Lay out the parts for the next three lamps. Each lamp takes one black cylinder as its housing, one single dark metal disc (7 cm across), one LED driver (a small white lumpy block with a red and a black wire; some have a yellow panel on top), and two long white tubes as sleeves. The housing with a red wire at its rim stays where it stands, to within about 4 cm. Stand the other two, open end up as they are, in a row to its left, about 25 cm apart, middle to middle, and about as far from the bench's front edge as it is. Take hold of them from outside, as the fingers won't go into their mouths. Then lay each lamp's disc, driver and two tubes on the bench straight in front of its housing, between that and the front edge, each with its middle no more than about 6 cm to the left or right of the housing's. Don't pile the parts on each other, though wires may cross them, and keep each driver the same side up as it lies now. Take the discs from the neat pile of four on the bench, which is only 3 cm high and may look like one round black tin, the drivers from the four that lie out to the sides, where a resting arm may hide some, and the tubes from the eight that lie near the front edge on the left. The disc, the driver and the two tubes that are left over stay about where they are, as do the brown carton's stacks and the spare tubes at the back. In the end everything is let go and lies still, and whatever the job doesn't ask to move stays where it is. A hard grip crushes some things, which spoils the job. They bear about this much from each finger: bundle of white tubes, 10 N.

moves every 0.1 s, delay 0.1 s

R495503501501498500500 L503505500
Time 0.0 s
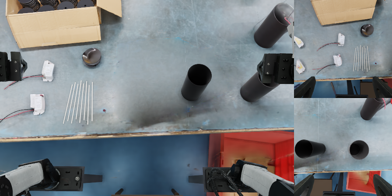C572 R580642316496587549600504500094 L406641321500589546600501499094

R491507502501497500500 L506510499
R480515504503493500500 L513522498500499499500
R472518505505491499500 L519526496
R462522508509488499500 L526535495504498498500
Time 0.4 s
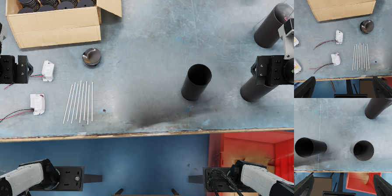C572 R578646317494588547600505504094 L408647321501590543600500498094

R456523512512487499500 L530540498505496498500
R451528516514486500500 L533547500506495498460
R449530520515485501500 L534550503507494498460
R452526523516487502500 L533551505507492497460
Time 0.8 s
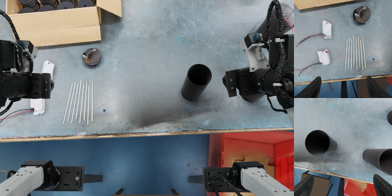C572 R559660316483586548596504526094 L420667316504592539600498495064

R455522524517488503500 L533549508508491496468
R462513523516491503500 L534548509509491496479
R469507520515493504500 L536549509509491495494
R479498518513496504500 L535547510509491495500
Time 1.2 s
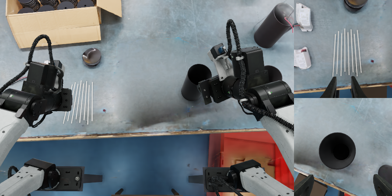C572 R545672319474582550590503543094 L432688313504593538600497496024

R487496515510499503500 L534546512508491495500
R493494511507500502500 L527539513507491496500
R496495507505501502500 L522531514506492497500
R499498504503502501500 L513519514504493498500
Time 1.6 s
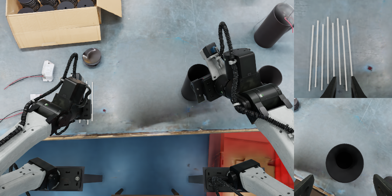C572 R540672322470577556589501546094 L442706312504592538600496499024

R499499503 L508514512501494500500
R500499502 L503506509501496501500
R500499502 L502502506501497501500
L502496506503498500500
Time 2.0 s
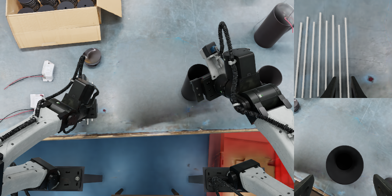C572 R540672323470577557589501546094 L444712313503593537600496503024

L502496506503498500500
R500498501 L501496505
R500498500 L501496504
L501497503
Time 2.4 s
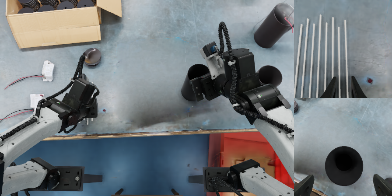C572 R540672323470576557589501545094 L444711314503592539600495504024

L501497503
L501497503
L501497503
L501497503
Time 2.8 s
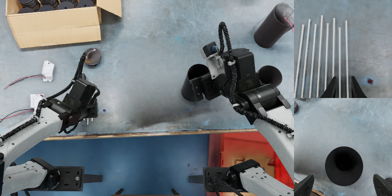C572 R540672323470576558589501545094 L444711314502592539600496505024

L501498501
hold
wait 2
R500505501 L499505500498500501500
R499510503 L499509500496499502500
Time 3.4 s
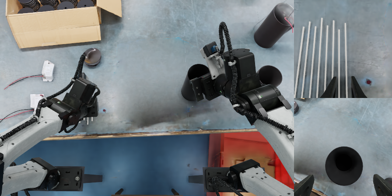C572 R540672323470576558589501545094 L445711315502592540600496505024

R498519506 L499513500495499503500
R496524510 L499513499494499503500
R495528513 L498510499496499502500
R494529515 L498508499496499502500
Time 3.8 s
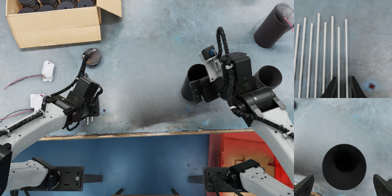C572 R540677323470576557589501545094 L445714315500593535600499505024

R494528515 L498507499497499502500
R495525515 L498507499497500502500
R496518513 L498507498497500502500
R496513511 L498507498497500501500
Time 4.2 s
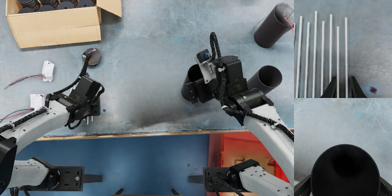C572 R539686326470577557589501545094 L445715316498594534600500505024

R497507509 L498506497497500501500
R498505507 L497506496497500501500
R499506505 L496506495497500501500
R500507503 L497506495497500501500
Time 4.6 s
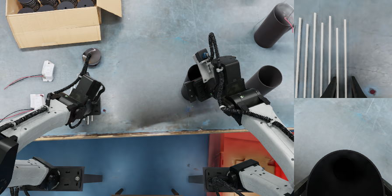C572 R538687327470575559589501545094 L445716316498594534600500505024

R500507502 L497506495497500501500
R500506502 L497506495497500501500
R500503501 L497506495
L497506495497500501500
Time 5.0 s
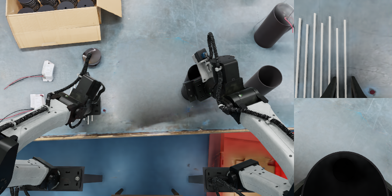C572 R538689328470576558589501545094 L445716316498594534600500505024

L497506495
L497506494497500501500
R500500500500500500475 L497506494497500501484
R500500500500500500475 L497506494497500501484
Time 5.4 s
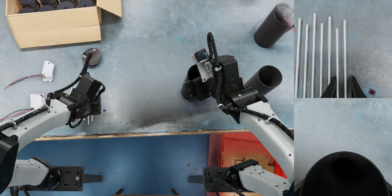C572 R538689328470576558589501545088 L445716316498594534600500505019

R500500500500500500487 L497506494497500501493
R500500500500499500492 L498506493497500501500
R500500500500499500492 L498506493497501501500
R500500500500499500492 L497506493497500501500
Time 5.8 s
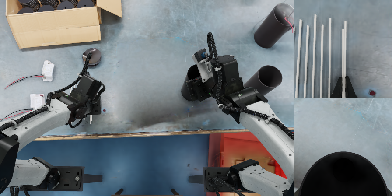C572 R538689328470576558589501545077 L445716317498594534600500506005

R500493500502499501490 L497501493499500500500
R499487500504499502490 L497496493501500499500
R499483500506499502490 L496490493503500497500
R499478500507499502490 L496485493505500496500
R500479500507499502490 L497483495506500495500
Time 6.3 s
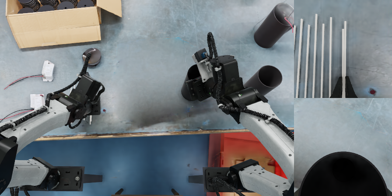C572 R538688328470576558589501545077 L445715316499594535600499506005

R500482500506499502490 L498485495505500496500
R500486500505499501490 L498493494502500498500
R499487500504499501490 L498497493
R499488500504499501490 L497499493
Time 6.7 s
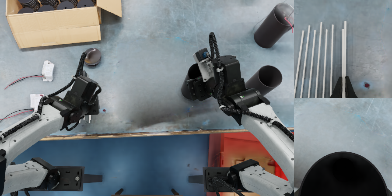C572 R538687328470574560589500545077 L445710317502591540600496506005

R500487500504499501490 L496499493
R500489500504499501490 L496499493
R499492500 L496499493
R499497500 L497499494
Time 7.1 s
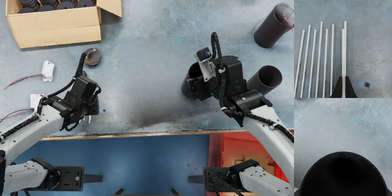C572 R538684328469572562589500545077 L445710316502591541600496506005

L498500496
L499501497
L500501498
hold
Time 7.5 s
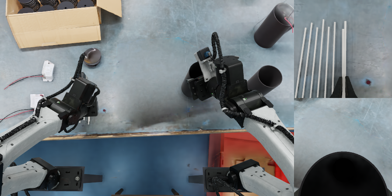C572 R538683328469572562589500545077 L444710315502591540600496506005

hold
hold
R495498506 L508497499
R490497511 L514494497500499499500
R480494525 L530491494499497499500
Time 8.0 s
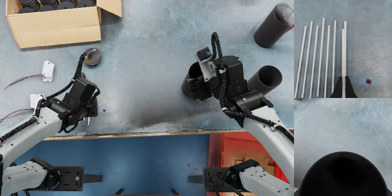C572 R538683328469572562589499545077 L444710315502592540600496506005

R471490538500499501490 L543487495499495499500
R463487551 L554490497500491500500
R461486556502501502490 L555498495499488501500
R459490559502502501490 L541509495498487503500
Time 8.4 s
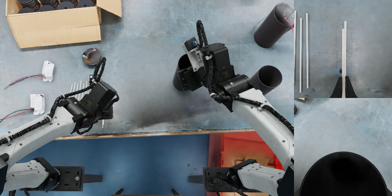C572 R528683337466574558587500550077 L461707311505592538600492506005

R459493560502503501490 L529514498498488504500
R459495559501503501490 L512516502499490505500
R460497557500503501490 L504515505500493506500
R461500555499503500490 L501512506500496506500
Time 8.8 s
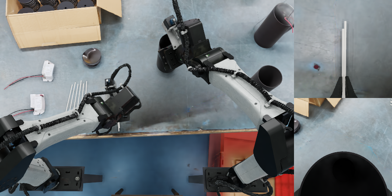C572 R513681355464572559585500552077 L470712309501594533599494514005

R462504552498503499490 L502510507500498506500
R464509548497503499490 L503506507501499505500
R466512545496503498490 L502503507502499505500
R475518533494503498490 L501501506502500504500
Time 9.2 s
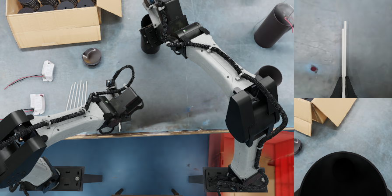C572 R499679373461570560584500554077 L470715309498595531599497517005

R483523523493503497490 L501501506502500504500
R494528509492504496490 L501501505502500504500
R499529503492504496490 L501501505502500504500
R501527500493504496490 L500501504502500503500
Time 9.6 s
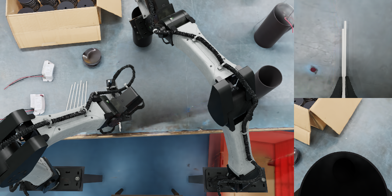C572 R492682380462572558584501555077 L471715309497595532598498517005

R501523501495504497490 L499501503
R500517503497504498490
R500513503498504499490
R500513503498504499490
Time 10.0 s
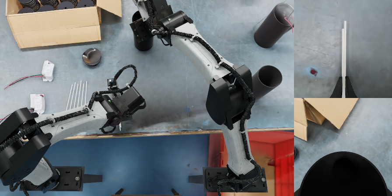C572 R493686379463575555584501554077 L471715310495594533599500517005

R500513503498504499490
R500513503498503499490
R500513503498503499490
R500512503498503499490
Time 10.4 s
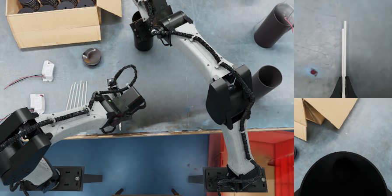C572 R493686380464575555584501554077 L471715310494594534599500517005

R500507503
R499500502
hold
hold
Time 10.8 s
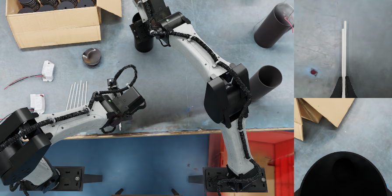C572 R493689380466576555585501552077 L471715310494594534599500517005

hold
hold
hold
R501500500500500500517 L500500499500500500514
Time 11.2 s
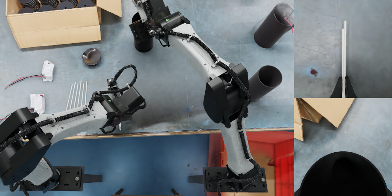C572 R493689380466576555586501552077 L471715310494594534599500517005

R501500500500500500517 L500500499500500500514
R501501500500500500512 L500500499500500500508
hold
hold
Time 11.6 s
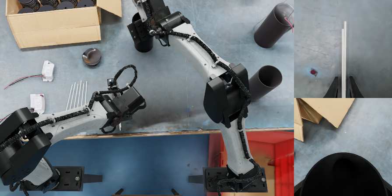C572 R493688380466576555586501552093 L471715310494594534599500517018

hold
R503498495 L500493500501500498500
R506494490 L500486500503500496500
R512485479 L497477506504502494500
R518472468 L494469512506505492500
R528457464502502501500 L484474527505511495500
R535450465504504502500 L475483538503517499500
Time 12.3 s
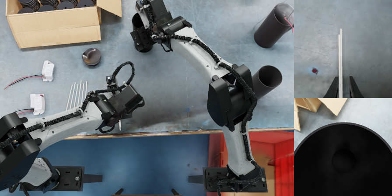C572 R496691374468580551586501552093 L471709313500592538599494515018

R550460465502508501500 L467491552501524503500
R564476464499512499500 L470490561502531503500
R576487464497516498500 L475486571504536501500
R579490462496517498500 L480485576505540500500
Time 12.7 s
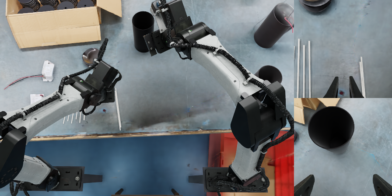C572 R510680362471579554589501546093 L457706328501593536600498502018

R578489458496517499500 L481487573506541500500
R577489455495516499500 L482487570506540500500
R577491452494516498500 L486489558506536500540
R576495451493515498500 L489491547505533500540
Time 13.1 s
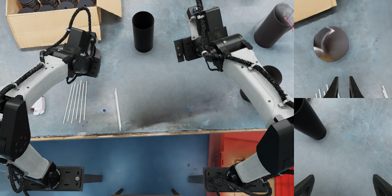C572 R535676353482581556596501529093 L446703352509592538597501474028

R575498449491515498500 L495500526501525499540
R575501446490514499500 L499507514498519499536
R572501445490513499500 L502508504498513498526
R569503443489511500500 L503505501499509497508
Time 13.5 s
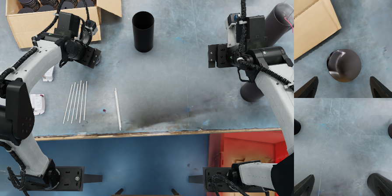C572 R562673343495583556600501508093 L443703362514592536589504455089

R561503444489508501500 L502500501500506497500
R556504446489506502500 L501498503501504497500
R542506452490503503500 L501498503501503496500
R530506457491501503500 L501498504501503496500
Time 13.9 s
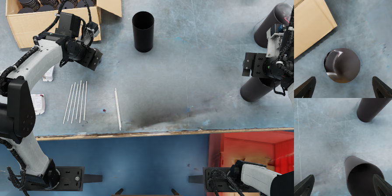C572 R587671332506586551599499489093 L444704361516593534588503452093

R514505467493498504500 L501498504501503497500
R504504474495496504500 L502498504501502498500
R496502481497495503500 L502499503
R492501485498495503500 L502500502
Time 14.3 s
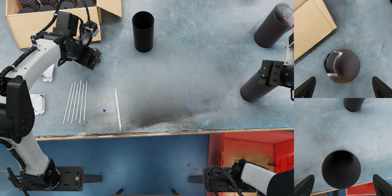C572 R596673325508589546599499485093 L444703361519592534587501450093

R490500487498496503500
R491501487498496503500
R491501488498497503500
R491500488499497503500
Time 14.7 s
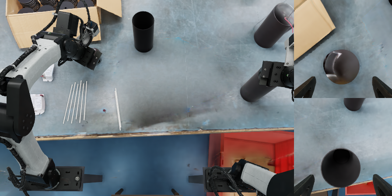C572 R596673324507589545599499486093 L444703361519592534586501449093

R493501490499497503500
R495503492499498502500
R497505495
R498504498
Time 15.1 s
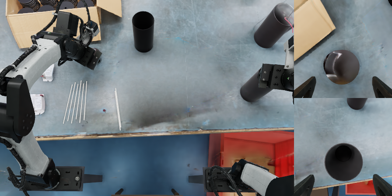C572 R594672322504589546599501488093 L444703362519592534586501449093

hold
hold
hold
R501507503 L500505504499500500500
R502514505 L501509507497500501500
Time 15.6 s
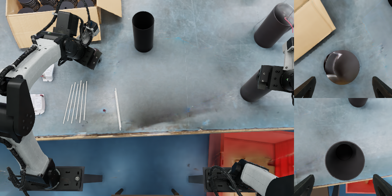C572 R594673321504589544599502489093 L444703362519592534586501449093

R503524510 L501513507496500501500
R506529516 L500515503496500501500
R507531521503500498500 L499514497496500501500
R507532524503500498500 L499512495497500501500
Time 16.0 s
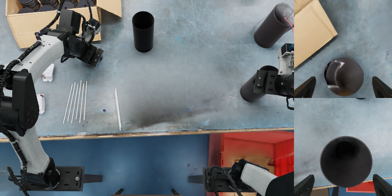C572 R593681321503591542599502489093 L445707365519592533586500449093

R506524523504500498500 L499508496
R506517520504501498500 L499505497
R505508517504501498500 L499505496
R504504514503501498500 L499505496
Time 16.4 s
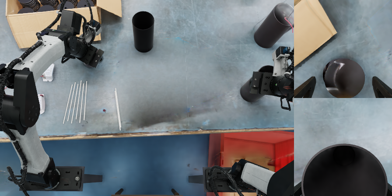C572 R594688323503591542599502489093 L445708365519593532586500449093

R503504511 L499505496
R502504509 L499505496
R502505509 L499505496
R502505508 L499505496
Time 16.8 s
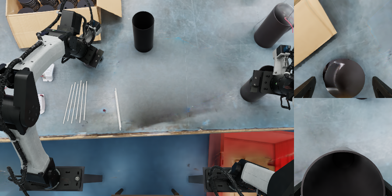C572 R595688325503590544599502489093 L445708365519593532586500449093

R502504506 L499504496
R502502504 L499504496
R502500502 L499504496
L499503497
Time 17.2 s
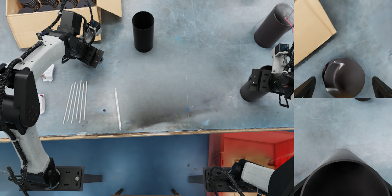C572 R595689327503589545599502489093 L445709365519593532586500449093

R502501499 L499501498
hold
hold
hold
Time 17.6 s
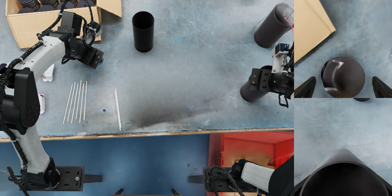C572 R595689327504589545599502488093 L444709364519593531586499449093

hold
R500500500500500500476 L499500500500500500466
R500500500500500500476 L499500500500500500466
R500500500500500500488 L500499500500500500483
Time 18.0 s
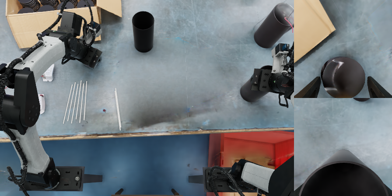C572 R595689327504589545599501488079 L444709364519593531586499449072

R500500500500500500493 L500499500500500500492
R500500500500500500493 L500499500500500500492
R500500500500500500493 L500499500500500500493
R500494500502500500490 L500493500501500500490
R500487500504500499490 L500487500503500500490
R500483500506500498490 L500482500504500499490
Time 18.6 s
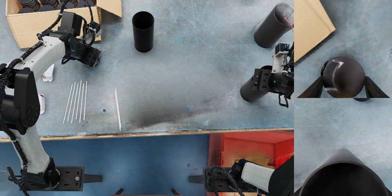C572 R595689327504589545599501488077 L444709364519593531586499449067

R499478500507499497490 L500478500505500499490
R499479500507499497490 L500478500505500499490
R500480500507500498490 L500478502505500499490
R500485500505500498490 L500479503505500499490
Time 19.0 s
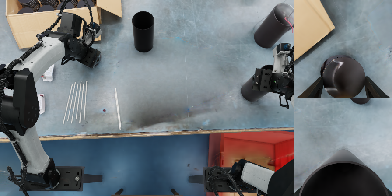C572 R595687327505588547599501488077 L444709364519593531586500449067

R500486500504500499490 L500480503504500499490
R499487501504499499490 L500480503504500499490
R500487500504500499490 L500480503504500499490
R499488501504499499490 L500482503504500499490
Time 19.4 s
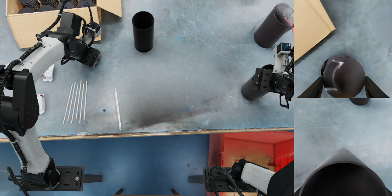C572 R595686327505588548599500488077 L444708364519593532586500449067

R499491501503499499490 L500487502
R500495501 L500495500
hold
hold
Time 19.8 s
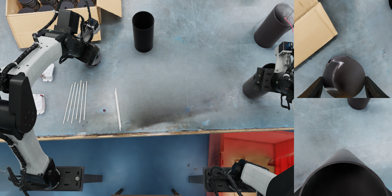C572 R595684327506586550599500488077 L444704364520591535586501449067

hold
R500499501
R500498501
R500499501
R500499501
R500498501
R500498501
R500498501
R500499501
R500498502
R500498502
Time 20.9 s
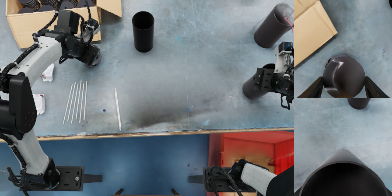C572 R595684327506586550599499489077 L444704364519592535586501449067

R500498502
hold
hold
hold
hold
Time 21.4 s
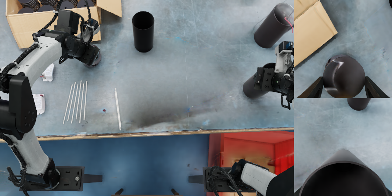C572 R595683327506586550599499489077 L444704364519592535586501449067

hold
R495500505 L506501498
R492498511500499501490 L512500496
R484497525500498501490 L527501490
R477498535498497501490 L539501485
R471502545497497501490 L558503478
R470504548497499501490 L567504473
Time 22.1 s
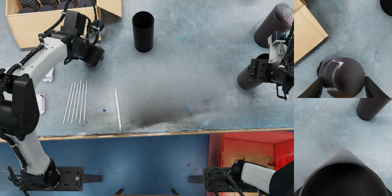C572 R590680334503585553600500495077 L449704363520592534586501448067

R471506550497500500490 L571505471500496499490
R472507550497500500490 L571505472501494498490
R472508550497500499490 L568508475501493498490
R472509550496500499490 L566510478501492499490
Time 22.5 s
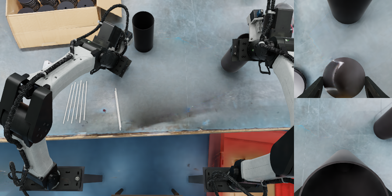C572 R575679353496585552600502505077 L476704352522592532583499444067

R471511550496500499490 L557513485501492499490
R471512549496500499490 L548514489501492499490
R472515546495500499490 L528518495500492501490
R473516543495500498490 L516521500500493502490
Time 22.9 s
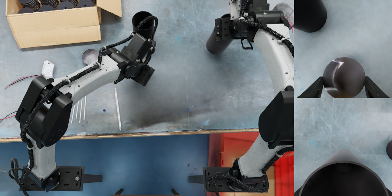C572 R563678371492585552599503512077 L495706345523592531583498445067

R481522532493501498490 L507521502499494503490
R488527520492502498490 L504520502499495503490
R498532506491503497490 L505518501500497502490
R503533499491504497490 L504517500500497502490
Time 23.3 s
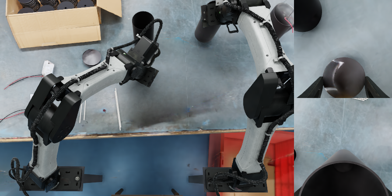C572 R554680384489585551599503516077 L496711345521593531585498448067

R505530496491504497490 L504514500500498502490
R505528498493504497490 L504512500
R504523499494504497490 L505510500
R504520499495504498490 L505508500
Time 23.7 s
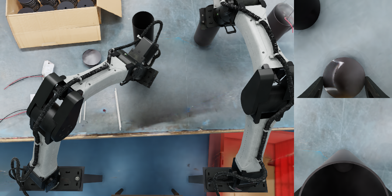C572 R554684383490588547599503516077 L496712345520593530585498448067

R504518499496504498490 L505508500
R504516499496504498490 L505508500
R504516499496504498490 L504507500
R504516499496504498490 L503504501
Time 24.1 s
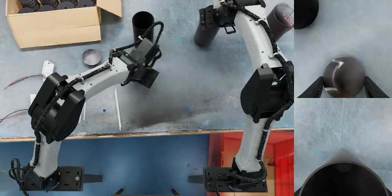C572 R554685383490588546599503516077 L497714345519594530586499448067

R504515499497503498490 L502501502
R503510499498502498490 L501499503
R501505499
R500503499
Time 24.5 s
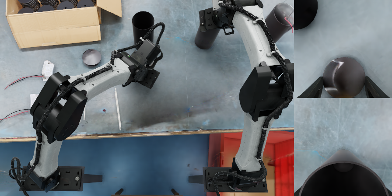C572 R555688383493589544599502513077 L497714345518593531586500449067

R499503499
R500503499
R500503499
R500503499
R500503499
R500503499
R500502499
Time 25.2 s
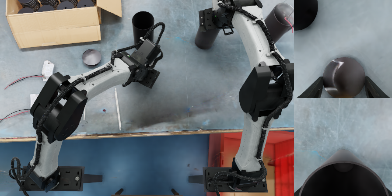C572 R555688383493589544599501513077 L497714345518593531586500449067

hold
hold
hold
R500500500500500500518 L500500499500500500522
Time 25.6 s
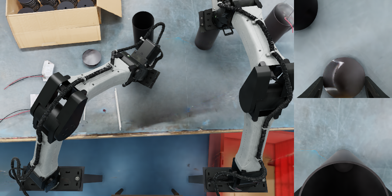C572 R555689383493590544599501513077 L497714345518593531586500449067

R500500500500500500518 L500500499500500500522
R500500500500500500512 L500501499500500500515
hold
hold
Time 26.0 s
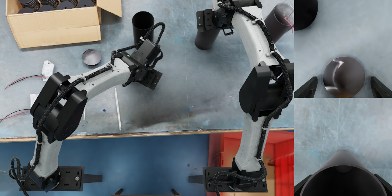C572 R555689383493589544599501513093 L497714345518593531586500449087

hold
R501497494 L500494499501500499500
R501493489 L500488499502500498500
R502482478 L499478499503500497500
R503466470503500500500 L497468498505500495500
R497455466506500501500 L486465495506497495500
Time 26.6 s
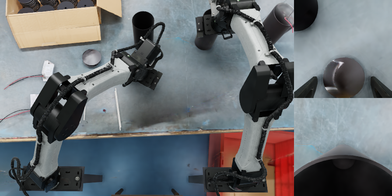C572 R556693378494592539599502512093 L497714346519593531586500449087

R491452468508500501500 L476465492506494495500
R475469471507500501500 L458471489506490496500
R463488471504500501500 L444479487505486497500
R450502467502500501500 L428483486505482497500
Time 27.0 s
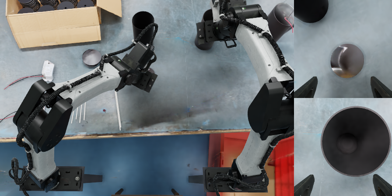C572 R552685367493591541599501514093 L491708340520592535588499452087

R444505464502501502500 L421482487506479497500
R443501464503502502500 L421481486507479497500
R443498465505504503500 L422481485508479497500
R443497467505505503500 L421484484508480498492
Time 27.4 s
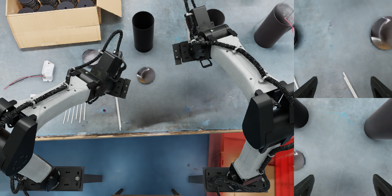C572 R532693352492593536598501519093 L466705333513591540595500470087

R444500466504505503500 L420487482507480499492
R443501466504506504460 L420488481506480499500
R444504465503506504460 L420490480506481500500
R444506464502506503460 L420492477505482501500
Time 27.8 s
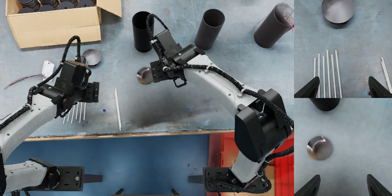C572 R511698337490593535598502522064 L440702327504588547600499493081

R444509464501506503469 L421495473503484502500
R444515464500506502479 L427500471501487502500
R444520465499506501494 L433505469500489501500
R443516469500506501500 L449510472498493500500
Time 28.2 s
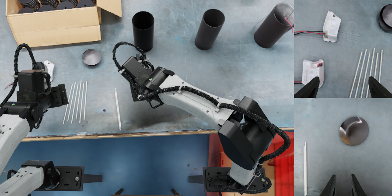C572 R493701324487593535597505523023 L415698322491584553599500517081

R442510472501506502500 L462512476498497500500
R452508478501506502500 L480510483499501499500
R465511482500506500500 L490508487500503499500
R483513492499506497500 L499503493502504499500
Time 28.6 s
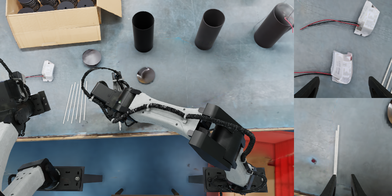C572 R472709310485593534597507524023 L397702315483586548595502530081

R494513499499506496500 L502500497503504500500
R502506504499505496500 L503499498503504500500
R504500504500504496500 L503499498503503500500
R504496504500503497500 L503499498502503499500
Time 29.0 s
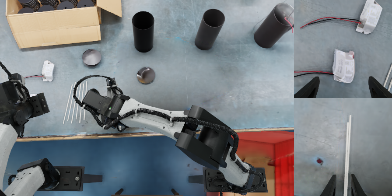C572 R468713307487594533598507521023 L397702314484586548596502529081

R504496504500502497500 L503499498502503499500
R505498503500502497500 L502499499502502499500
R505498503500502497500
R505498503500502497500
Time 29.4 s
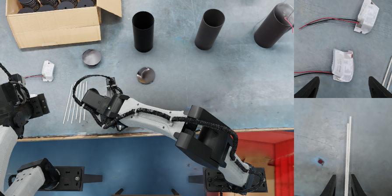C572 R467713308487594533598507520023 L397702313485585550596501527081

R505499502
R504500501
R503501501
R501501502
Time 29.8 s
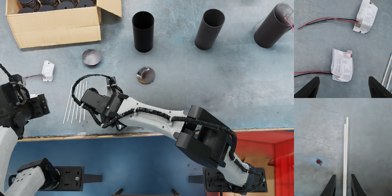C572 R468712308489594533598505519023 L397702313486585551596500526081

hold
hold
hold
hold
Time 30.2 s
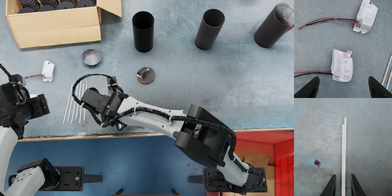C572 R469713308490594533598504518023 L397702314486585551596500526081

hold
R499503500500501500500 L498503504497501500500
R499507500499502500500 L496506509494502499500
R500510500 L494512517488503497500
R500511500499502499500 L492513527485505496500
R499509500 L494513524487505496500
R499508500500501499500 L498517513488505497500
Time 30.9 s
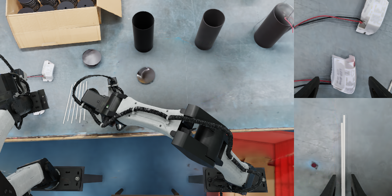C572 R469715308492594532599503517023 L395706318489590542597500525081

R498506501 L501517501491504498500
R498504501 L502516499494503498500
R498503500 L501509501496502499500
R498503500500500500500 L501505502
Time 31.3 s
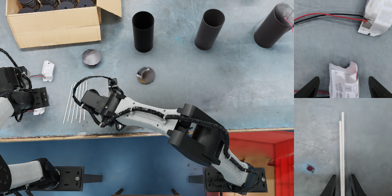C572 R469717308494595532599501516023 L395712320492594534598500522081

R498503500 L501503501
R498503500 L501502501
R499503499 L501502501
R499503499 L501502501
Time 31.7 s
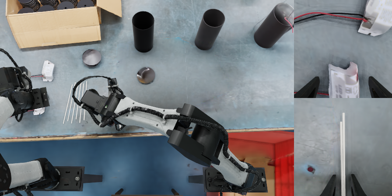C572 R469718309494595532599501516023 L395712320492594534598500521081

R499503499 L501502502
R499502499 L501500502
R499502499 L501499502
R499502499
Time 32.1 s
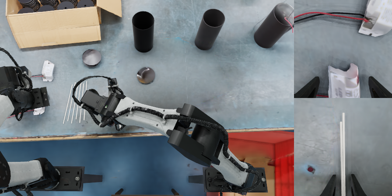C572 R469718309494595532599502516023 L394713321493594532598500521081

R499502499 L501501498
R500502499 L501501497
R500502499 L501501497
R501502499 L502501498
R501502499 L501501498
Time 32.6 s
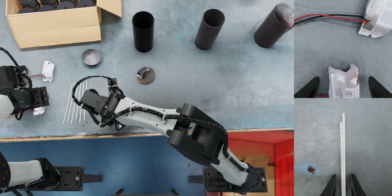C572 R469718309494595532599502515023 L394713321493594533598500521081

R501502499
R501502499
R501502499
R501502499
R501502499499500500484 L500500500500500500460
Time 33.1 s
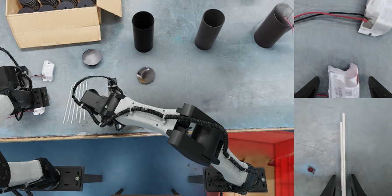C572 R469718309494595532599502515023 L395713321493594532598500521081

R501502499499500500484 L500500500500500500460
R501502499499500500493 L500500500500500500466
R502502498 L500500500500500500481
R502502498 L500500500500500500481
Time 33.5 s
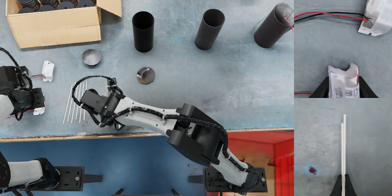C572 R468718309493594533599502515005 L395713321493595532598500521046

R502502498 L500500500500500500481
R502498498 L500494500503500501490
R502494498500499501500 L500487500506500501490
R502488498500499502500 L500483500508500502490
R502483498501499503500 L500480500509500503490
R502481498501499503500 L501487497506500502490
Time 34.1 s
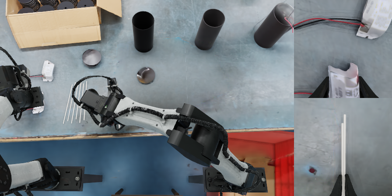C572 R468718309493594533599502515005 L394710322492593535598500521046

R502479498501499504500 L501496495
R502479498501499504500 L501501494
R501479498501499503500 L502502494
R500479499501499504500 L502501494
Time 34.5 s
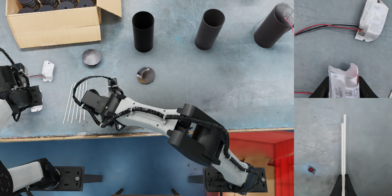C572 R469718309493594533599502515005 L394707322491592539598501521046

R500479499501499504500 L502501495
R499479499501499504500 L501500497
R499479499501499504500 L500498500
R498479500501499504500
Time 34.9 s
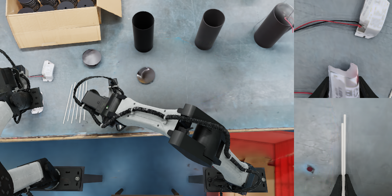C572 R469717309493594532599502515005 L395708321491592539598501521046

R498481501502499503500
R499488500
R501497500
R502502499
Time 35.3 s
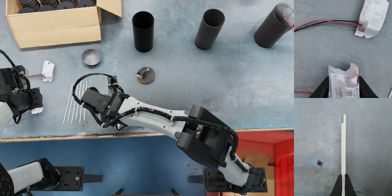C572 R468712309489593534599506516005 L395708320491592539598501521046

R501502500
R501502500
R500502500
R500502500
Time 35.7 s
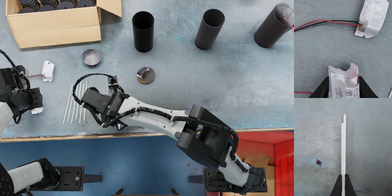C572 R469712309489594534599506516005 L395708321491592539598501521046

R500502500
R500502501
R500502501
hold
R500502501
R500502501
R500502501
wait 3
R507501501500502500500 L506498499
R513499500500504500500 L513497499
R528497499500507500500 L528494498499501499490
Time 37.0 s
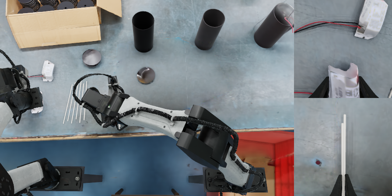C572 R470713308490594533599504516005 L395707321491591540598501520046

R539489501501511502500 L540494496498502499490
R554480504503516505500 L555496493496501499490
R561476507506520507500 L564498489495500499490
R567479507506522507500 L570502487494498499490
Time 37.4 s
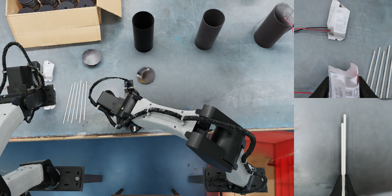C572 R486715306499595531600499508005 L412704323496590544599499511046

R569485506506523507500 L569502488494496500490
R571489506506523506500 L567500491495494500490
R572491505506523506500 L567499497496493501490
R571491505506523505500 L567499499497493501490
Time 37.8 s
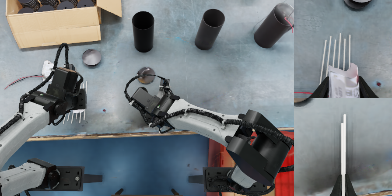C572 R513712306505595532599499487005 L439704320502592540600497503046

R572491504506522505500 L568500499497494502490
R572492504506522504500 L568501498497494503490
R574493502506521503500 L568501498497495503490
R574494502506519502500 L568502498498496503490
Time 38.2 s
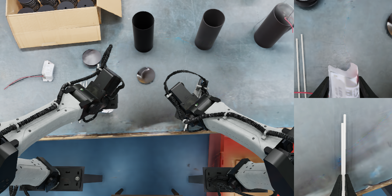C572 R536711307511594532594501466005 L462704320505592538600494500046

R574495501505517501500 L567504497498497504490
R574496501505516501500 L559508497498497505490
R573497501504515501500 L553512497497497506490
R572497501504513501500 L535516498497497507490
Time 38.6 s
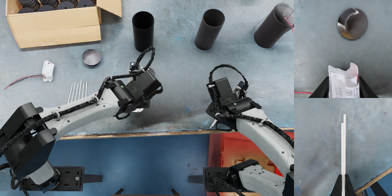C572 R563710307520593531582502442005 L490703320510592538600491497046

R570497502504511502500 L522519498497497508490
R569497504504510502500 L504521498497497510490
R569497506505510502500 L496522498497497510490
R566499509505509501500 L492520499498498510490
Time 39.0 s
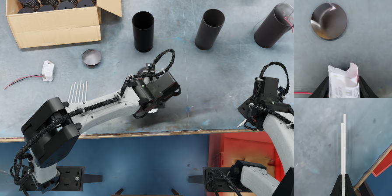C572 R594710303529593523563500423005 L502707320509593535600491497046

R566497515507508500500 L492518499498498510490
R558494521509506499500 L493514500499498509490
R551494522510505498500 L494511500499498508490
R533499522508501499500 L494509500500498507490
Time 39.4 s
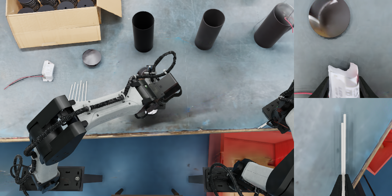C572 R613713301530594516551498414005 L502710320507594534600494498046

R520504520505499501500 L494508499500499507490
R511505519504498502500 L494508499500499507490
R508503518504498502500 L494508499500499507490
R508501517505499501500 L494507499500499506490
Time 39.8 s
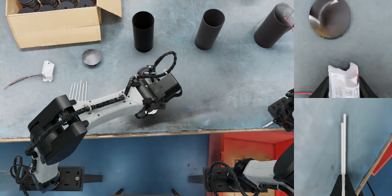C572 R619717302529595514550497413005 L502711320505594534600495498046

R508501517505499501500 L495505499500499505490
R507500515505500501500 L496502500
R505500513505500502500
R503500511505500502500
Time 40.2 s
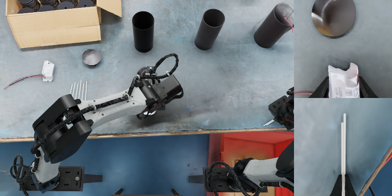C572 R620717304529595514550497414005 L500712320500594534600500499046

R503500511505500502500
R503500510504500502500
R503500510504500502500
R502500509504500501500
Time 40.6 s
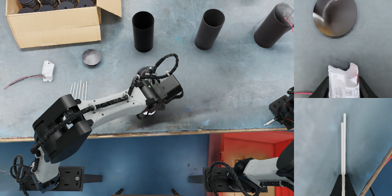C572 R621717305528595514550498414005 L500712320500594534600501499046

R501500507504500501500
R501500507503500501500
R501500506
R501500505
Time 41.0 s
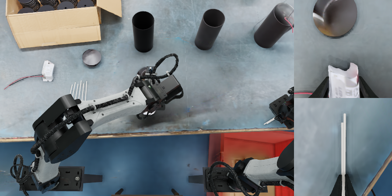C572 R621717306528595515550499414005 L500712320500594534600501499046

R501500503
R500500502
hold
hold
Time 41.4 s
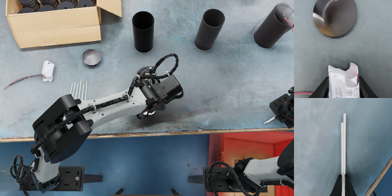C572 R621717306527595516550500414005 L500712320500594534600501499046

hold
R500500501501500500514 L501500500499500499524
R500500501501500500514 L501500500499500499524
R500500500500500500508 L501500500499500499518
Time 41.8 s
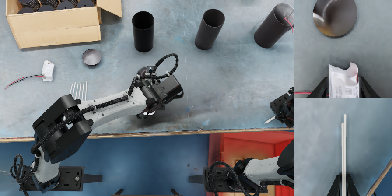C572 R621717307527595517550501414014 L500712320500594534600501499059

hold
R499500498
R499500498
R499494498501500498500 L500495499500500498500
R499487498503500497500 L500488499501500497500
R493479499506498495500 L500475499503500494500
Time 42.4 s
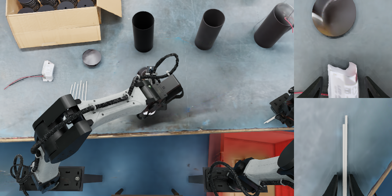C572 R621717307527595518551502414018 L501712320500594534600500499068

R487471499509497493500 L499462500505500492500
R470476500507492495500 L492459506506503491500
R455485502504489497500 L483463511505505493500
R437493501500485500500 L467478521503509497500
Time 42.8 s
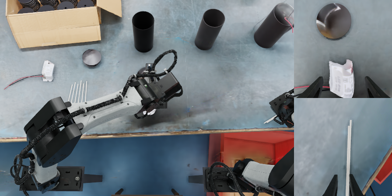C572 R617710308531591527555506417018 L500705320505593537600495499068

R428497498499484501500 L458489532503512500500
R425495495498484501500 L448494541503517501500
R426495494498485500500 L447492545504521500500
R428496492498486499500 L448490547506525499500
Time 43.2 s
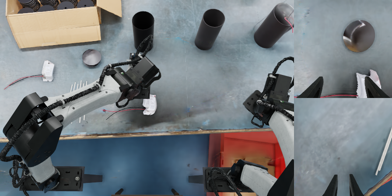C572 R591708312521591536574509434018 L484704330505594535600497493068

R431497491497487499500 L450488548507527499500
R434497491498488498500 L451489547507529499525
R436495494499489498500 L452489547508530500525
R435493500500489497540 L453490546508529500513
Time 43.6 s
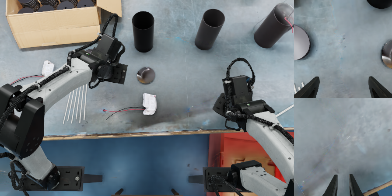C572 R567708311511592538587509452018 L466705344509594534598499479081

R435490505501489497540 L457491546508529500500
R434489508502488498540 L467493543507526499500
R434489508503488498521 L474497536506524500500
R433489508503487498511 L487502521503519499500
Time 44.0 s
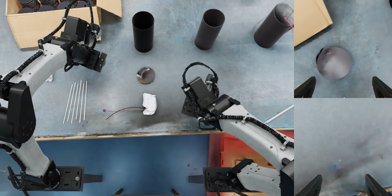C572 R541707310502593537596509472068 L447703358514593535592501461093

R432489508503486498500 L496507510501515499500
R436489508502486498500 L502506502500511499500
R440490507502486498500 L504502500500508499500
R452492505502488498500 L503498501501505498500
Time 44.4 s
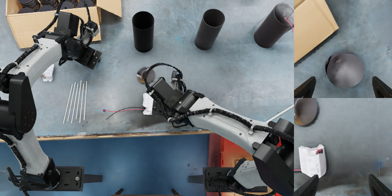C572 R513706312493592538599511493079 L443706363518592534586502450093

R461493502501489497500 L503496502501504498500
R476494500501492497500 L502497502501503498500
R485495499500494497500 L502497502501503498500
R495496497500496497500 L501498501
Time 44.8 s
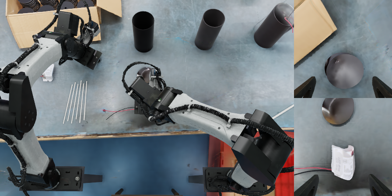C572 R499705313488592538599512502079 L444705363519592534585502448093

R498496497500497497500
R500496497500497497500
R499496497500497497500
R499496497500497497500
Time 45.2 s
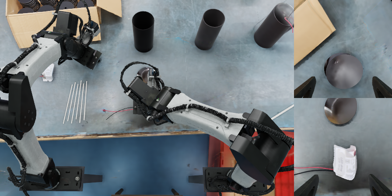C572 R498705313489592537599511503079 L444705363521592534584501446093

R499497497500498497500
R500497498
R502499499
R503499500
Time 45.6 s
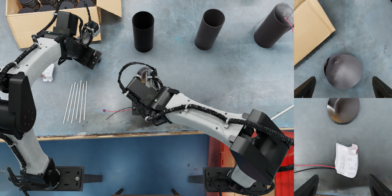C572 R498704312489592537599510505079 L444705363521592534584501446093

R502500501
R501499502
R501499502
R500499502
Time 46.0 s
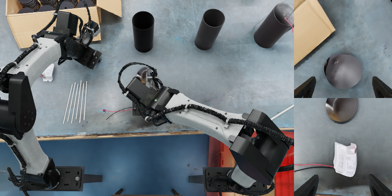C572 R498704312490593536599509506079 L444705363521592534584501446093

hold
hold
hold
hold
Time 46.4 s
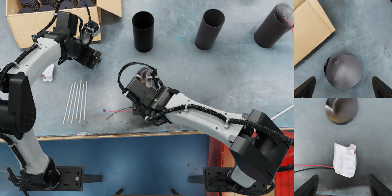C572 R498704312490592537600508505079 L444705363521592534584501446093

R500503505 L500505501498500501500
R500506509499501499500 L500510501497500501500
R500514516497502496500 L500515500496500501500
R500519521495502495500 L499520495494500501500
R504522518495503495500 L499519495495500501500
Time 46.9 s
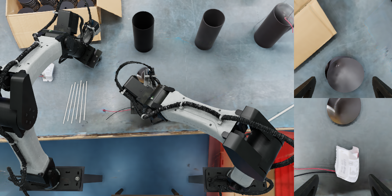C572 R497706314492593536600507506079 L444706365521592534584501446093

R507522511496502495500 L499516496497500501500
R506517503497501497500 L499511497
R504514501 L500509497
R503508502 L500508497
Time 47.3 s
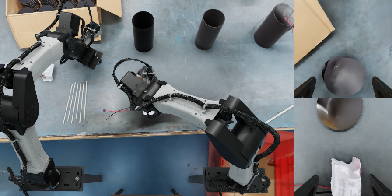C572 R497713318498594533600501504079 L444709364520593531584500446093

R503505502 L499509497
R504505502 L499508497
R504505502 L500509497
R503505502 L499508497
R503505502 L499508496
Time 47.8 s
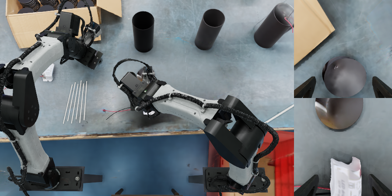C572 R497714318498595532600500504079 L444709364520593531584500446093

R503505501 L499506496
R503504500 L499504496
R503503499 L500502498
R503503498
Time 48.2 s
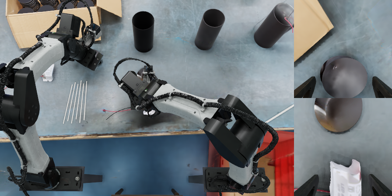C572 R497714319498594533600501503079 L444711364520593530584499446093

R502502498
R501501498
hold
hold
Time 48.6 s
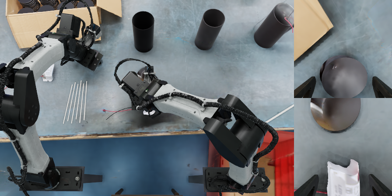C572 R498715319499595533600500503079 L444711364520593530584499446093

hold
hold
R499500499500500501460 L500500500500500500468
R499500499500500501460 L500500500500500500468
R499499499500500501466 L500500500500500500483
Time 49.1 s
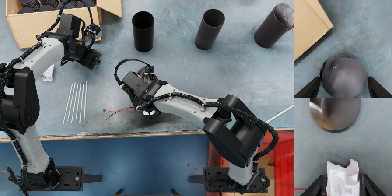C572 R498715318499595532600500503053 L444711364520593530584499446075

R499498500500500500480 L500500500500500500490
R499498500500500500480 L500500500500500500490
R499498500500500501480 L500500500500500500490
R499492500501500502490 L500494500501500500490
R499486500502500503490 L500488500502500500490
R499482500503500504490 L500483500503500499490
R499477500503500505490 L500479500504500499490
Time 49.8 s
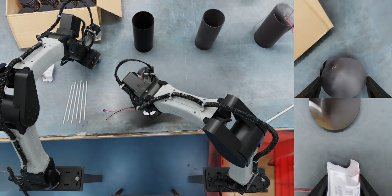C572 R499715318499595532600501503046 L444711364520593530584499446073

R498478501503500505490 L500479500504500499490
R498481501503500504490 L500479500504500499490
R499486501502500503490 L500479500505500499490
R500488501 L500479501505500499490
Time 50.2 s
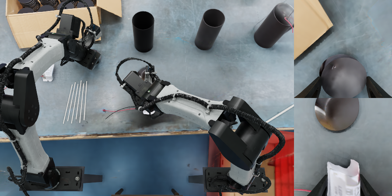C572 R498712318496594534600503503046 L444711363520593530584499446073

R500489501 L501481503504500499490
R500489501 L501487504503500499490
R500490501 L501495502
R500493501 L501497502
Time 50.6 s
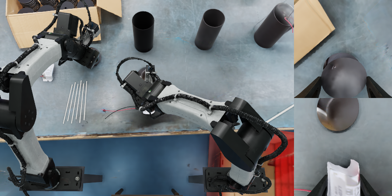C572 R498711318495594534600504503046 L444707363521592533584501446073

R501497500 L501498502
L501498502
L500498502
L501498502
L501498501
hold
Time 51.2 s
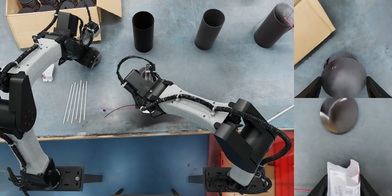C572 R498709319494593535600506503046 L444706363521592534584501446073

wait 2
R506499501500501499490
R513498501500502499490
R529495502500504499490 L506500497500501500490
R541492503501506500490 L512500493500502500490
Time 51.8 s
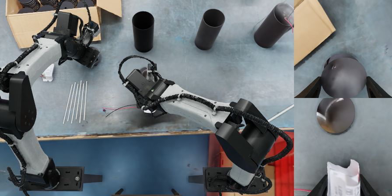C572 R500709319495594535600505502046 L444706363521592534584501446073

R557491505501507500490 L525500485500504500490
R566492506502508500490 L538500476500505500490
R572496507502508499490 L554502465499507500490
R572498509502508500490 L561506459499507501490
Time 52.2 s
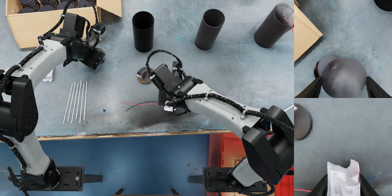C572 R522707320500594534600503491046 L452704360523592533581501441073

R571499511502507500490 L565507457499507501490
R570499512503506500490 L565507458500506501490
R570499512503505500490 L565506460501505500490
R569499512503505500490 L564506461501504500490
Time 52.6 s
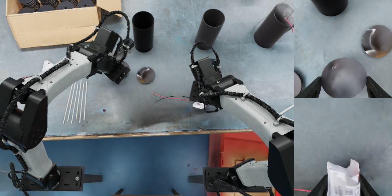C572 R546707322506594533597502478046 L473705347527592528573500431073

R569498513503504500490 L564506462501504500490
R570498514504504500490 L565506464501504500490
R570499514504503500490 L568507467501504500490
R571499515504503499490 L567513466500504502490
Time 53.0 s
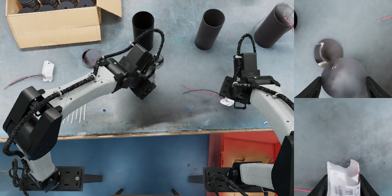C572 R576707324511594532593501463046 L500702331533591525563499422073

R571499517503502499490 L564521462498504504490
R573500521503502499490 L561524460497504506490
R573499526504502499490 L561523460498504506490
R572499526505503498490 L561523460498504506490
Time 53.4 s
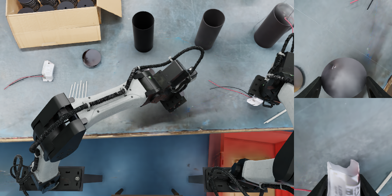C572 R599707324515594530589500454046 L522701320537590523555498417073

R559502524505502498490 L554527463498504506490
R549504522504501498490 L547531466498504507490
R530509520502499500490 L530537475498502508490
R518513519501498501490 L519540483498500509490
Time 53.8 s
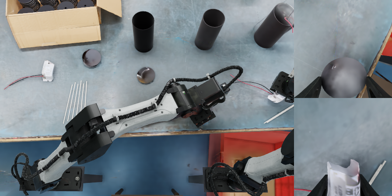C572 R620708327518594529585500447046 L548701307541589518546497411073

R509514517501497502490 L504541491498498510490
R506514515501498502490 L498541498499498510490
R507511516501499501490 L493539500499497509490
R508510516 L494537500500498508490
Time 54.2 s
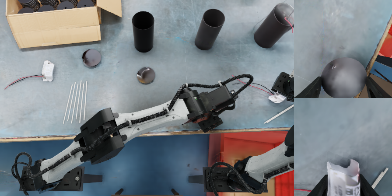C572 R622713327516595526586500448046 L552706303538591516545497411073

R508507516 L495533500500498507490
R507505515 L496530500500498506490
R507504515 L496528500500498506490
R506504514 L496526500500498505490
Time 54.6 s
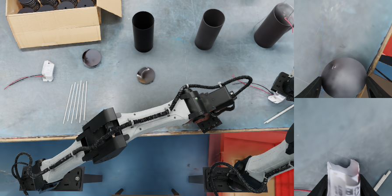C572 R622714328515595526586500448046 L552708303536592516545497411073

R505502512 L496526500500498505490
R503500509 L496526500500498505490
R502499506 L497524500500498505490
R500500503 L498515500501499503490
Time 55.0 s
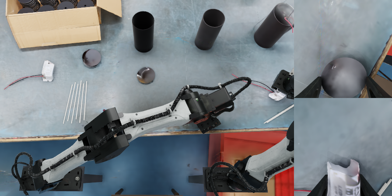C572 R624715331516595528586501449046 L551711304534593516546498411073

L500504500
hold
hold
hold
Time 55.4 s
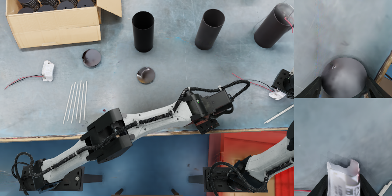C572 R624715332516594529586501449046 L551715304531594516547500412073

hold
R499501499499500501524 L501499500500500499522
R499501499499500501524 L501499500500500499522
R499501498499500501518 L501499500500500499515
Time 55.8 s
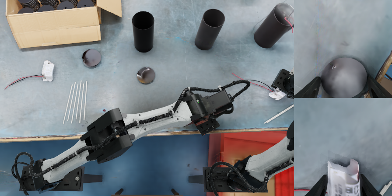C572 R624714332516594529586501449060 L551715304531593517547500412085

R498501497
R498502497
R498501497
R498495497500500500500 L499493499
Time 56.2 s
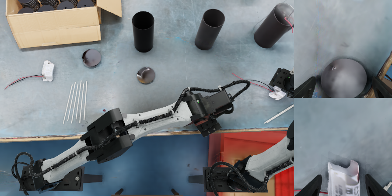C572 R624714332516594529586501449069 L551715304532593517547500412093

R498489497502500499500 L499486499500500498500
R498475498505500496500 L499476499501500496500
R497462499509500494500 L498467500502500495500
R487460499509498494500 L490462503502498494500
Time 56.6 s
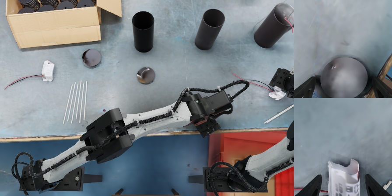C572 R624713332516594530586501449069 L550715303531594517547500412093

R477469498507496495500 L484459507503496492500
R457486499503492498500 L467465514504492492500
R443498500500490500500 L457470521505490491500
R432500501500489500500 L444475531506486490500
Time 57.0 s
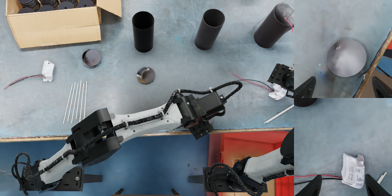C572 R619704334519591538589501454069 L544711301532593517548500412093

R428498502500489500500 L439476538507483489500
R427497502501490500500 L437475540508482489500
R429498502501491499500 L440474538509482488500
R431500500500492499500 L440475536509483488500
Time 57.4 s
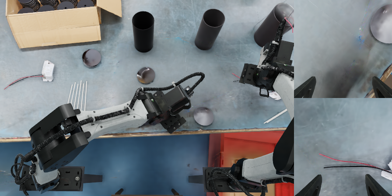C572 R589705337507592540597504475069 L516709308530592525562501422093

R432500500500493498500 L438478536509483489500
R433499501500493498500 L436480536509484491500
R434500502500493498500 L435481535509484492500
R435501505500493498525 L434482534510485493500
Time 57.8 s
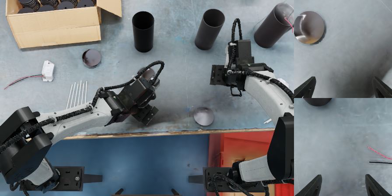C572 R562705337499592539600504493069 L492707316530589536576500435093

R435501509500493498525 L432482533510486494500
R434501511500493498512 L431483532510487495500
R434501511500493498500 L432484531510488495500
R434501511500492498500 L433486529510489495478
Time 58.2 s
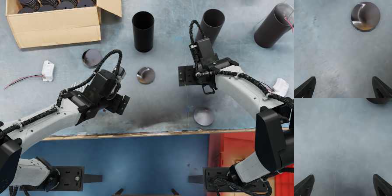C572 R536706339492592537599505509093 L467706324523585547588501453093

R434502509500491498500 L433487527510490496478
R437502509500492498500 L434487527510491496489
R439502509500492497500 L435486528510492497500
R450502507500493497500 L435486528510493497500
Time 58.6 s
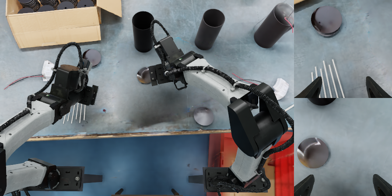C572 R511707341485592535597506525093 L440705331514582555596502472072

R459503505500495497500 L435486528510494498500
R479508502499498496500 L439487526510495499500
R491512502498501495500 L443489525509495499500
R502511500498502495500 L454491523508497500500
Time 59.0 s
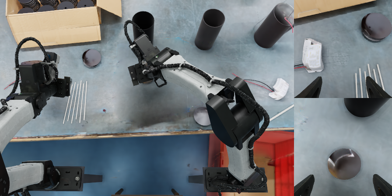C572 R495708343482593533594506534093 L416704337505579562599502489072

R505507501499503496500 L462489524508499500500
R505502501501503497500 L476483524509502500500
R504500502501503498500 L483482523509503500500
R504500502501503498500 L492483519508504501500
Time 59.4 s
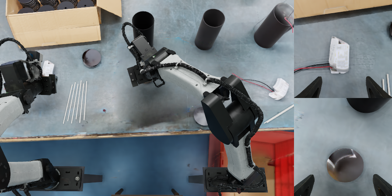C572 R495711342484594531594505534093 L404706339501578562600501497072

R504500502502503498500 L497486516507504501500
R504500502502503498500 L499486514506504500500
R503500502 L499487513506504500500
L499487513505504500500
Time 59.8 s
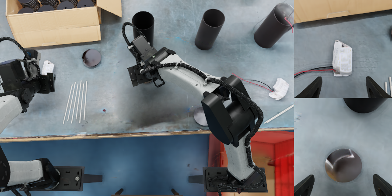C572 R496711343485594532595504532093 L403705341501577564600502497072

L498487512505504500500
L498489511505503501500
L498493506503502500500
L500497503
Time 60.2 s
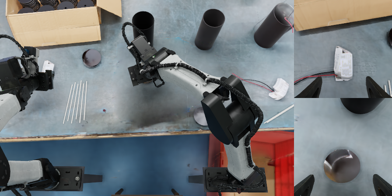C572 R496711343487593533595503531093 L402702343502574567600502494072

hold
hold
hold
L500502499
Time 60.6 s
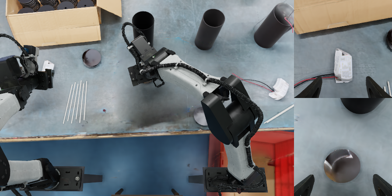C572 R496711343487593533595503531093 L402701344503573568600502493072

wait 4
R498506501498500499500 L500503505499500500500
R497511502497500498500 L500506510497500500500
R496514503497500498500 L500511522495501499500
R496513503497500498500 L501514529493501499500
R497509502 L503520523492501499500
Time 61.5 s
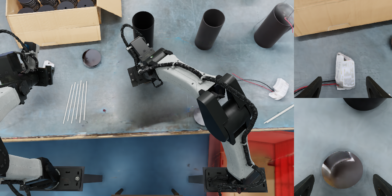C572 R496715343488594531595502531093 L401703350504575566600501493072

R497506503 L505526512491501499500
R498503502 L507526500492501499500
R497501502 L506523496494501499500
R497499503 L505513495496500500500
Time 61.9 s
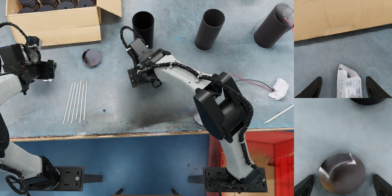C572 R496717343489595530595501531093 L400710355505578562600499492072

R497500503 L505507497
R497500503 L505505498
R497499503 L505505498
R497499503 L505505497
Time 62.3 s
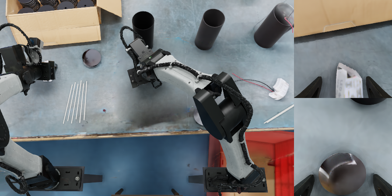C572 R496717343489595530595501531093 L400711355506579561600499492072

R498498502 L505504498
L503504497
L501504497
L499504497
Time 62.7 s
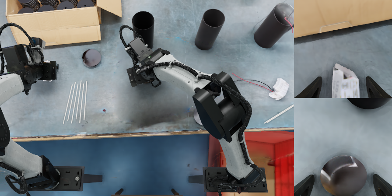C572 R495717344489595530595501531093 L402711355506579560600499491072

L500504497
L500503497
L501502497
L501502498
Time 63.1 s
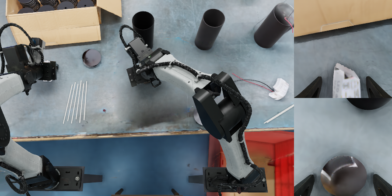C572 R495717344489595530595501531093 L401712355505580560600500491072

L501501498
hold
hold
R500501499500500500466 L500500500501500500460
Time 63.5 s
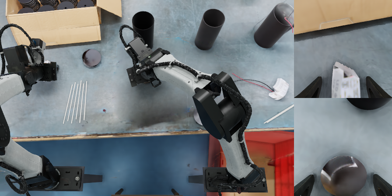C572 R495717344489595530595501531093 L402712354505580560600500492072

R500500499500500500466 L500499500501500500460
R500500499500500500482 L500499501501500500473
R500501499500500500490 L499498502501500500485
R500501499500500500490 L499498502501500500486
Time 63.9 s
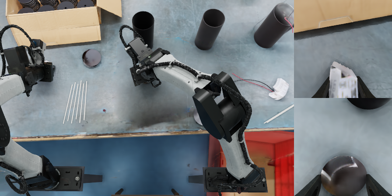C572 R495717344489595530595501531069 L402713354505580559600499492040

R500500499500500500490 L499498502501500500486
R501494499501500501490 L499491502502500500490
R501487499 L499485502504500500490
R501483499503500502490 L500481502505501501490
R501478499503500503490 L500476502506500501490
R500478500504500503490 L499477502506500501490
R501479499503500503490 L500482501505500501490
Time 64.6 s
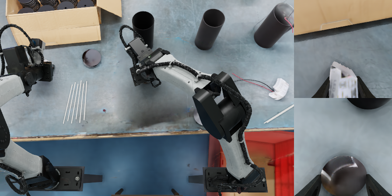C572 R495717344489595530595501531069 L402711354505579561600500492040

R501480499503500503490 L500488500503500500490
R501481499503500502490 L500491500
R501482499503500502490 L500489501
R501482499503500502490 L500489501
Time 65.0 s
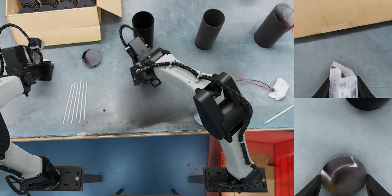C572 R495716344488595531595502531069 L402709354505578562600500492040

R501483500503500502490 L500490501
R501489500 L500494500
R501497500
R501503500
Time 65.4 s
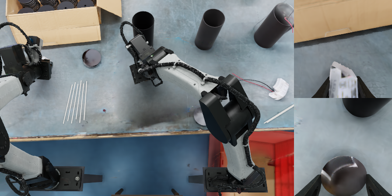C572 R495710344486593533595503531069 L402707355504577564600501492040

R501504500 L500501498
R501503500
R500503501
R500502501
R500502501
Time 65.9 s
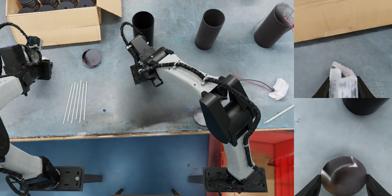C572 R495711344486593533595503531069 L402707355505577564600501492040

R500502501
R500502501
R500501501
R500501501
R500502501
R500501501
R500501501
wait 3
R501494501500502500490 L507499500500502500490
R502487501500503500490 L514497499500503500490
R514482500500507500490 L529494497500506500490
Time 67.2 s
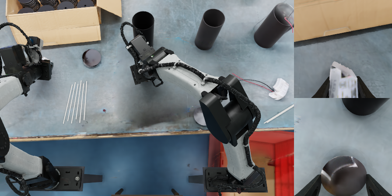C572 R495711344487593533595503531069 L402707354505577564600501491040

R526477499500510500490 L544491496500509500490
R546477496500514501490 L560492494500511500490
R566479495500517501490 L569495492499512501490
R580484495501520500490 L574499491499512501490
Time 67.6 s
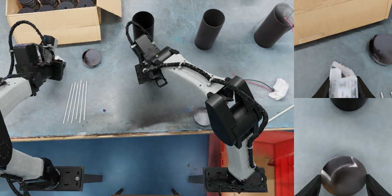C572 R503709342490594533597502523069 L419703353514576563598500478040

R581487497502520501490 L574502491498511502490
R579489498503519501490 L572502491499510502490
R578488500504519502490 L571502494499510502490
R578488503505519502490 L572501498500510502490
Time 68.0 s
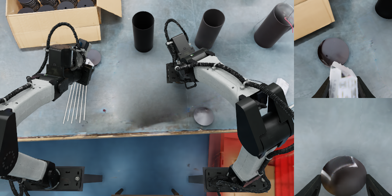C572 R531708341499595532600501501069 L447703348527577558591498459040

R578488504505518502490 L575501503501510502490
R577489505504517501490 L576503503500510503490
R577490506503515501490 L576505502500510503490
R576491508503514501490 L576505501500510503490
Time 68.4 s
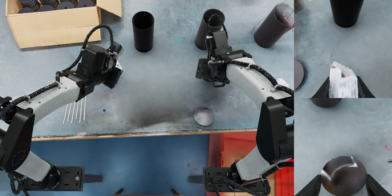C572 R559707342507594533597501476069 L474702346538577552582498443040

R575492508503513501490 L576507500500510503490
R573492511503512502490 L577508499500511503490
R572493516503512502490 L577509499500511504490
R572493523503512502490 L577510498500511504490
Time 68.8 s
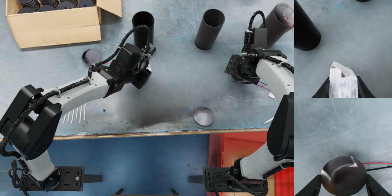C572 R586706344515594531590500456069 L501701344546576545572498430040

R573497523502513502490 L578511497500512504490
R568499519500512503490 L577513496499512504490
R563499515499511503490 L577515495499513505490
R547504511499508504490 L570520494499513506490
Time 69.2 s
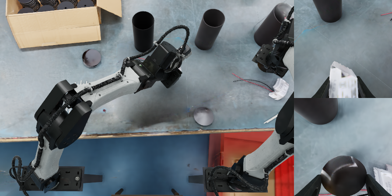C572 R613705352523592531580501440069 L529700344553575539561498421040

R534508507498507504490 L564524491499513506490
R516521503497505504490 L546530490498512507490
R505530502497505505490 L533534491498510507490
R500529501497503505490 L515537494497506508490
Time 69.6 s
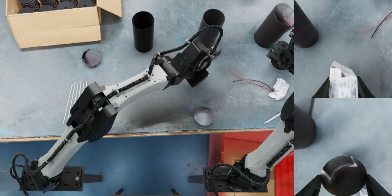C572 R624708354524593528574500433069 L550701343558575533551498414040

R500524502498503504490 L505537497498504508490
R501518503499502503490 L500534497498503507490
R501515504500501503490 L501531498499503505490
R501511504 L503525499500503504490
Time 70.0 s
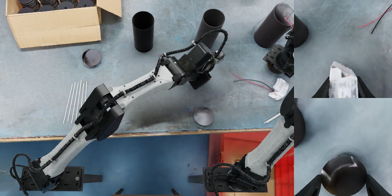C572 R624714354523594524573500432069 L552706342555578529549498413040

R500508503 L504521500501502503490
R500506503 L504519500501502502490
R500505503 L504518500501502502490
R500505502 L504518500501502502490
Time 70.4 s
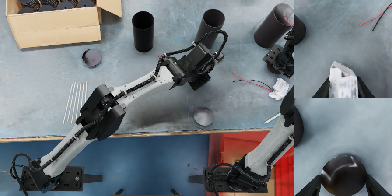C572 R624716354523594524573500432069 L552708341554579528549498413040

R500505502 L504518500501502502490
R500505502 L504515501
R501503502 L504509500
R501501502 L504500501
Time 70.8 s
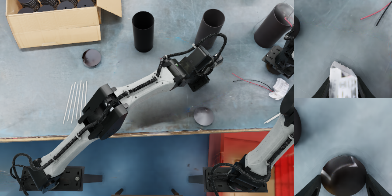C572 R624716354522595523573500432069 L552712341553581527548498412040

R501501502 L503498501
R501501502 L502499501
L501499502
L501499503
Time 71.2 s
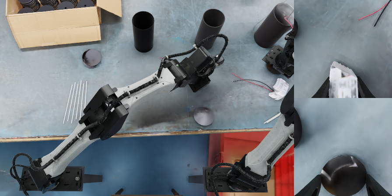C572 R624717354521595524573501431069 L552712341553580527547499412040

L501499503
L500499502
hold
hold
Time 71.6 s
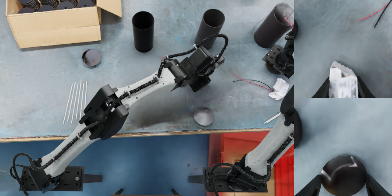C572 R624717355521595524573501431069 L553712341553580527547499412040

hold
hold
hold
R500501500499500500522 L499500500500500501524
R500501500499500500522 L499500500500500501524
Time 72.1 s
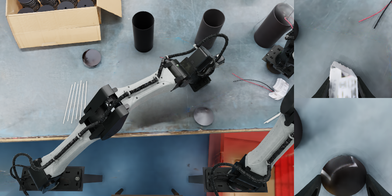C572 R624717355521595524573501431069 L553712341554580528547499412040

R499500499499500500515 L499500500500500500517
R498498498
R498499498
R498499498
R498492498501500500500 L498494500
R498486498502500499500 L499487500501500499500
R498476498504500498500 L498474499502500497500
R498467497506500497500 L497460499503500495500
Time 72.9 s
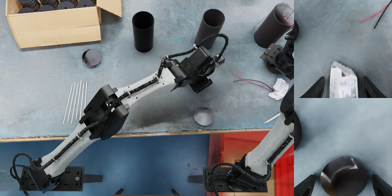C572 R625717355521595524572501431090 L553712341554580528547499412062

R493457492507496497500 L486457498503497495500
R488450487507493496500 L479452498504493494500
R479444477506485496500 L463458497503488494500
R471442468504478497500 L452467497503483494500
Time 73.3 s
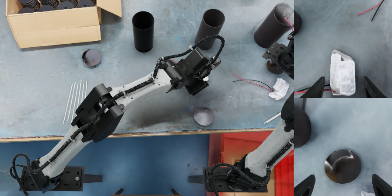C572 R624711353523593528573503432090 L548710338552581527547499412062

R462439458503472497500 L438475496502478495500
R457437454502468497500 L430478499502475494500
R454438450502465497500 L426478503502472494500
R452441449501464497500 L425477504502471493500
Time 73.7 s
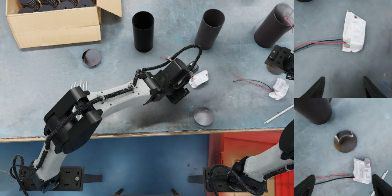C572 R614690341518591538587503451090 L526708331544583534561500421062

R452448448500465498500 L426479503503471493500
R453453448499466499500 L424482499502471493500
R458463453498470500500 L423486498501471494460
R464469459498474500500 L422488497501471495460
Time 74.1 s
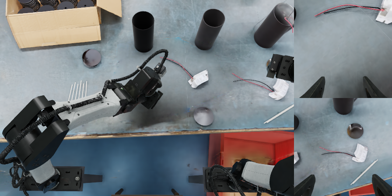C572 R602672327508589545598501479090 L500707327535583544579499439053

R474475471500480500500 L421490496501471495481
R481477480502485500500 L419492494501471496500
R487482487503490499500 L418494493500472496500
R491485492503493499500 L418495492500472496500
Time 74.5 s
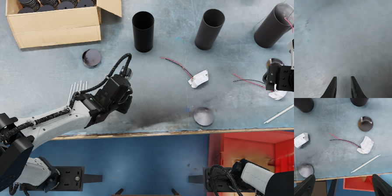C572 R596668319500591542600502494090 L478707323525583550591498458023

R494486494504495499500 L420498489499473497500
R495485496505496498500 L422501487498475498500
R495485497505496498500 L434506486496479500500
R496485497505496498500 L445510485495482501500
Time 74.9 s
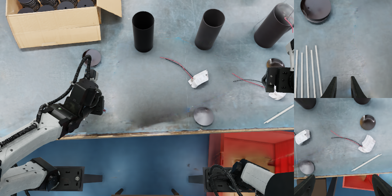C572 R595668318498591541600503497090 L450705321513581557599494486023

R496487498504497499500 L466515486492489502500
R498491499503498499500 L479518487490493503500
R499497499 L489514490491496502500
L492512490492497502500
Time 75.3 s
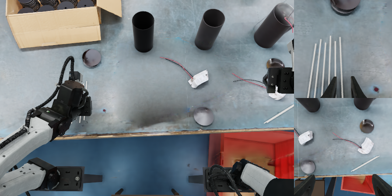C572 R594664317499589545600501501090 L440708319505584554600496497023

L494506493495497501500
L495503494496498500500
L495503494496498500500
L495503494496498500500
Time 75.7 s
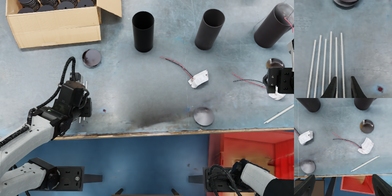C572 R594664317498589545600501501090 L439710318504585552600497497023

L497502495497498500500
L499501497
hold
hold
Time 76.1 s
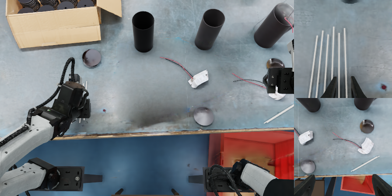C572 R594664317498589545600501501090 L438711317503587549600498499023

L501498501
L501498502
L501498502
L501498502
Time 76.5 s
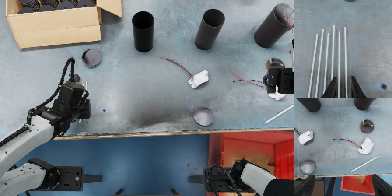C572 R594664317498589545600501501090 L438711316503587549600497499023

L501498502
L501498502
L501498502
L500498502
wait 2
L499503501499499500500
L498507500497499501500
L498510500496499501500
L499513499495499502500
L499512499495499502500
L500509500496500502500
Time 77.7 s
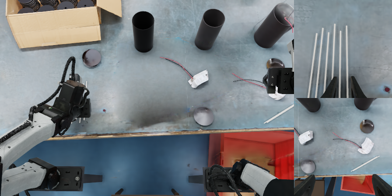C572 R594664317498589545600501501090 L438713317502588547600498500023

L500507500497500501500
L500507499497500501500
L499508498497500501500
L499508498497500501500
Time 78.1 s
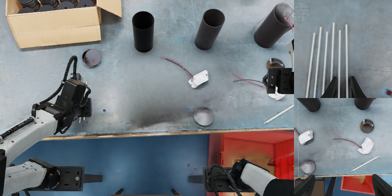C572 R594664317498589545600501501090 L438714317501590544600499501023

L499506498
L499505499
L499504499
L499504499
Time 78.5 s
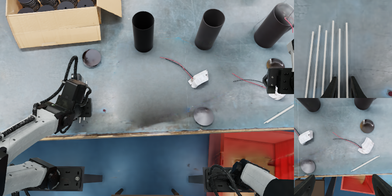C572 R594664317498589545600501501090 L438715317500590543600499501023

L499504499
L500503499
L499503499
L499503498
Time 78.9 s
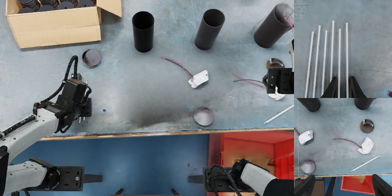C572 R594664317498589545600501501090 L438715317500590543600499501023

L499503498
L499503498499500501484
L499503498499500501484
L500503498499500501493
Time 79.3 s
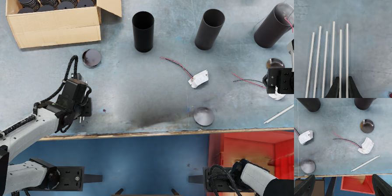C572 R594664317498589545600501501090 L438715318500590543600500501010

L500503497
L500503497
L500503496
L500499496500501499500
L500494496502500498500
L500489496505500498500
L500484496507500497500
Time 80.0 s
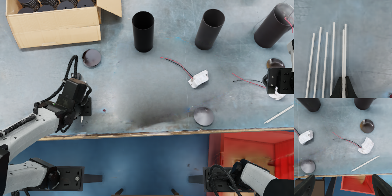C572 R594664317498589545600501501090 L438715318499590543600500501006

L499484496507500497500
L499487496506500497500
L499493495503500499500
L498496495
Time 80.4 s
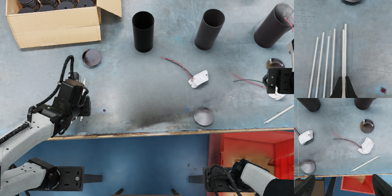C572 R594664317498589545600501501090 L438711318503587549600496501006

L499498496
L499498495
L499498495
L499498496
L498498496
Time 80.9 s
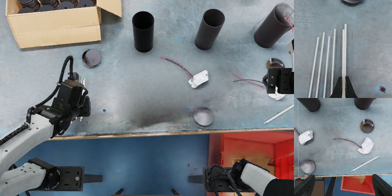C572 R594664317498589545600501501090 L438710318503587550600496501006

L498500496
L498501497
L499501498
hold
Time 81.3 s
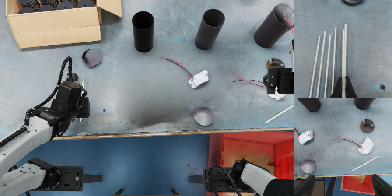C572 R594664317498589545600501501090 L438710317503586550600496501006

hold
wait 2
L504495501501502500500
L509491501501504500500
L522482502500509500500
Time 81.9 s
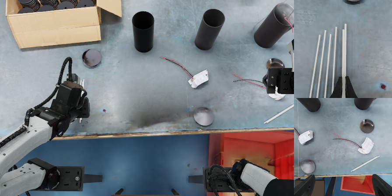C572 R594664317498589545600501501090 L438710316503587550600496501006

L534473504500513500500
L552466508501518500500
L564467507501522500500
L573480503498525502500
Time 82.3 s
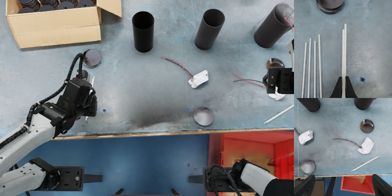C572 R594664317498589545600501501090 L449702318511586550599495487006

L576492501497526504500
L579498501497526504500
L581500502498527503500
L583499503499527501500
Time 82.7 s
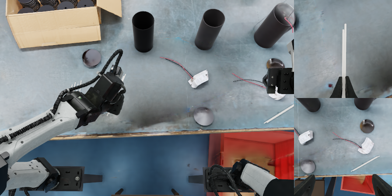C572 R594664317498589545600501501090 L474699319520587544593498463006

L584499502499528501500
L585500501499529501500
L586501500499529502500
L585503498499530502500
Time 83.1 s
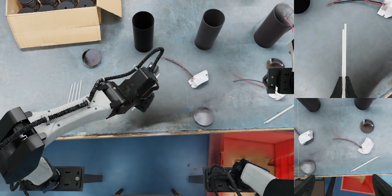C572 R594664317498589545600501501090 L500698321529587539581499441006

L584504497499530503500
L582509495498531503500
L581513494498531504500
L570527492497530505500
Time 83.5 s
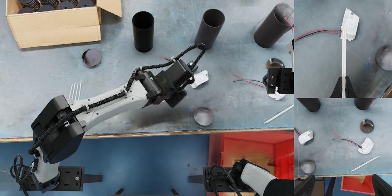C572 R594664317498589545600501501090 L528697324538587531563500422006

L560539490497529505500
L540545488496525506500
L529545489496521506500
L517535490496515505500
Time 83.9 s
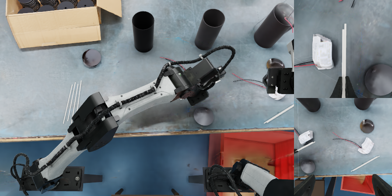C572 R594664317498589545600501501090 L546705324541588522544502410006

L511526491497511503500
L506521490497508502500
L506520491497507501500
L507519491497506501500
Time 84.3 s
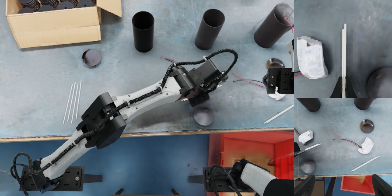C572 R594664317498589545600501501090 L548710324539590518539502408006

L507519492497506501500
L507518492497505501500
L507515492498505500500
L508512492498505500500
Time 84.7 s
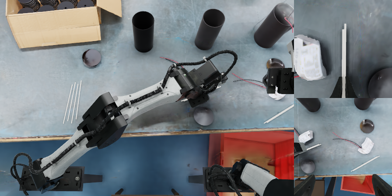C572 R594664317498589545600501501090 L548712324539591518538502408006

L508512493498505500500
L507511494498505499500
L503508496498503500500
L501503498
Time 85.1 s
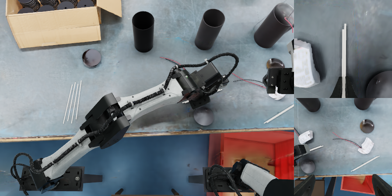C572 R594664317498589545600501501090 L550715322539591515535500406006

hold
hold
hold
hold
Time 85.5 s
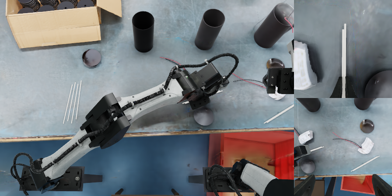C572 R594664317498589545600501501090 L550715322539591514534499406006

L500500501500500500514
L500500501500500500514
L500500501500500500508
hold
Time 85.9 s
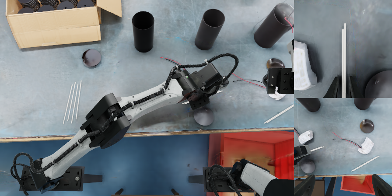C572 R594664317498589545600501501090 L550715322539591514534499406018

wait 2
L500493501501500499500
L500487501501500498500
L499478501502500497500
L498468501503500495500
L489465505503498495500
L480461509503496495500
L467461518504493494500
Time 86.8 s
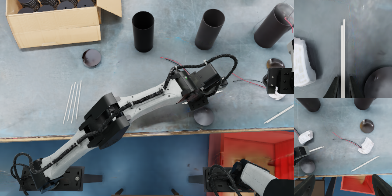C572 R594664317498589545600501501090 L548715320538591513534499406018

L456464528505490494500
L441469537505487494500
L435471542505485494500
L432473541505485494500
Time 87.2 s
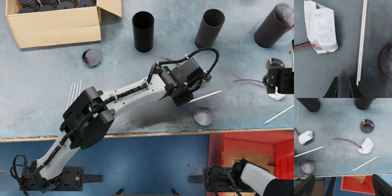C572 R594664317498589545600501501090 L531712325536592516542499409018

L433473539506485495500
L434474537506486495500
L433476535506487496500
L431478535506487496540
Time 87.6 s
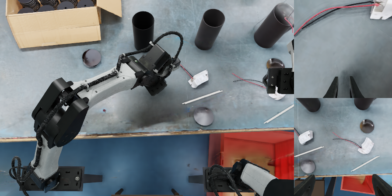C572 R594664317498589545600501501090 L510710335533592521555499417018

L429480534505487497540
L429481532505487497540
L429482531505488498536
L429482529505488498525
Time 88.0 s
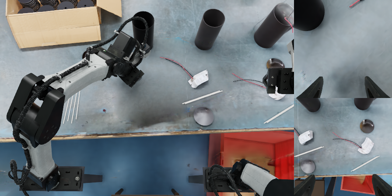C572 R594664317498589545600501501090 L483709347528592527570500428077

L429483529504489498508
L431483527504489499500
L432485525504490499500
L443485518503492499500
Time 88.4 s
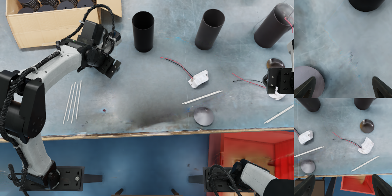C572 R594664317498589545600501501090 L459708357523592532580501440093

L453486514503493499500
L471490508501496500500
L484495504
L494495501
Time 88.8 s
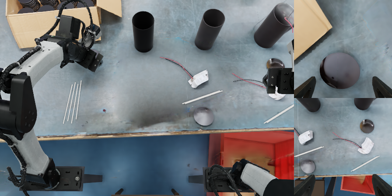C572 R594664317498589545600501501090 L444708362520592535585502447093

L496497498
L496498498
L496498499
L496498499
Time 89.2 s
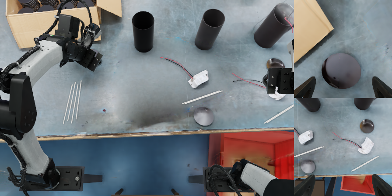C572 R594664317498589545600501501090 L444707363520592535584502446093

L496498498
L496498498
L497498498
L498498498
L499498498
L499498498
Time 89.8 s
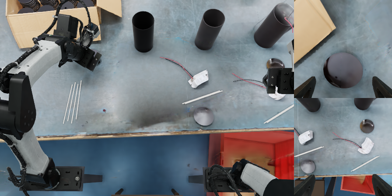C572 R594664317498589545600501501090 L443707363520591535584502446093

L499498498
L499498498
L500498499
L500498499
L500498499
L500498499
L500498499
L500498499
L500498499
hold
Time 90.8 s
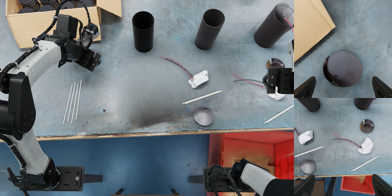C572 R594664317498589545600501501090 L443707362520592534584501446093

hold
hold
hold
L501505503497500500500
L501510506496500501500
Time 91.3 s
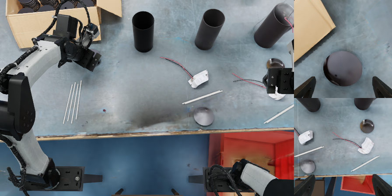C572 R594664317498589545600501501090 L443707362520592534584501446093

L501513508495500501500
L501518510496501501500
L500523506496501501500
L500524503496500501500
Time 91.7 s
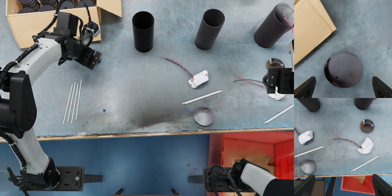C572 R594664317498589545600501501090 L443707363520592533584501446093

L500519504497500500500
L500517504
L501516504
L501515505
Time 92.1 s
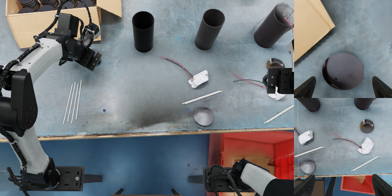C572 R594664317498589545600501501090 L443709363520593532584500446093

L501515505
L501515504
L501511505
L501503507
L501497508
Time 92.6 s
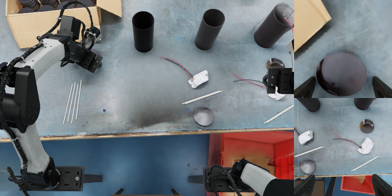C572 R594664317498589545600501501090 L443714362520594528584498446093

L501496507
L500499503
hold
hold
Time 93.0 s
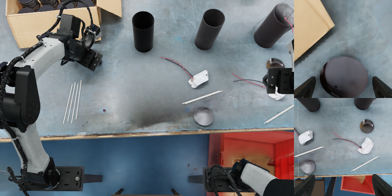C572 R594664317498589545600501501090 L443713364520593530584499446093

hold
hold
L500501499500500500471
L500501499500500500471
L500501499499500500485
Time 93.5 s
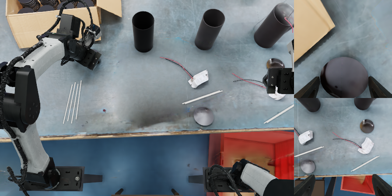C572 R594664317498589545600501501090 L443713364520593530584499446078

L500501499499500500489
L500501499499500500489
L500500499500500500489
L500494499
L500488499502500500490
L500483499503500500490
L500479499504500500490
L500479499504500500490
L500479499504500500490
L500480499504500500490
L500480498504500500490
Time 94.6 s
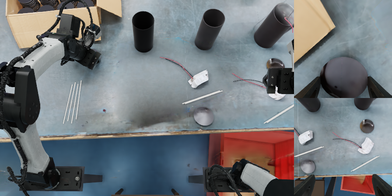C572 R594664317498589545600501501090 L443712365520593531584500446076

L499484498503500500490
L499493496
L499503494
L499508494
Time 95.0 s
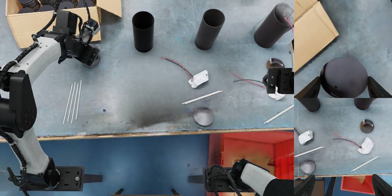C572 R594664317498589545600501501090 L443706366521591536584502446076

L499506496
L500503499
L500502500
L500502500
L500502500
L500502500
L499502500
L499502500
L499502500
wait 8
L507501498500502500490
L513500496500503500490
L527499491500507500490
L542497486500510500490
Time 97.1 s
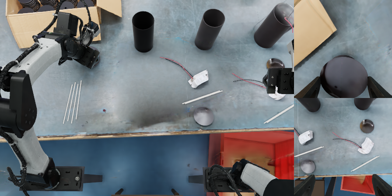C572 R594664317498589545600501501090 L444707364521592534584501445076

L560496480500515500490
L570495476500517499490
L575496474500519499490
L576496475500519499490
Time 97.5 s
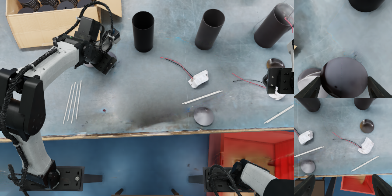C572 R594664317498589545600501501090 L460707358525592530575501434076

L571499481500517499490
L566503485500516499490
L549507489499512500490
L537509492499509500490
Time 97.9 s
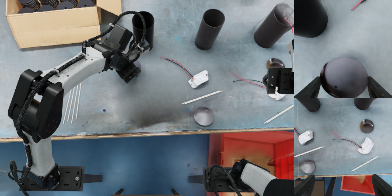C572 R594664317498589545600501501090 L486709349531592523558501418076

L521510497498505500490
L512510501
L507508503498501500490
L507506504
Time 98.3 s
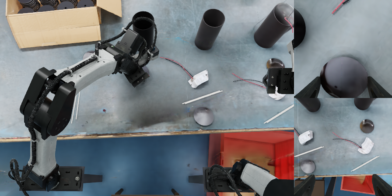C572 R594664317498589545600501501090 L491713347530593519553500415076

L508502504
L508500504
L507500504
L507499504
L507499504
L507499504
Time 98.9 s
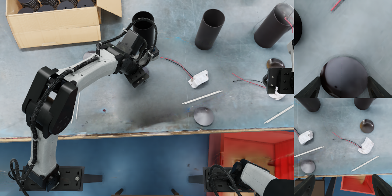C572 R594664317498589545600501501090 L492715347530594519553500415076

L506500502
L505500500
L504499499
L504500499
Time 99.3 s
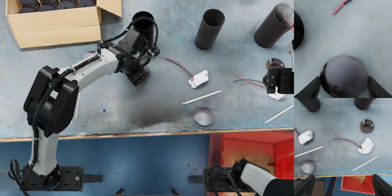C572 R594664317498589545600501501090 L492715348530593519553500415076

L503500499
L502500499
L502499499
L502499499
hold
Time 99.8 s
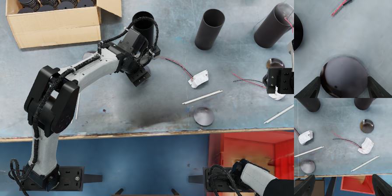C572 R594664317498589545600501501090 L493715348531593519553500415076

hold
hold
hold
L499499501500500500519
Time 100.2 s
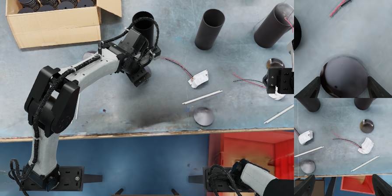C572 R594664317498589545600501501090 L493715348531593518553499415076

L499500501500500500519
L499500501500500500513
hold
hold
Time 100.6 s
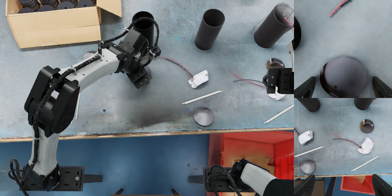C572 R594664317498589545600501501090 L494715348531593518553499415093

hold
L499493501501499500500
L499487501502499499500
L498477500504499498500
L497467500506499496500
L485464497506496496500
L473464494506492496500
L454472489505486497500
L439481490505480498500
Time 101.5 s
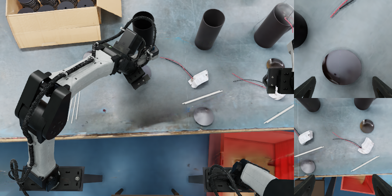C572 R594664317498589545600501501090 L490709345533592521553500415093

L424486490504474499500
L419485491506471499500
L417484492507470499500
L417485491507470500500
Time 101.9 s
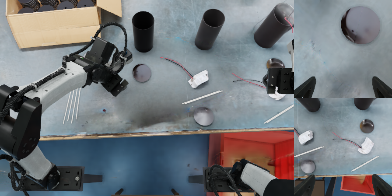C572 R594664317498589545600501501090 L467707338527593526570499429093

L417487490506470500500
L416490487505470501500
L415492484505470501500
L415493482504471501500
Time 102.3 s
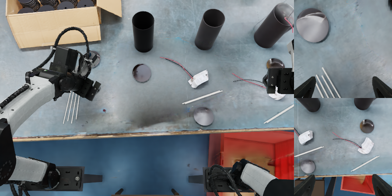C572 R594664317498589545600501501090 L441705333519592535587500451093

L415494481504471502500
L416495479503472502500
L418498475501474503500
L419499472500476503500
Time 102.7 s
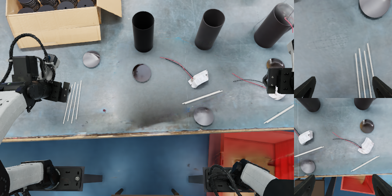C572 R594664317498589545600501501090 L417703329508591541598501478093

L422500469499478502490
L425501468499479501490
L427500469499479500495
L429500472499480500500
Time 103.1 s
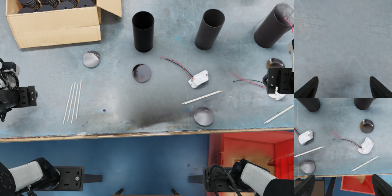C572 R594664317498589545600501501090 L384702320492591542599503512084

L427499476499479500500
L425497479500479501500
L428495480501480501500
L430495480501480501500
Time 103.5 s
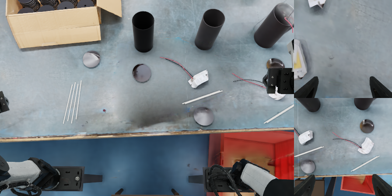C572 R594664317498589545600501501090 L359703312482591537593503538084

L442496483501483501500
L452496486501485501500
L469497490500490500500
L479497492500492500500
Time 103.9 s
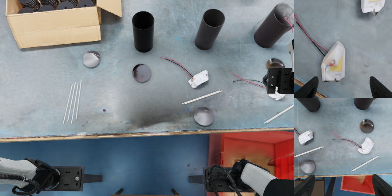C572 R594664317498589545600501501090 L340703307475591534585504553084

L489497493500494500500
L496499493500495499500
L498499493500495499500
L498499493500495499500
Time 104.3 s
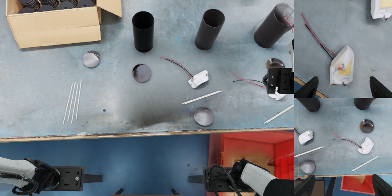C572 R594664317498589545600501501090 L336702307474591533584504554084

L498499493500495499500
L498499493499495499500
L499499494499496500500
L500499496
L499499497
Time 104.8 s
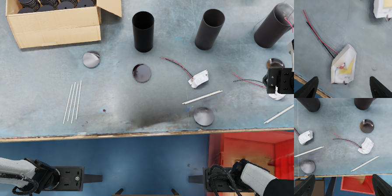C572 R594664317498589545600501501090 L336702306474591533582503557084

L499499497
L500499498
L500499498
hold
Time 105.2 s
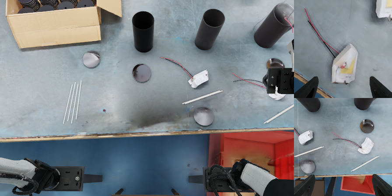C572 R594664317498589545600501501090 L336703305473591532581504558084

hold
hold
L501498500
hold
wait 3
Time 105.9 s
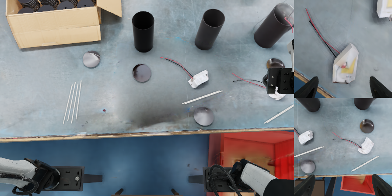C572 R594664317498589545600501501090 L336702305473591531581504558084

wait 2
L501501500
L501509497499505497500
L500516494497509494500
L500525495495512492500
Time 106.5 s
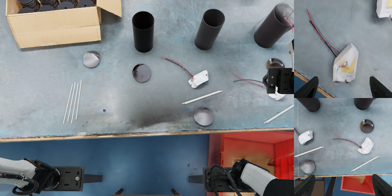C572 R594664317498589545600501501090 L336702304473591531582504558084

L500533500495515490500
L501530505497513492500
L500524506499510495500
L499513506501507498500
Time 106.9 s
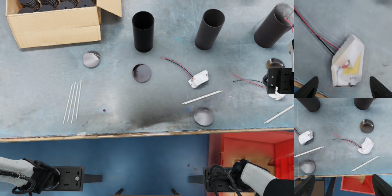C572 R594664317498589545600501501090 L336710302483595527587501550084

L498509507502505498500
L498508507502504498500
L498508507502503498500
L498508506502503498500
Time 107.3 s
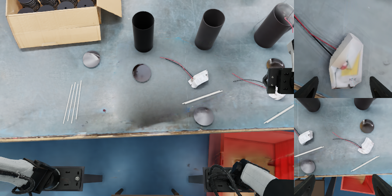C572 R594664317498589545600501501090 L336711302484595527588501548084

L498508506502503498500
L497506506502502499500
L495501505
L494497505
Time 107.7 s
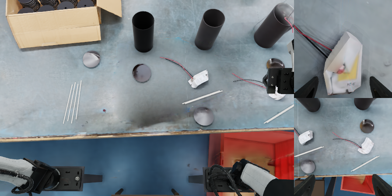C572 R594664317498589545600501501090 L337714303487595528589499546084

L495497503
L498499501
hold
L501502499
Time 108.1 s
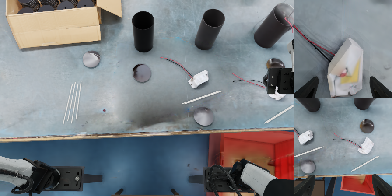C572 R594664317498589545600501501090 L336713304486594530589499545084

hold
L501501499
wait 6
L501501499500500500460
L501501499500500500460
L501501499500500500462
L501501499500500500480
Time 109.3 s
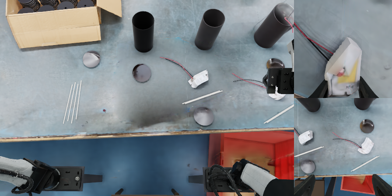C572 R594664317498589545600501501090 L336713304486594530589499545046

L501501499500500500482
L501501499500500500482
L501501499500500500482
L501495499501500501490
L501488499501500503490
L501484499502500504490
L501479499502500505490
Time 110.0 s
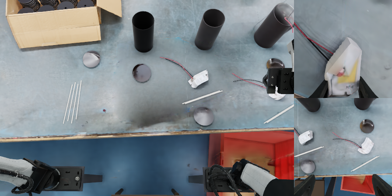C572 R594664317498589545600501501090 L335713304485594530589499546045

L500480500502500505490
L499482501502500504490
L499487500501500503490
L500490500
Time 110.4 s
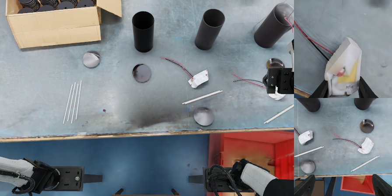C572 R594664317498589545600501501090 L336710304483594531589501546045

L500490500
L500490500
L500491500
L501493500
L501498499
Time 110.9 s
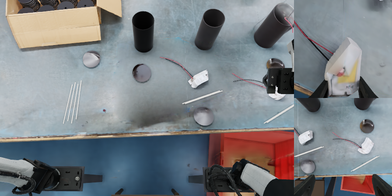C572 R594664317498589545600501501090 L335708304481593532589502546045

L502501499
L502502499
L502502499
L502502499
L501501499
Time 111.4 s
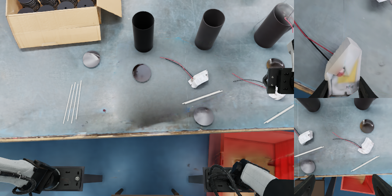C572 R594664317498589545600501501090 L335707304481593532589502546045

hold
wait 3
L506499501
L512498502501501500490
L527495502501503500490
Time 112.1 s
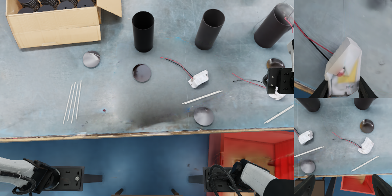C572 R594664317498589545600501501090 L337708303482593531589502546045

L538491505501504501490
L554489508502506501490
L564491509502506500490
L572495508501506499490
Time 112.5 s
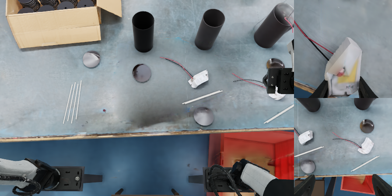C572 R594664317498589545600501501090 L351706304484593533592502539045

L574497508501505498490
L575499506501504498490
L575500505500503498490
L575501504500502498490
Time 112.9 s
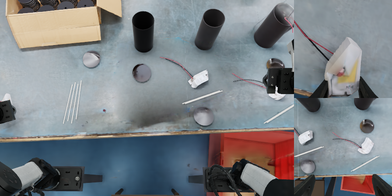C572 R594664317498589545600501501090 L374705307488593535596502528045

L573501503499501497490
L572502502499499497490
L571502502499498498490
L570502502499497498490
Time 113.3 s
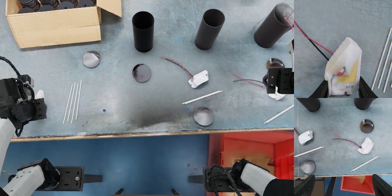C572 R594664317498589545600501501090 L405704310495593537599500513045

L569501503499496499490
L567501505500495499490
L568499509500495499490
L570494516503495499490
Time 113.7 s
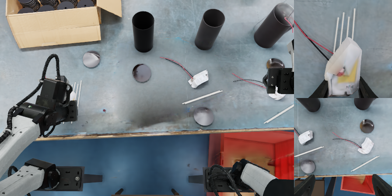C572 R594664317498589545600501501090 L432706309500594534600499502045

L573492519504495499490
L575493519504496498490
L576495518504497498490
L576496518504498498490
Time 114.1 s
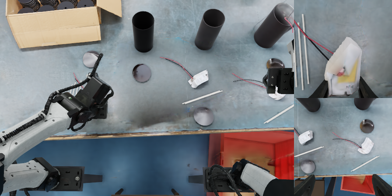C572 R594664317498589545600501501090 L457706312503594533600499496045

L578497516504500498490
L571501514503500499490
L563505512503501499490
L545510510502499501490
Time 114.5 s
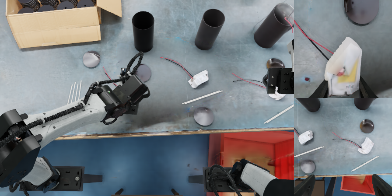C572 R594664317498589545600501501090 L482705316508594534599495490045

L532513508501499503490
L517515507500498504490
L508515506500497504490
L502515505500497504490
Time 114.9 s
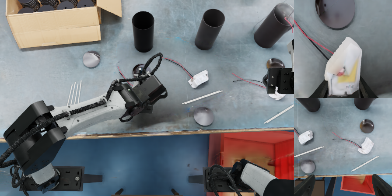C572 R594664317498589545600501501090 L492708317508594534599495488045

L502514505500498504490
L503510505501498504490
L504507506501498503490
L504504506502498502490
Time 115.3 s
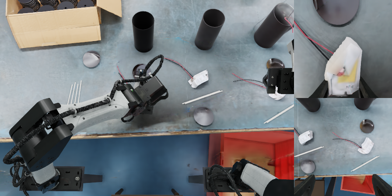C572 R594664317498589545600501501090 L492712317506595532599498489045

L503503505502498502490
L503504505502498502490
L503504505502498502490
L502504504
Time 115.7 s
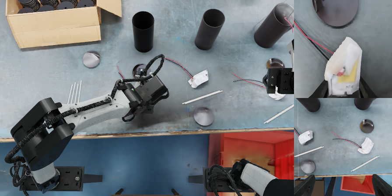C572 R594664317498589545600501501090 L492712317505594532599499489045

L501502502
hold
hold
hold
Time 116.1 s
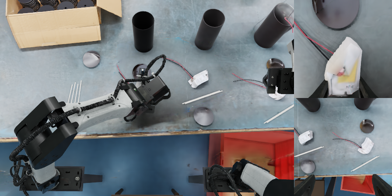C572 R594664317498589545600501501090 L493712318503594534600500490045

hold
hold
hold
L500501499499500500524
L500501499499500500524
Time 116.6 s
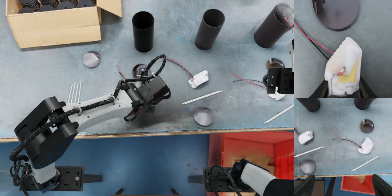C572 R594664317498589545600501501090 L493712318503594534600500490047

L500501499499500500518
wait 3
L500494499501500498500
L500487499502500497500
L500474499504500493500
L499460499506500490500
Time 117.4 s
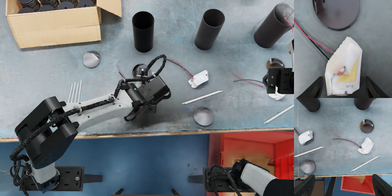C572 R594664317498589545600501501090 L493712318503594534600500491068

L488460499507500490500
L476468499506500492500
L456487499505499497500
L443498502505499499500
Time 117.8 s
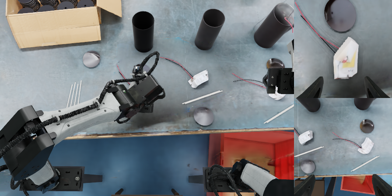C572 R594664317498589545600501501090 L489703316509592538599494491068

L432500506506499498500
L429498509509501497500
L429496510510502496500
L431497509510504497500
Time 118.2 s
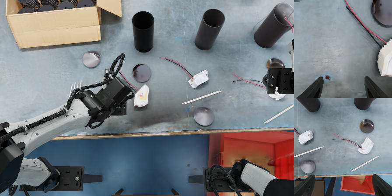C572 R594664317498589545600501501090 L464706315503592540600498497068

L435498509510505497460
L439500508510506498460
L452502507508507498475
L463504507507508498494
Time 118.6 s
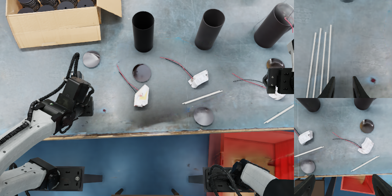C572 R594664317498589545600501501090 L438707316500590544600498503028

L483507507503510499500
L495509506500509499500
L504506506501509499500
L505503505502507498500
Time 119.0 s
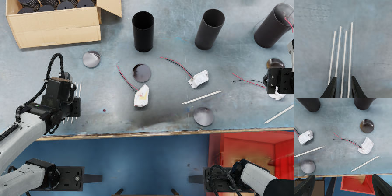C572 R594664317498589545600501501090 L430710316499590543600500501024

L505496508505505497500
L504495508505503497500
L504495508505503497500
L504495508505503497500
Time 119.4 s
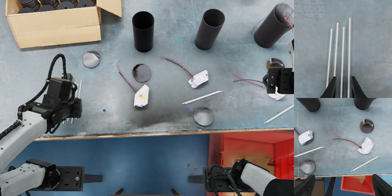C572 R594664317498589545600501501090 L430712315500592540600501498024

L503496507505502497500
L502497504504502498500
L501498501
hold
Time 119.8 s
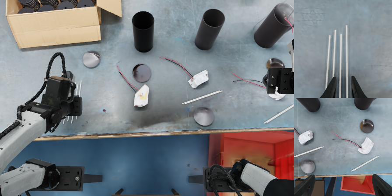C572 R594664317498589545600501501090 L431711317503590544600499495024

hold
hold
L499501499
hold
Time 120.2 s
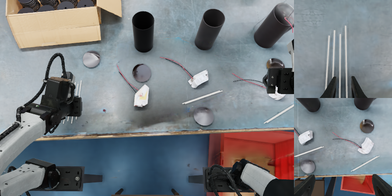C572 R594664317498589545600501501090 L431711317504590544600498495024

hold
L500505500497500501500
L500509500495500502500
L500511500494500502500
L500512501494500502500
L501507504496500502500
L502505505497500501500
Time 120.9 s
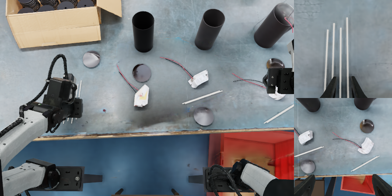C572 R594664317498589545600501501090 L431714316503592539600499495024

L502502507498500501500
L502501508
L502502507498500501500
L502503505497500501500
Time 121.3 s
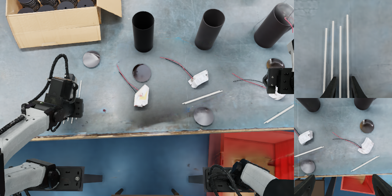C572 R594664317498589545600501501090 L431715316502593538600500495024

L501503504497500501500
L501503503
L500503502
L500503501
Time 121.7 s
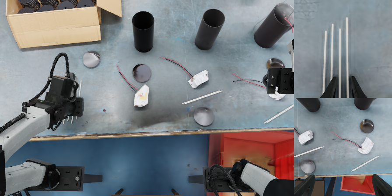C572 R594664317498589545600501501090 L431715317502593538600500495024

L500503501
L500503500
L500503499
L500503499
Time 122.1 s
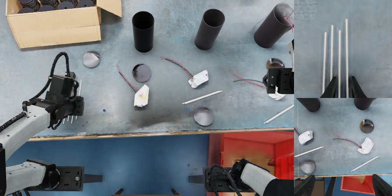C572 R594664317498589545600501501090 L431715318502593537600500495024

L499503498
L499503498
L499503498
L499503497
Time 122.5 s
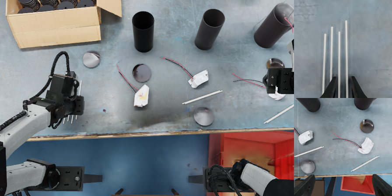C572 R594664317498589545600501501090 L431715318502593537600500495024

L499503496498500501484
L499503496498500501484
L499503496498500501493
L499503495
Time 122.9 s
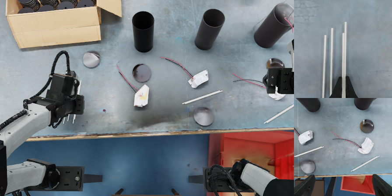C572 R594664317498589545600501501090 L431715319502593537600500495006

L499503495
L499503496
L499499496500500500500
L500494497503500499500
L500489497505500499500
L500484497508500498500
L500482498508500498500
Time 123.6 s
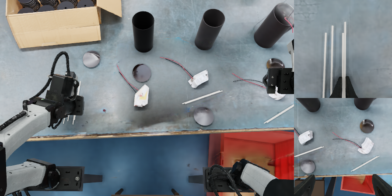C572 R594664317498589545600501501090 L431715317502593537600500495006

L501482502509500497500
L501487503507500498500
L501491502505500498500
L501493502505500499500
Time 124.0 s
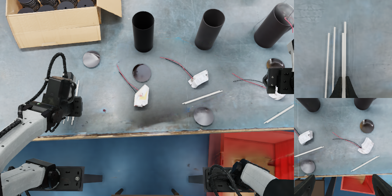C572 R594664317498589545600501501090 L431712317503591541600499495006

L501493503505500499500
L501492503505500499500
L502491504505500498500
L502492504504500498500
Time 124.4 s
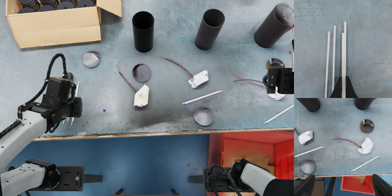C572 R594664317498589545600501501090 L431712316503591541600499495006

L501496503503500499500
L501499502
L501499502
L501497504
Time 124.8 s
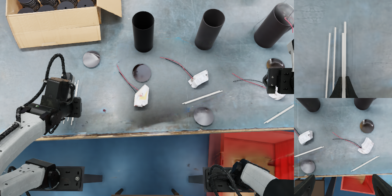C572 R594664317498589545600501501090 L431711316503590543600499495006

L501497505
L501497504
L501498503
L501499502
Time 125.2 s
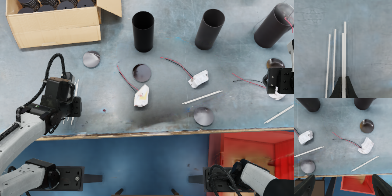C572 R594664317498589545600501501090 L431711317504590544600499495006

L501499501
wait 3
L505495499500503500500
L510490498500507500500
L524481494500515501500
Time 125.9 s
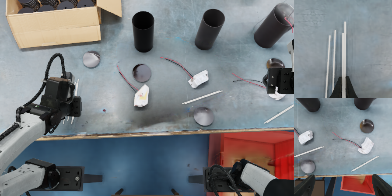C572 R594664317498589545600501501090 L431710317504589545600498494006

L537474489499523501500
L554471484498532502500
L563474478497537503500
L571485472495541504500
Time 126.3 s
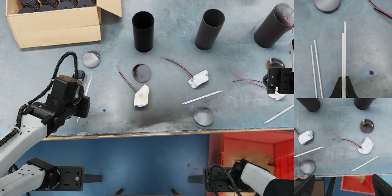C572 R594664317498589545600501501090 L442703317513588547597499476006

L574495469495542505500
L575504469495542506500
L576507470496542506500
L573514474498541505500
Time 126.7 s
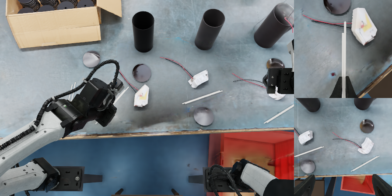C572 R594664317498589545600501501090 L467698309529588536577500437006

L570521477499541504500
L557528482499536502500
L549528487500531501500
L533522493500521500500
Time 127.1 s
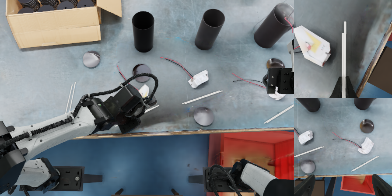C572 R594664317498589545600501501090 L490706301536592519543502410006

L523518497499513501500
L514514499498507501500
L510513499498505502500
L508512497497504502500
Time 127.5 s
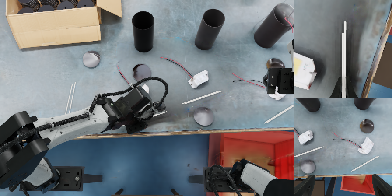C572 R594664317498589545600501501090 L495711301536592514532502405006

L507513497497504502500
L507510497497503502500
L506507497497503501500
L506505497498503500500
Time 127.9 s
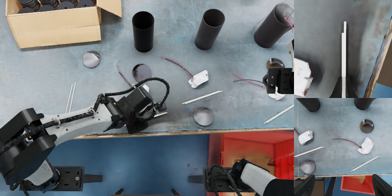C572 R594664317498589545600501501090 L496714301535593513532501405006

L506505497498503500500
L505505497498503501500
L505505496498503501500
L504504496498502501500
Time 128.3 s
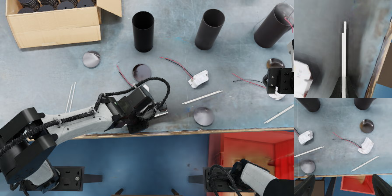C572 R594664317498589545600501501090 L497714301535593512531501405006

L502503496
L500502498
hold
hold
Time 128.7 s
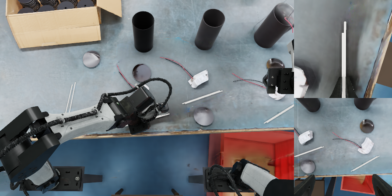C572 R594664317498589545600501501090 L498715300535593511529500404006

hold
hold
L498501499
L498501499
L498501499
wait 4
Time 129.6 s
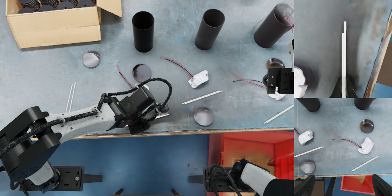C572 R594664317498589545600501501090 L497715300535593510529500404006

L499500500500500500514
L500500500500500500514
L500500500500500500507
hold
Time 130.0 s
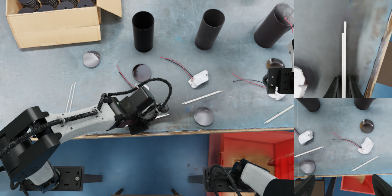C572 R594664317498589545600501501090 L497715300535593510529500404019

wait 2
L500492500501500498500
L500485500503500496500
L491473503504496495500
L483462505505493493500
L462456510504483494500
L444459514502475497500
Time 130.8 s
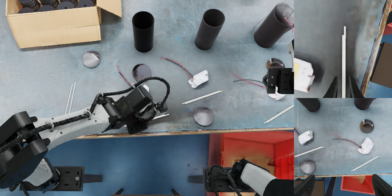C572 R594664317498589545600501501090 L496708300539591514530501405019

L427463519500467500500
L420464519499463502500
L417465518498462503500
L415466516497461503500
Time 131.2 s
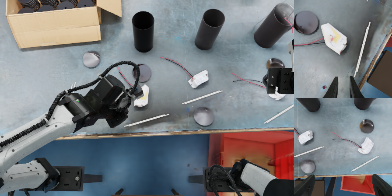C572 R594664317498589545600501501090 L480695306539589525552501415019

L415467514496462503500
L417463514497462502500
L420458516499462501540
L421456515500463501540
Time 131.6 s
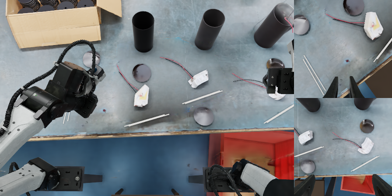C572 R594664317498589545600501501090 L455684312526590534581499441019

L424459512500465501540
L427461510499466501536
L439467506499471501525
L449473505499476501508
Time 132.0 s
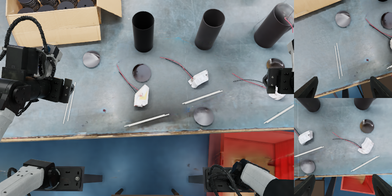C572 R594664317498589545600501501090 L428669319511590543598498479089

L465486501498483502500
L474492499498487502500
L484495498499491501500
L488495499500493501500
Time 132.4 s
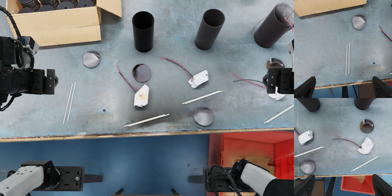C572 R594664317498589545600501501090 L419664320505591542600498493093

L491495500501494501500
L492496501501495501500
L492495501502495501500
L492495501502495502500
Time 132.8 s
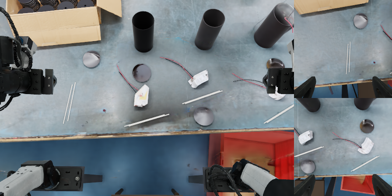C572 R594664317498589545600501501090 L418664320504591541600498495093

L494496501502496502500
L495496501502497501500
L497497500
L498497500
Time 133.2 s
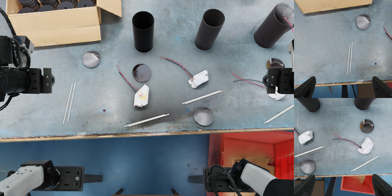C572 R594664317498589545600501501090 L417664320502591541600499498093

L500497500
L500497500
L501497500
L501498501
hold
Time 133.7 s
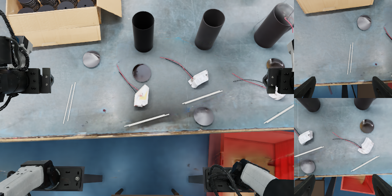C572 R594664317498589545600501501090 L416663320501591542600499499093

hold
hold
hold
hold
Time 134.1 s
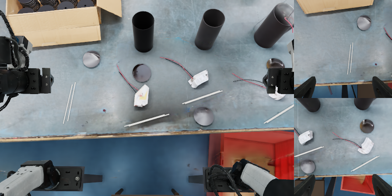C572 R594664317498589545600501501090 L416663320501591542600499499093

hold
hold
hold
hold
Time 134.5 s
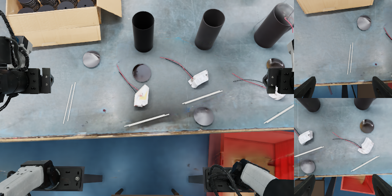C572 R594664317498589545600501501090 L416663320501591542600499499093

hold
hold
hold
hold
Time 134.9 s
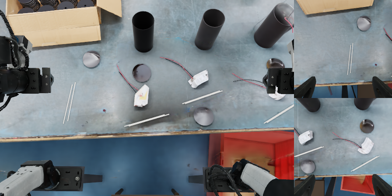C572 R594664317498589545600501501090 L416663320501590543600499499093

done
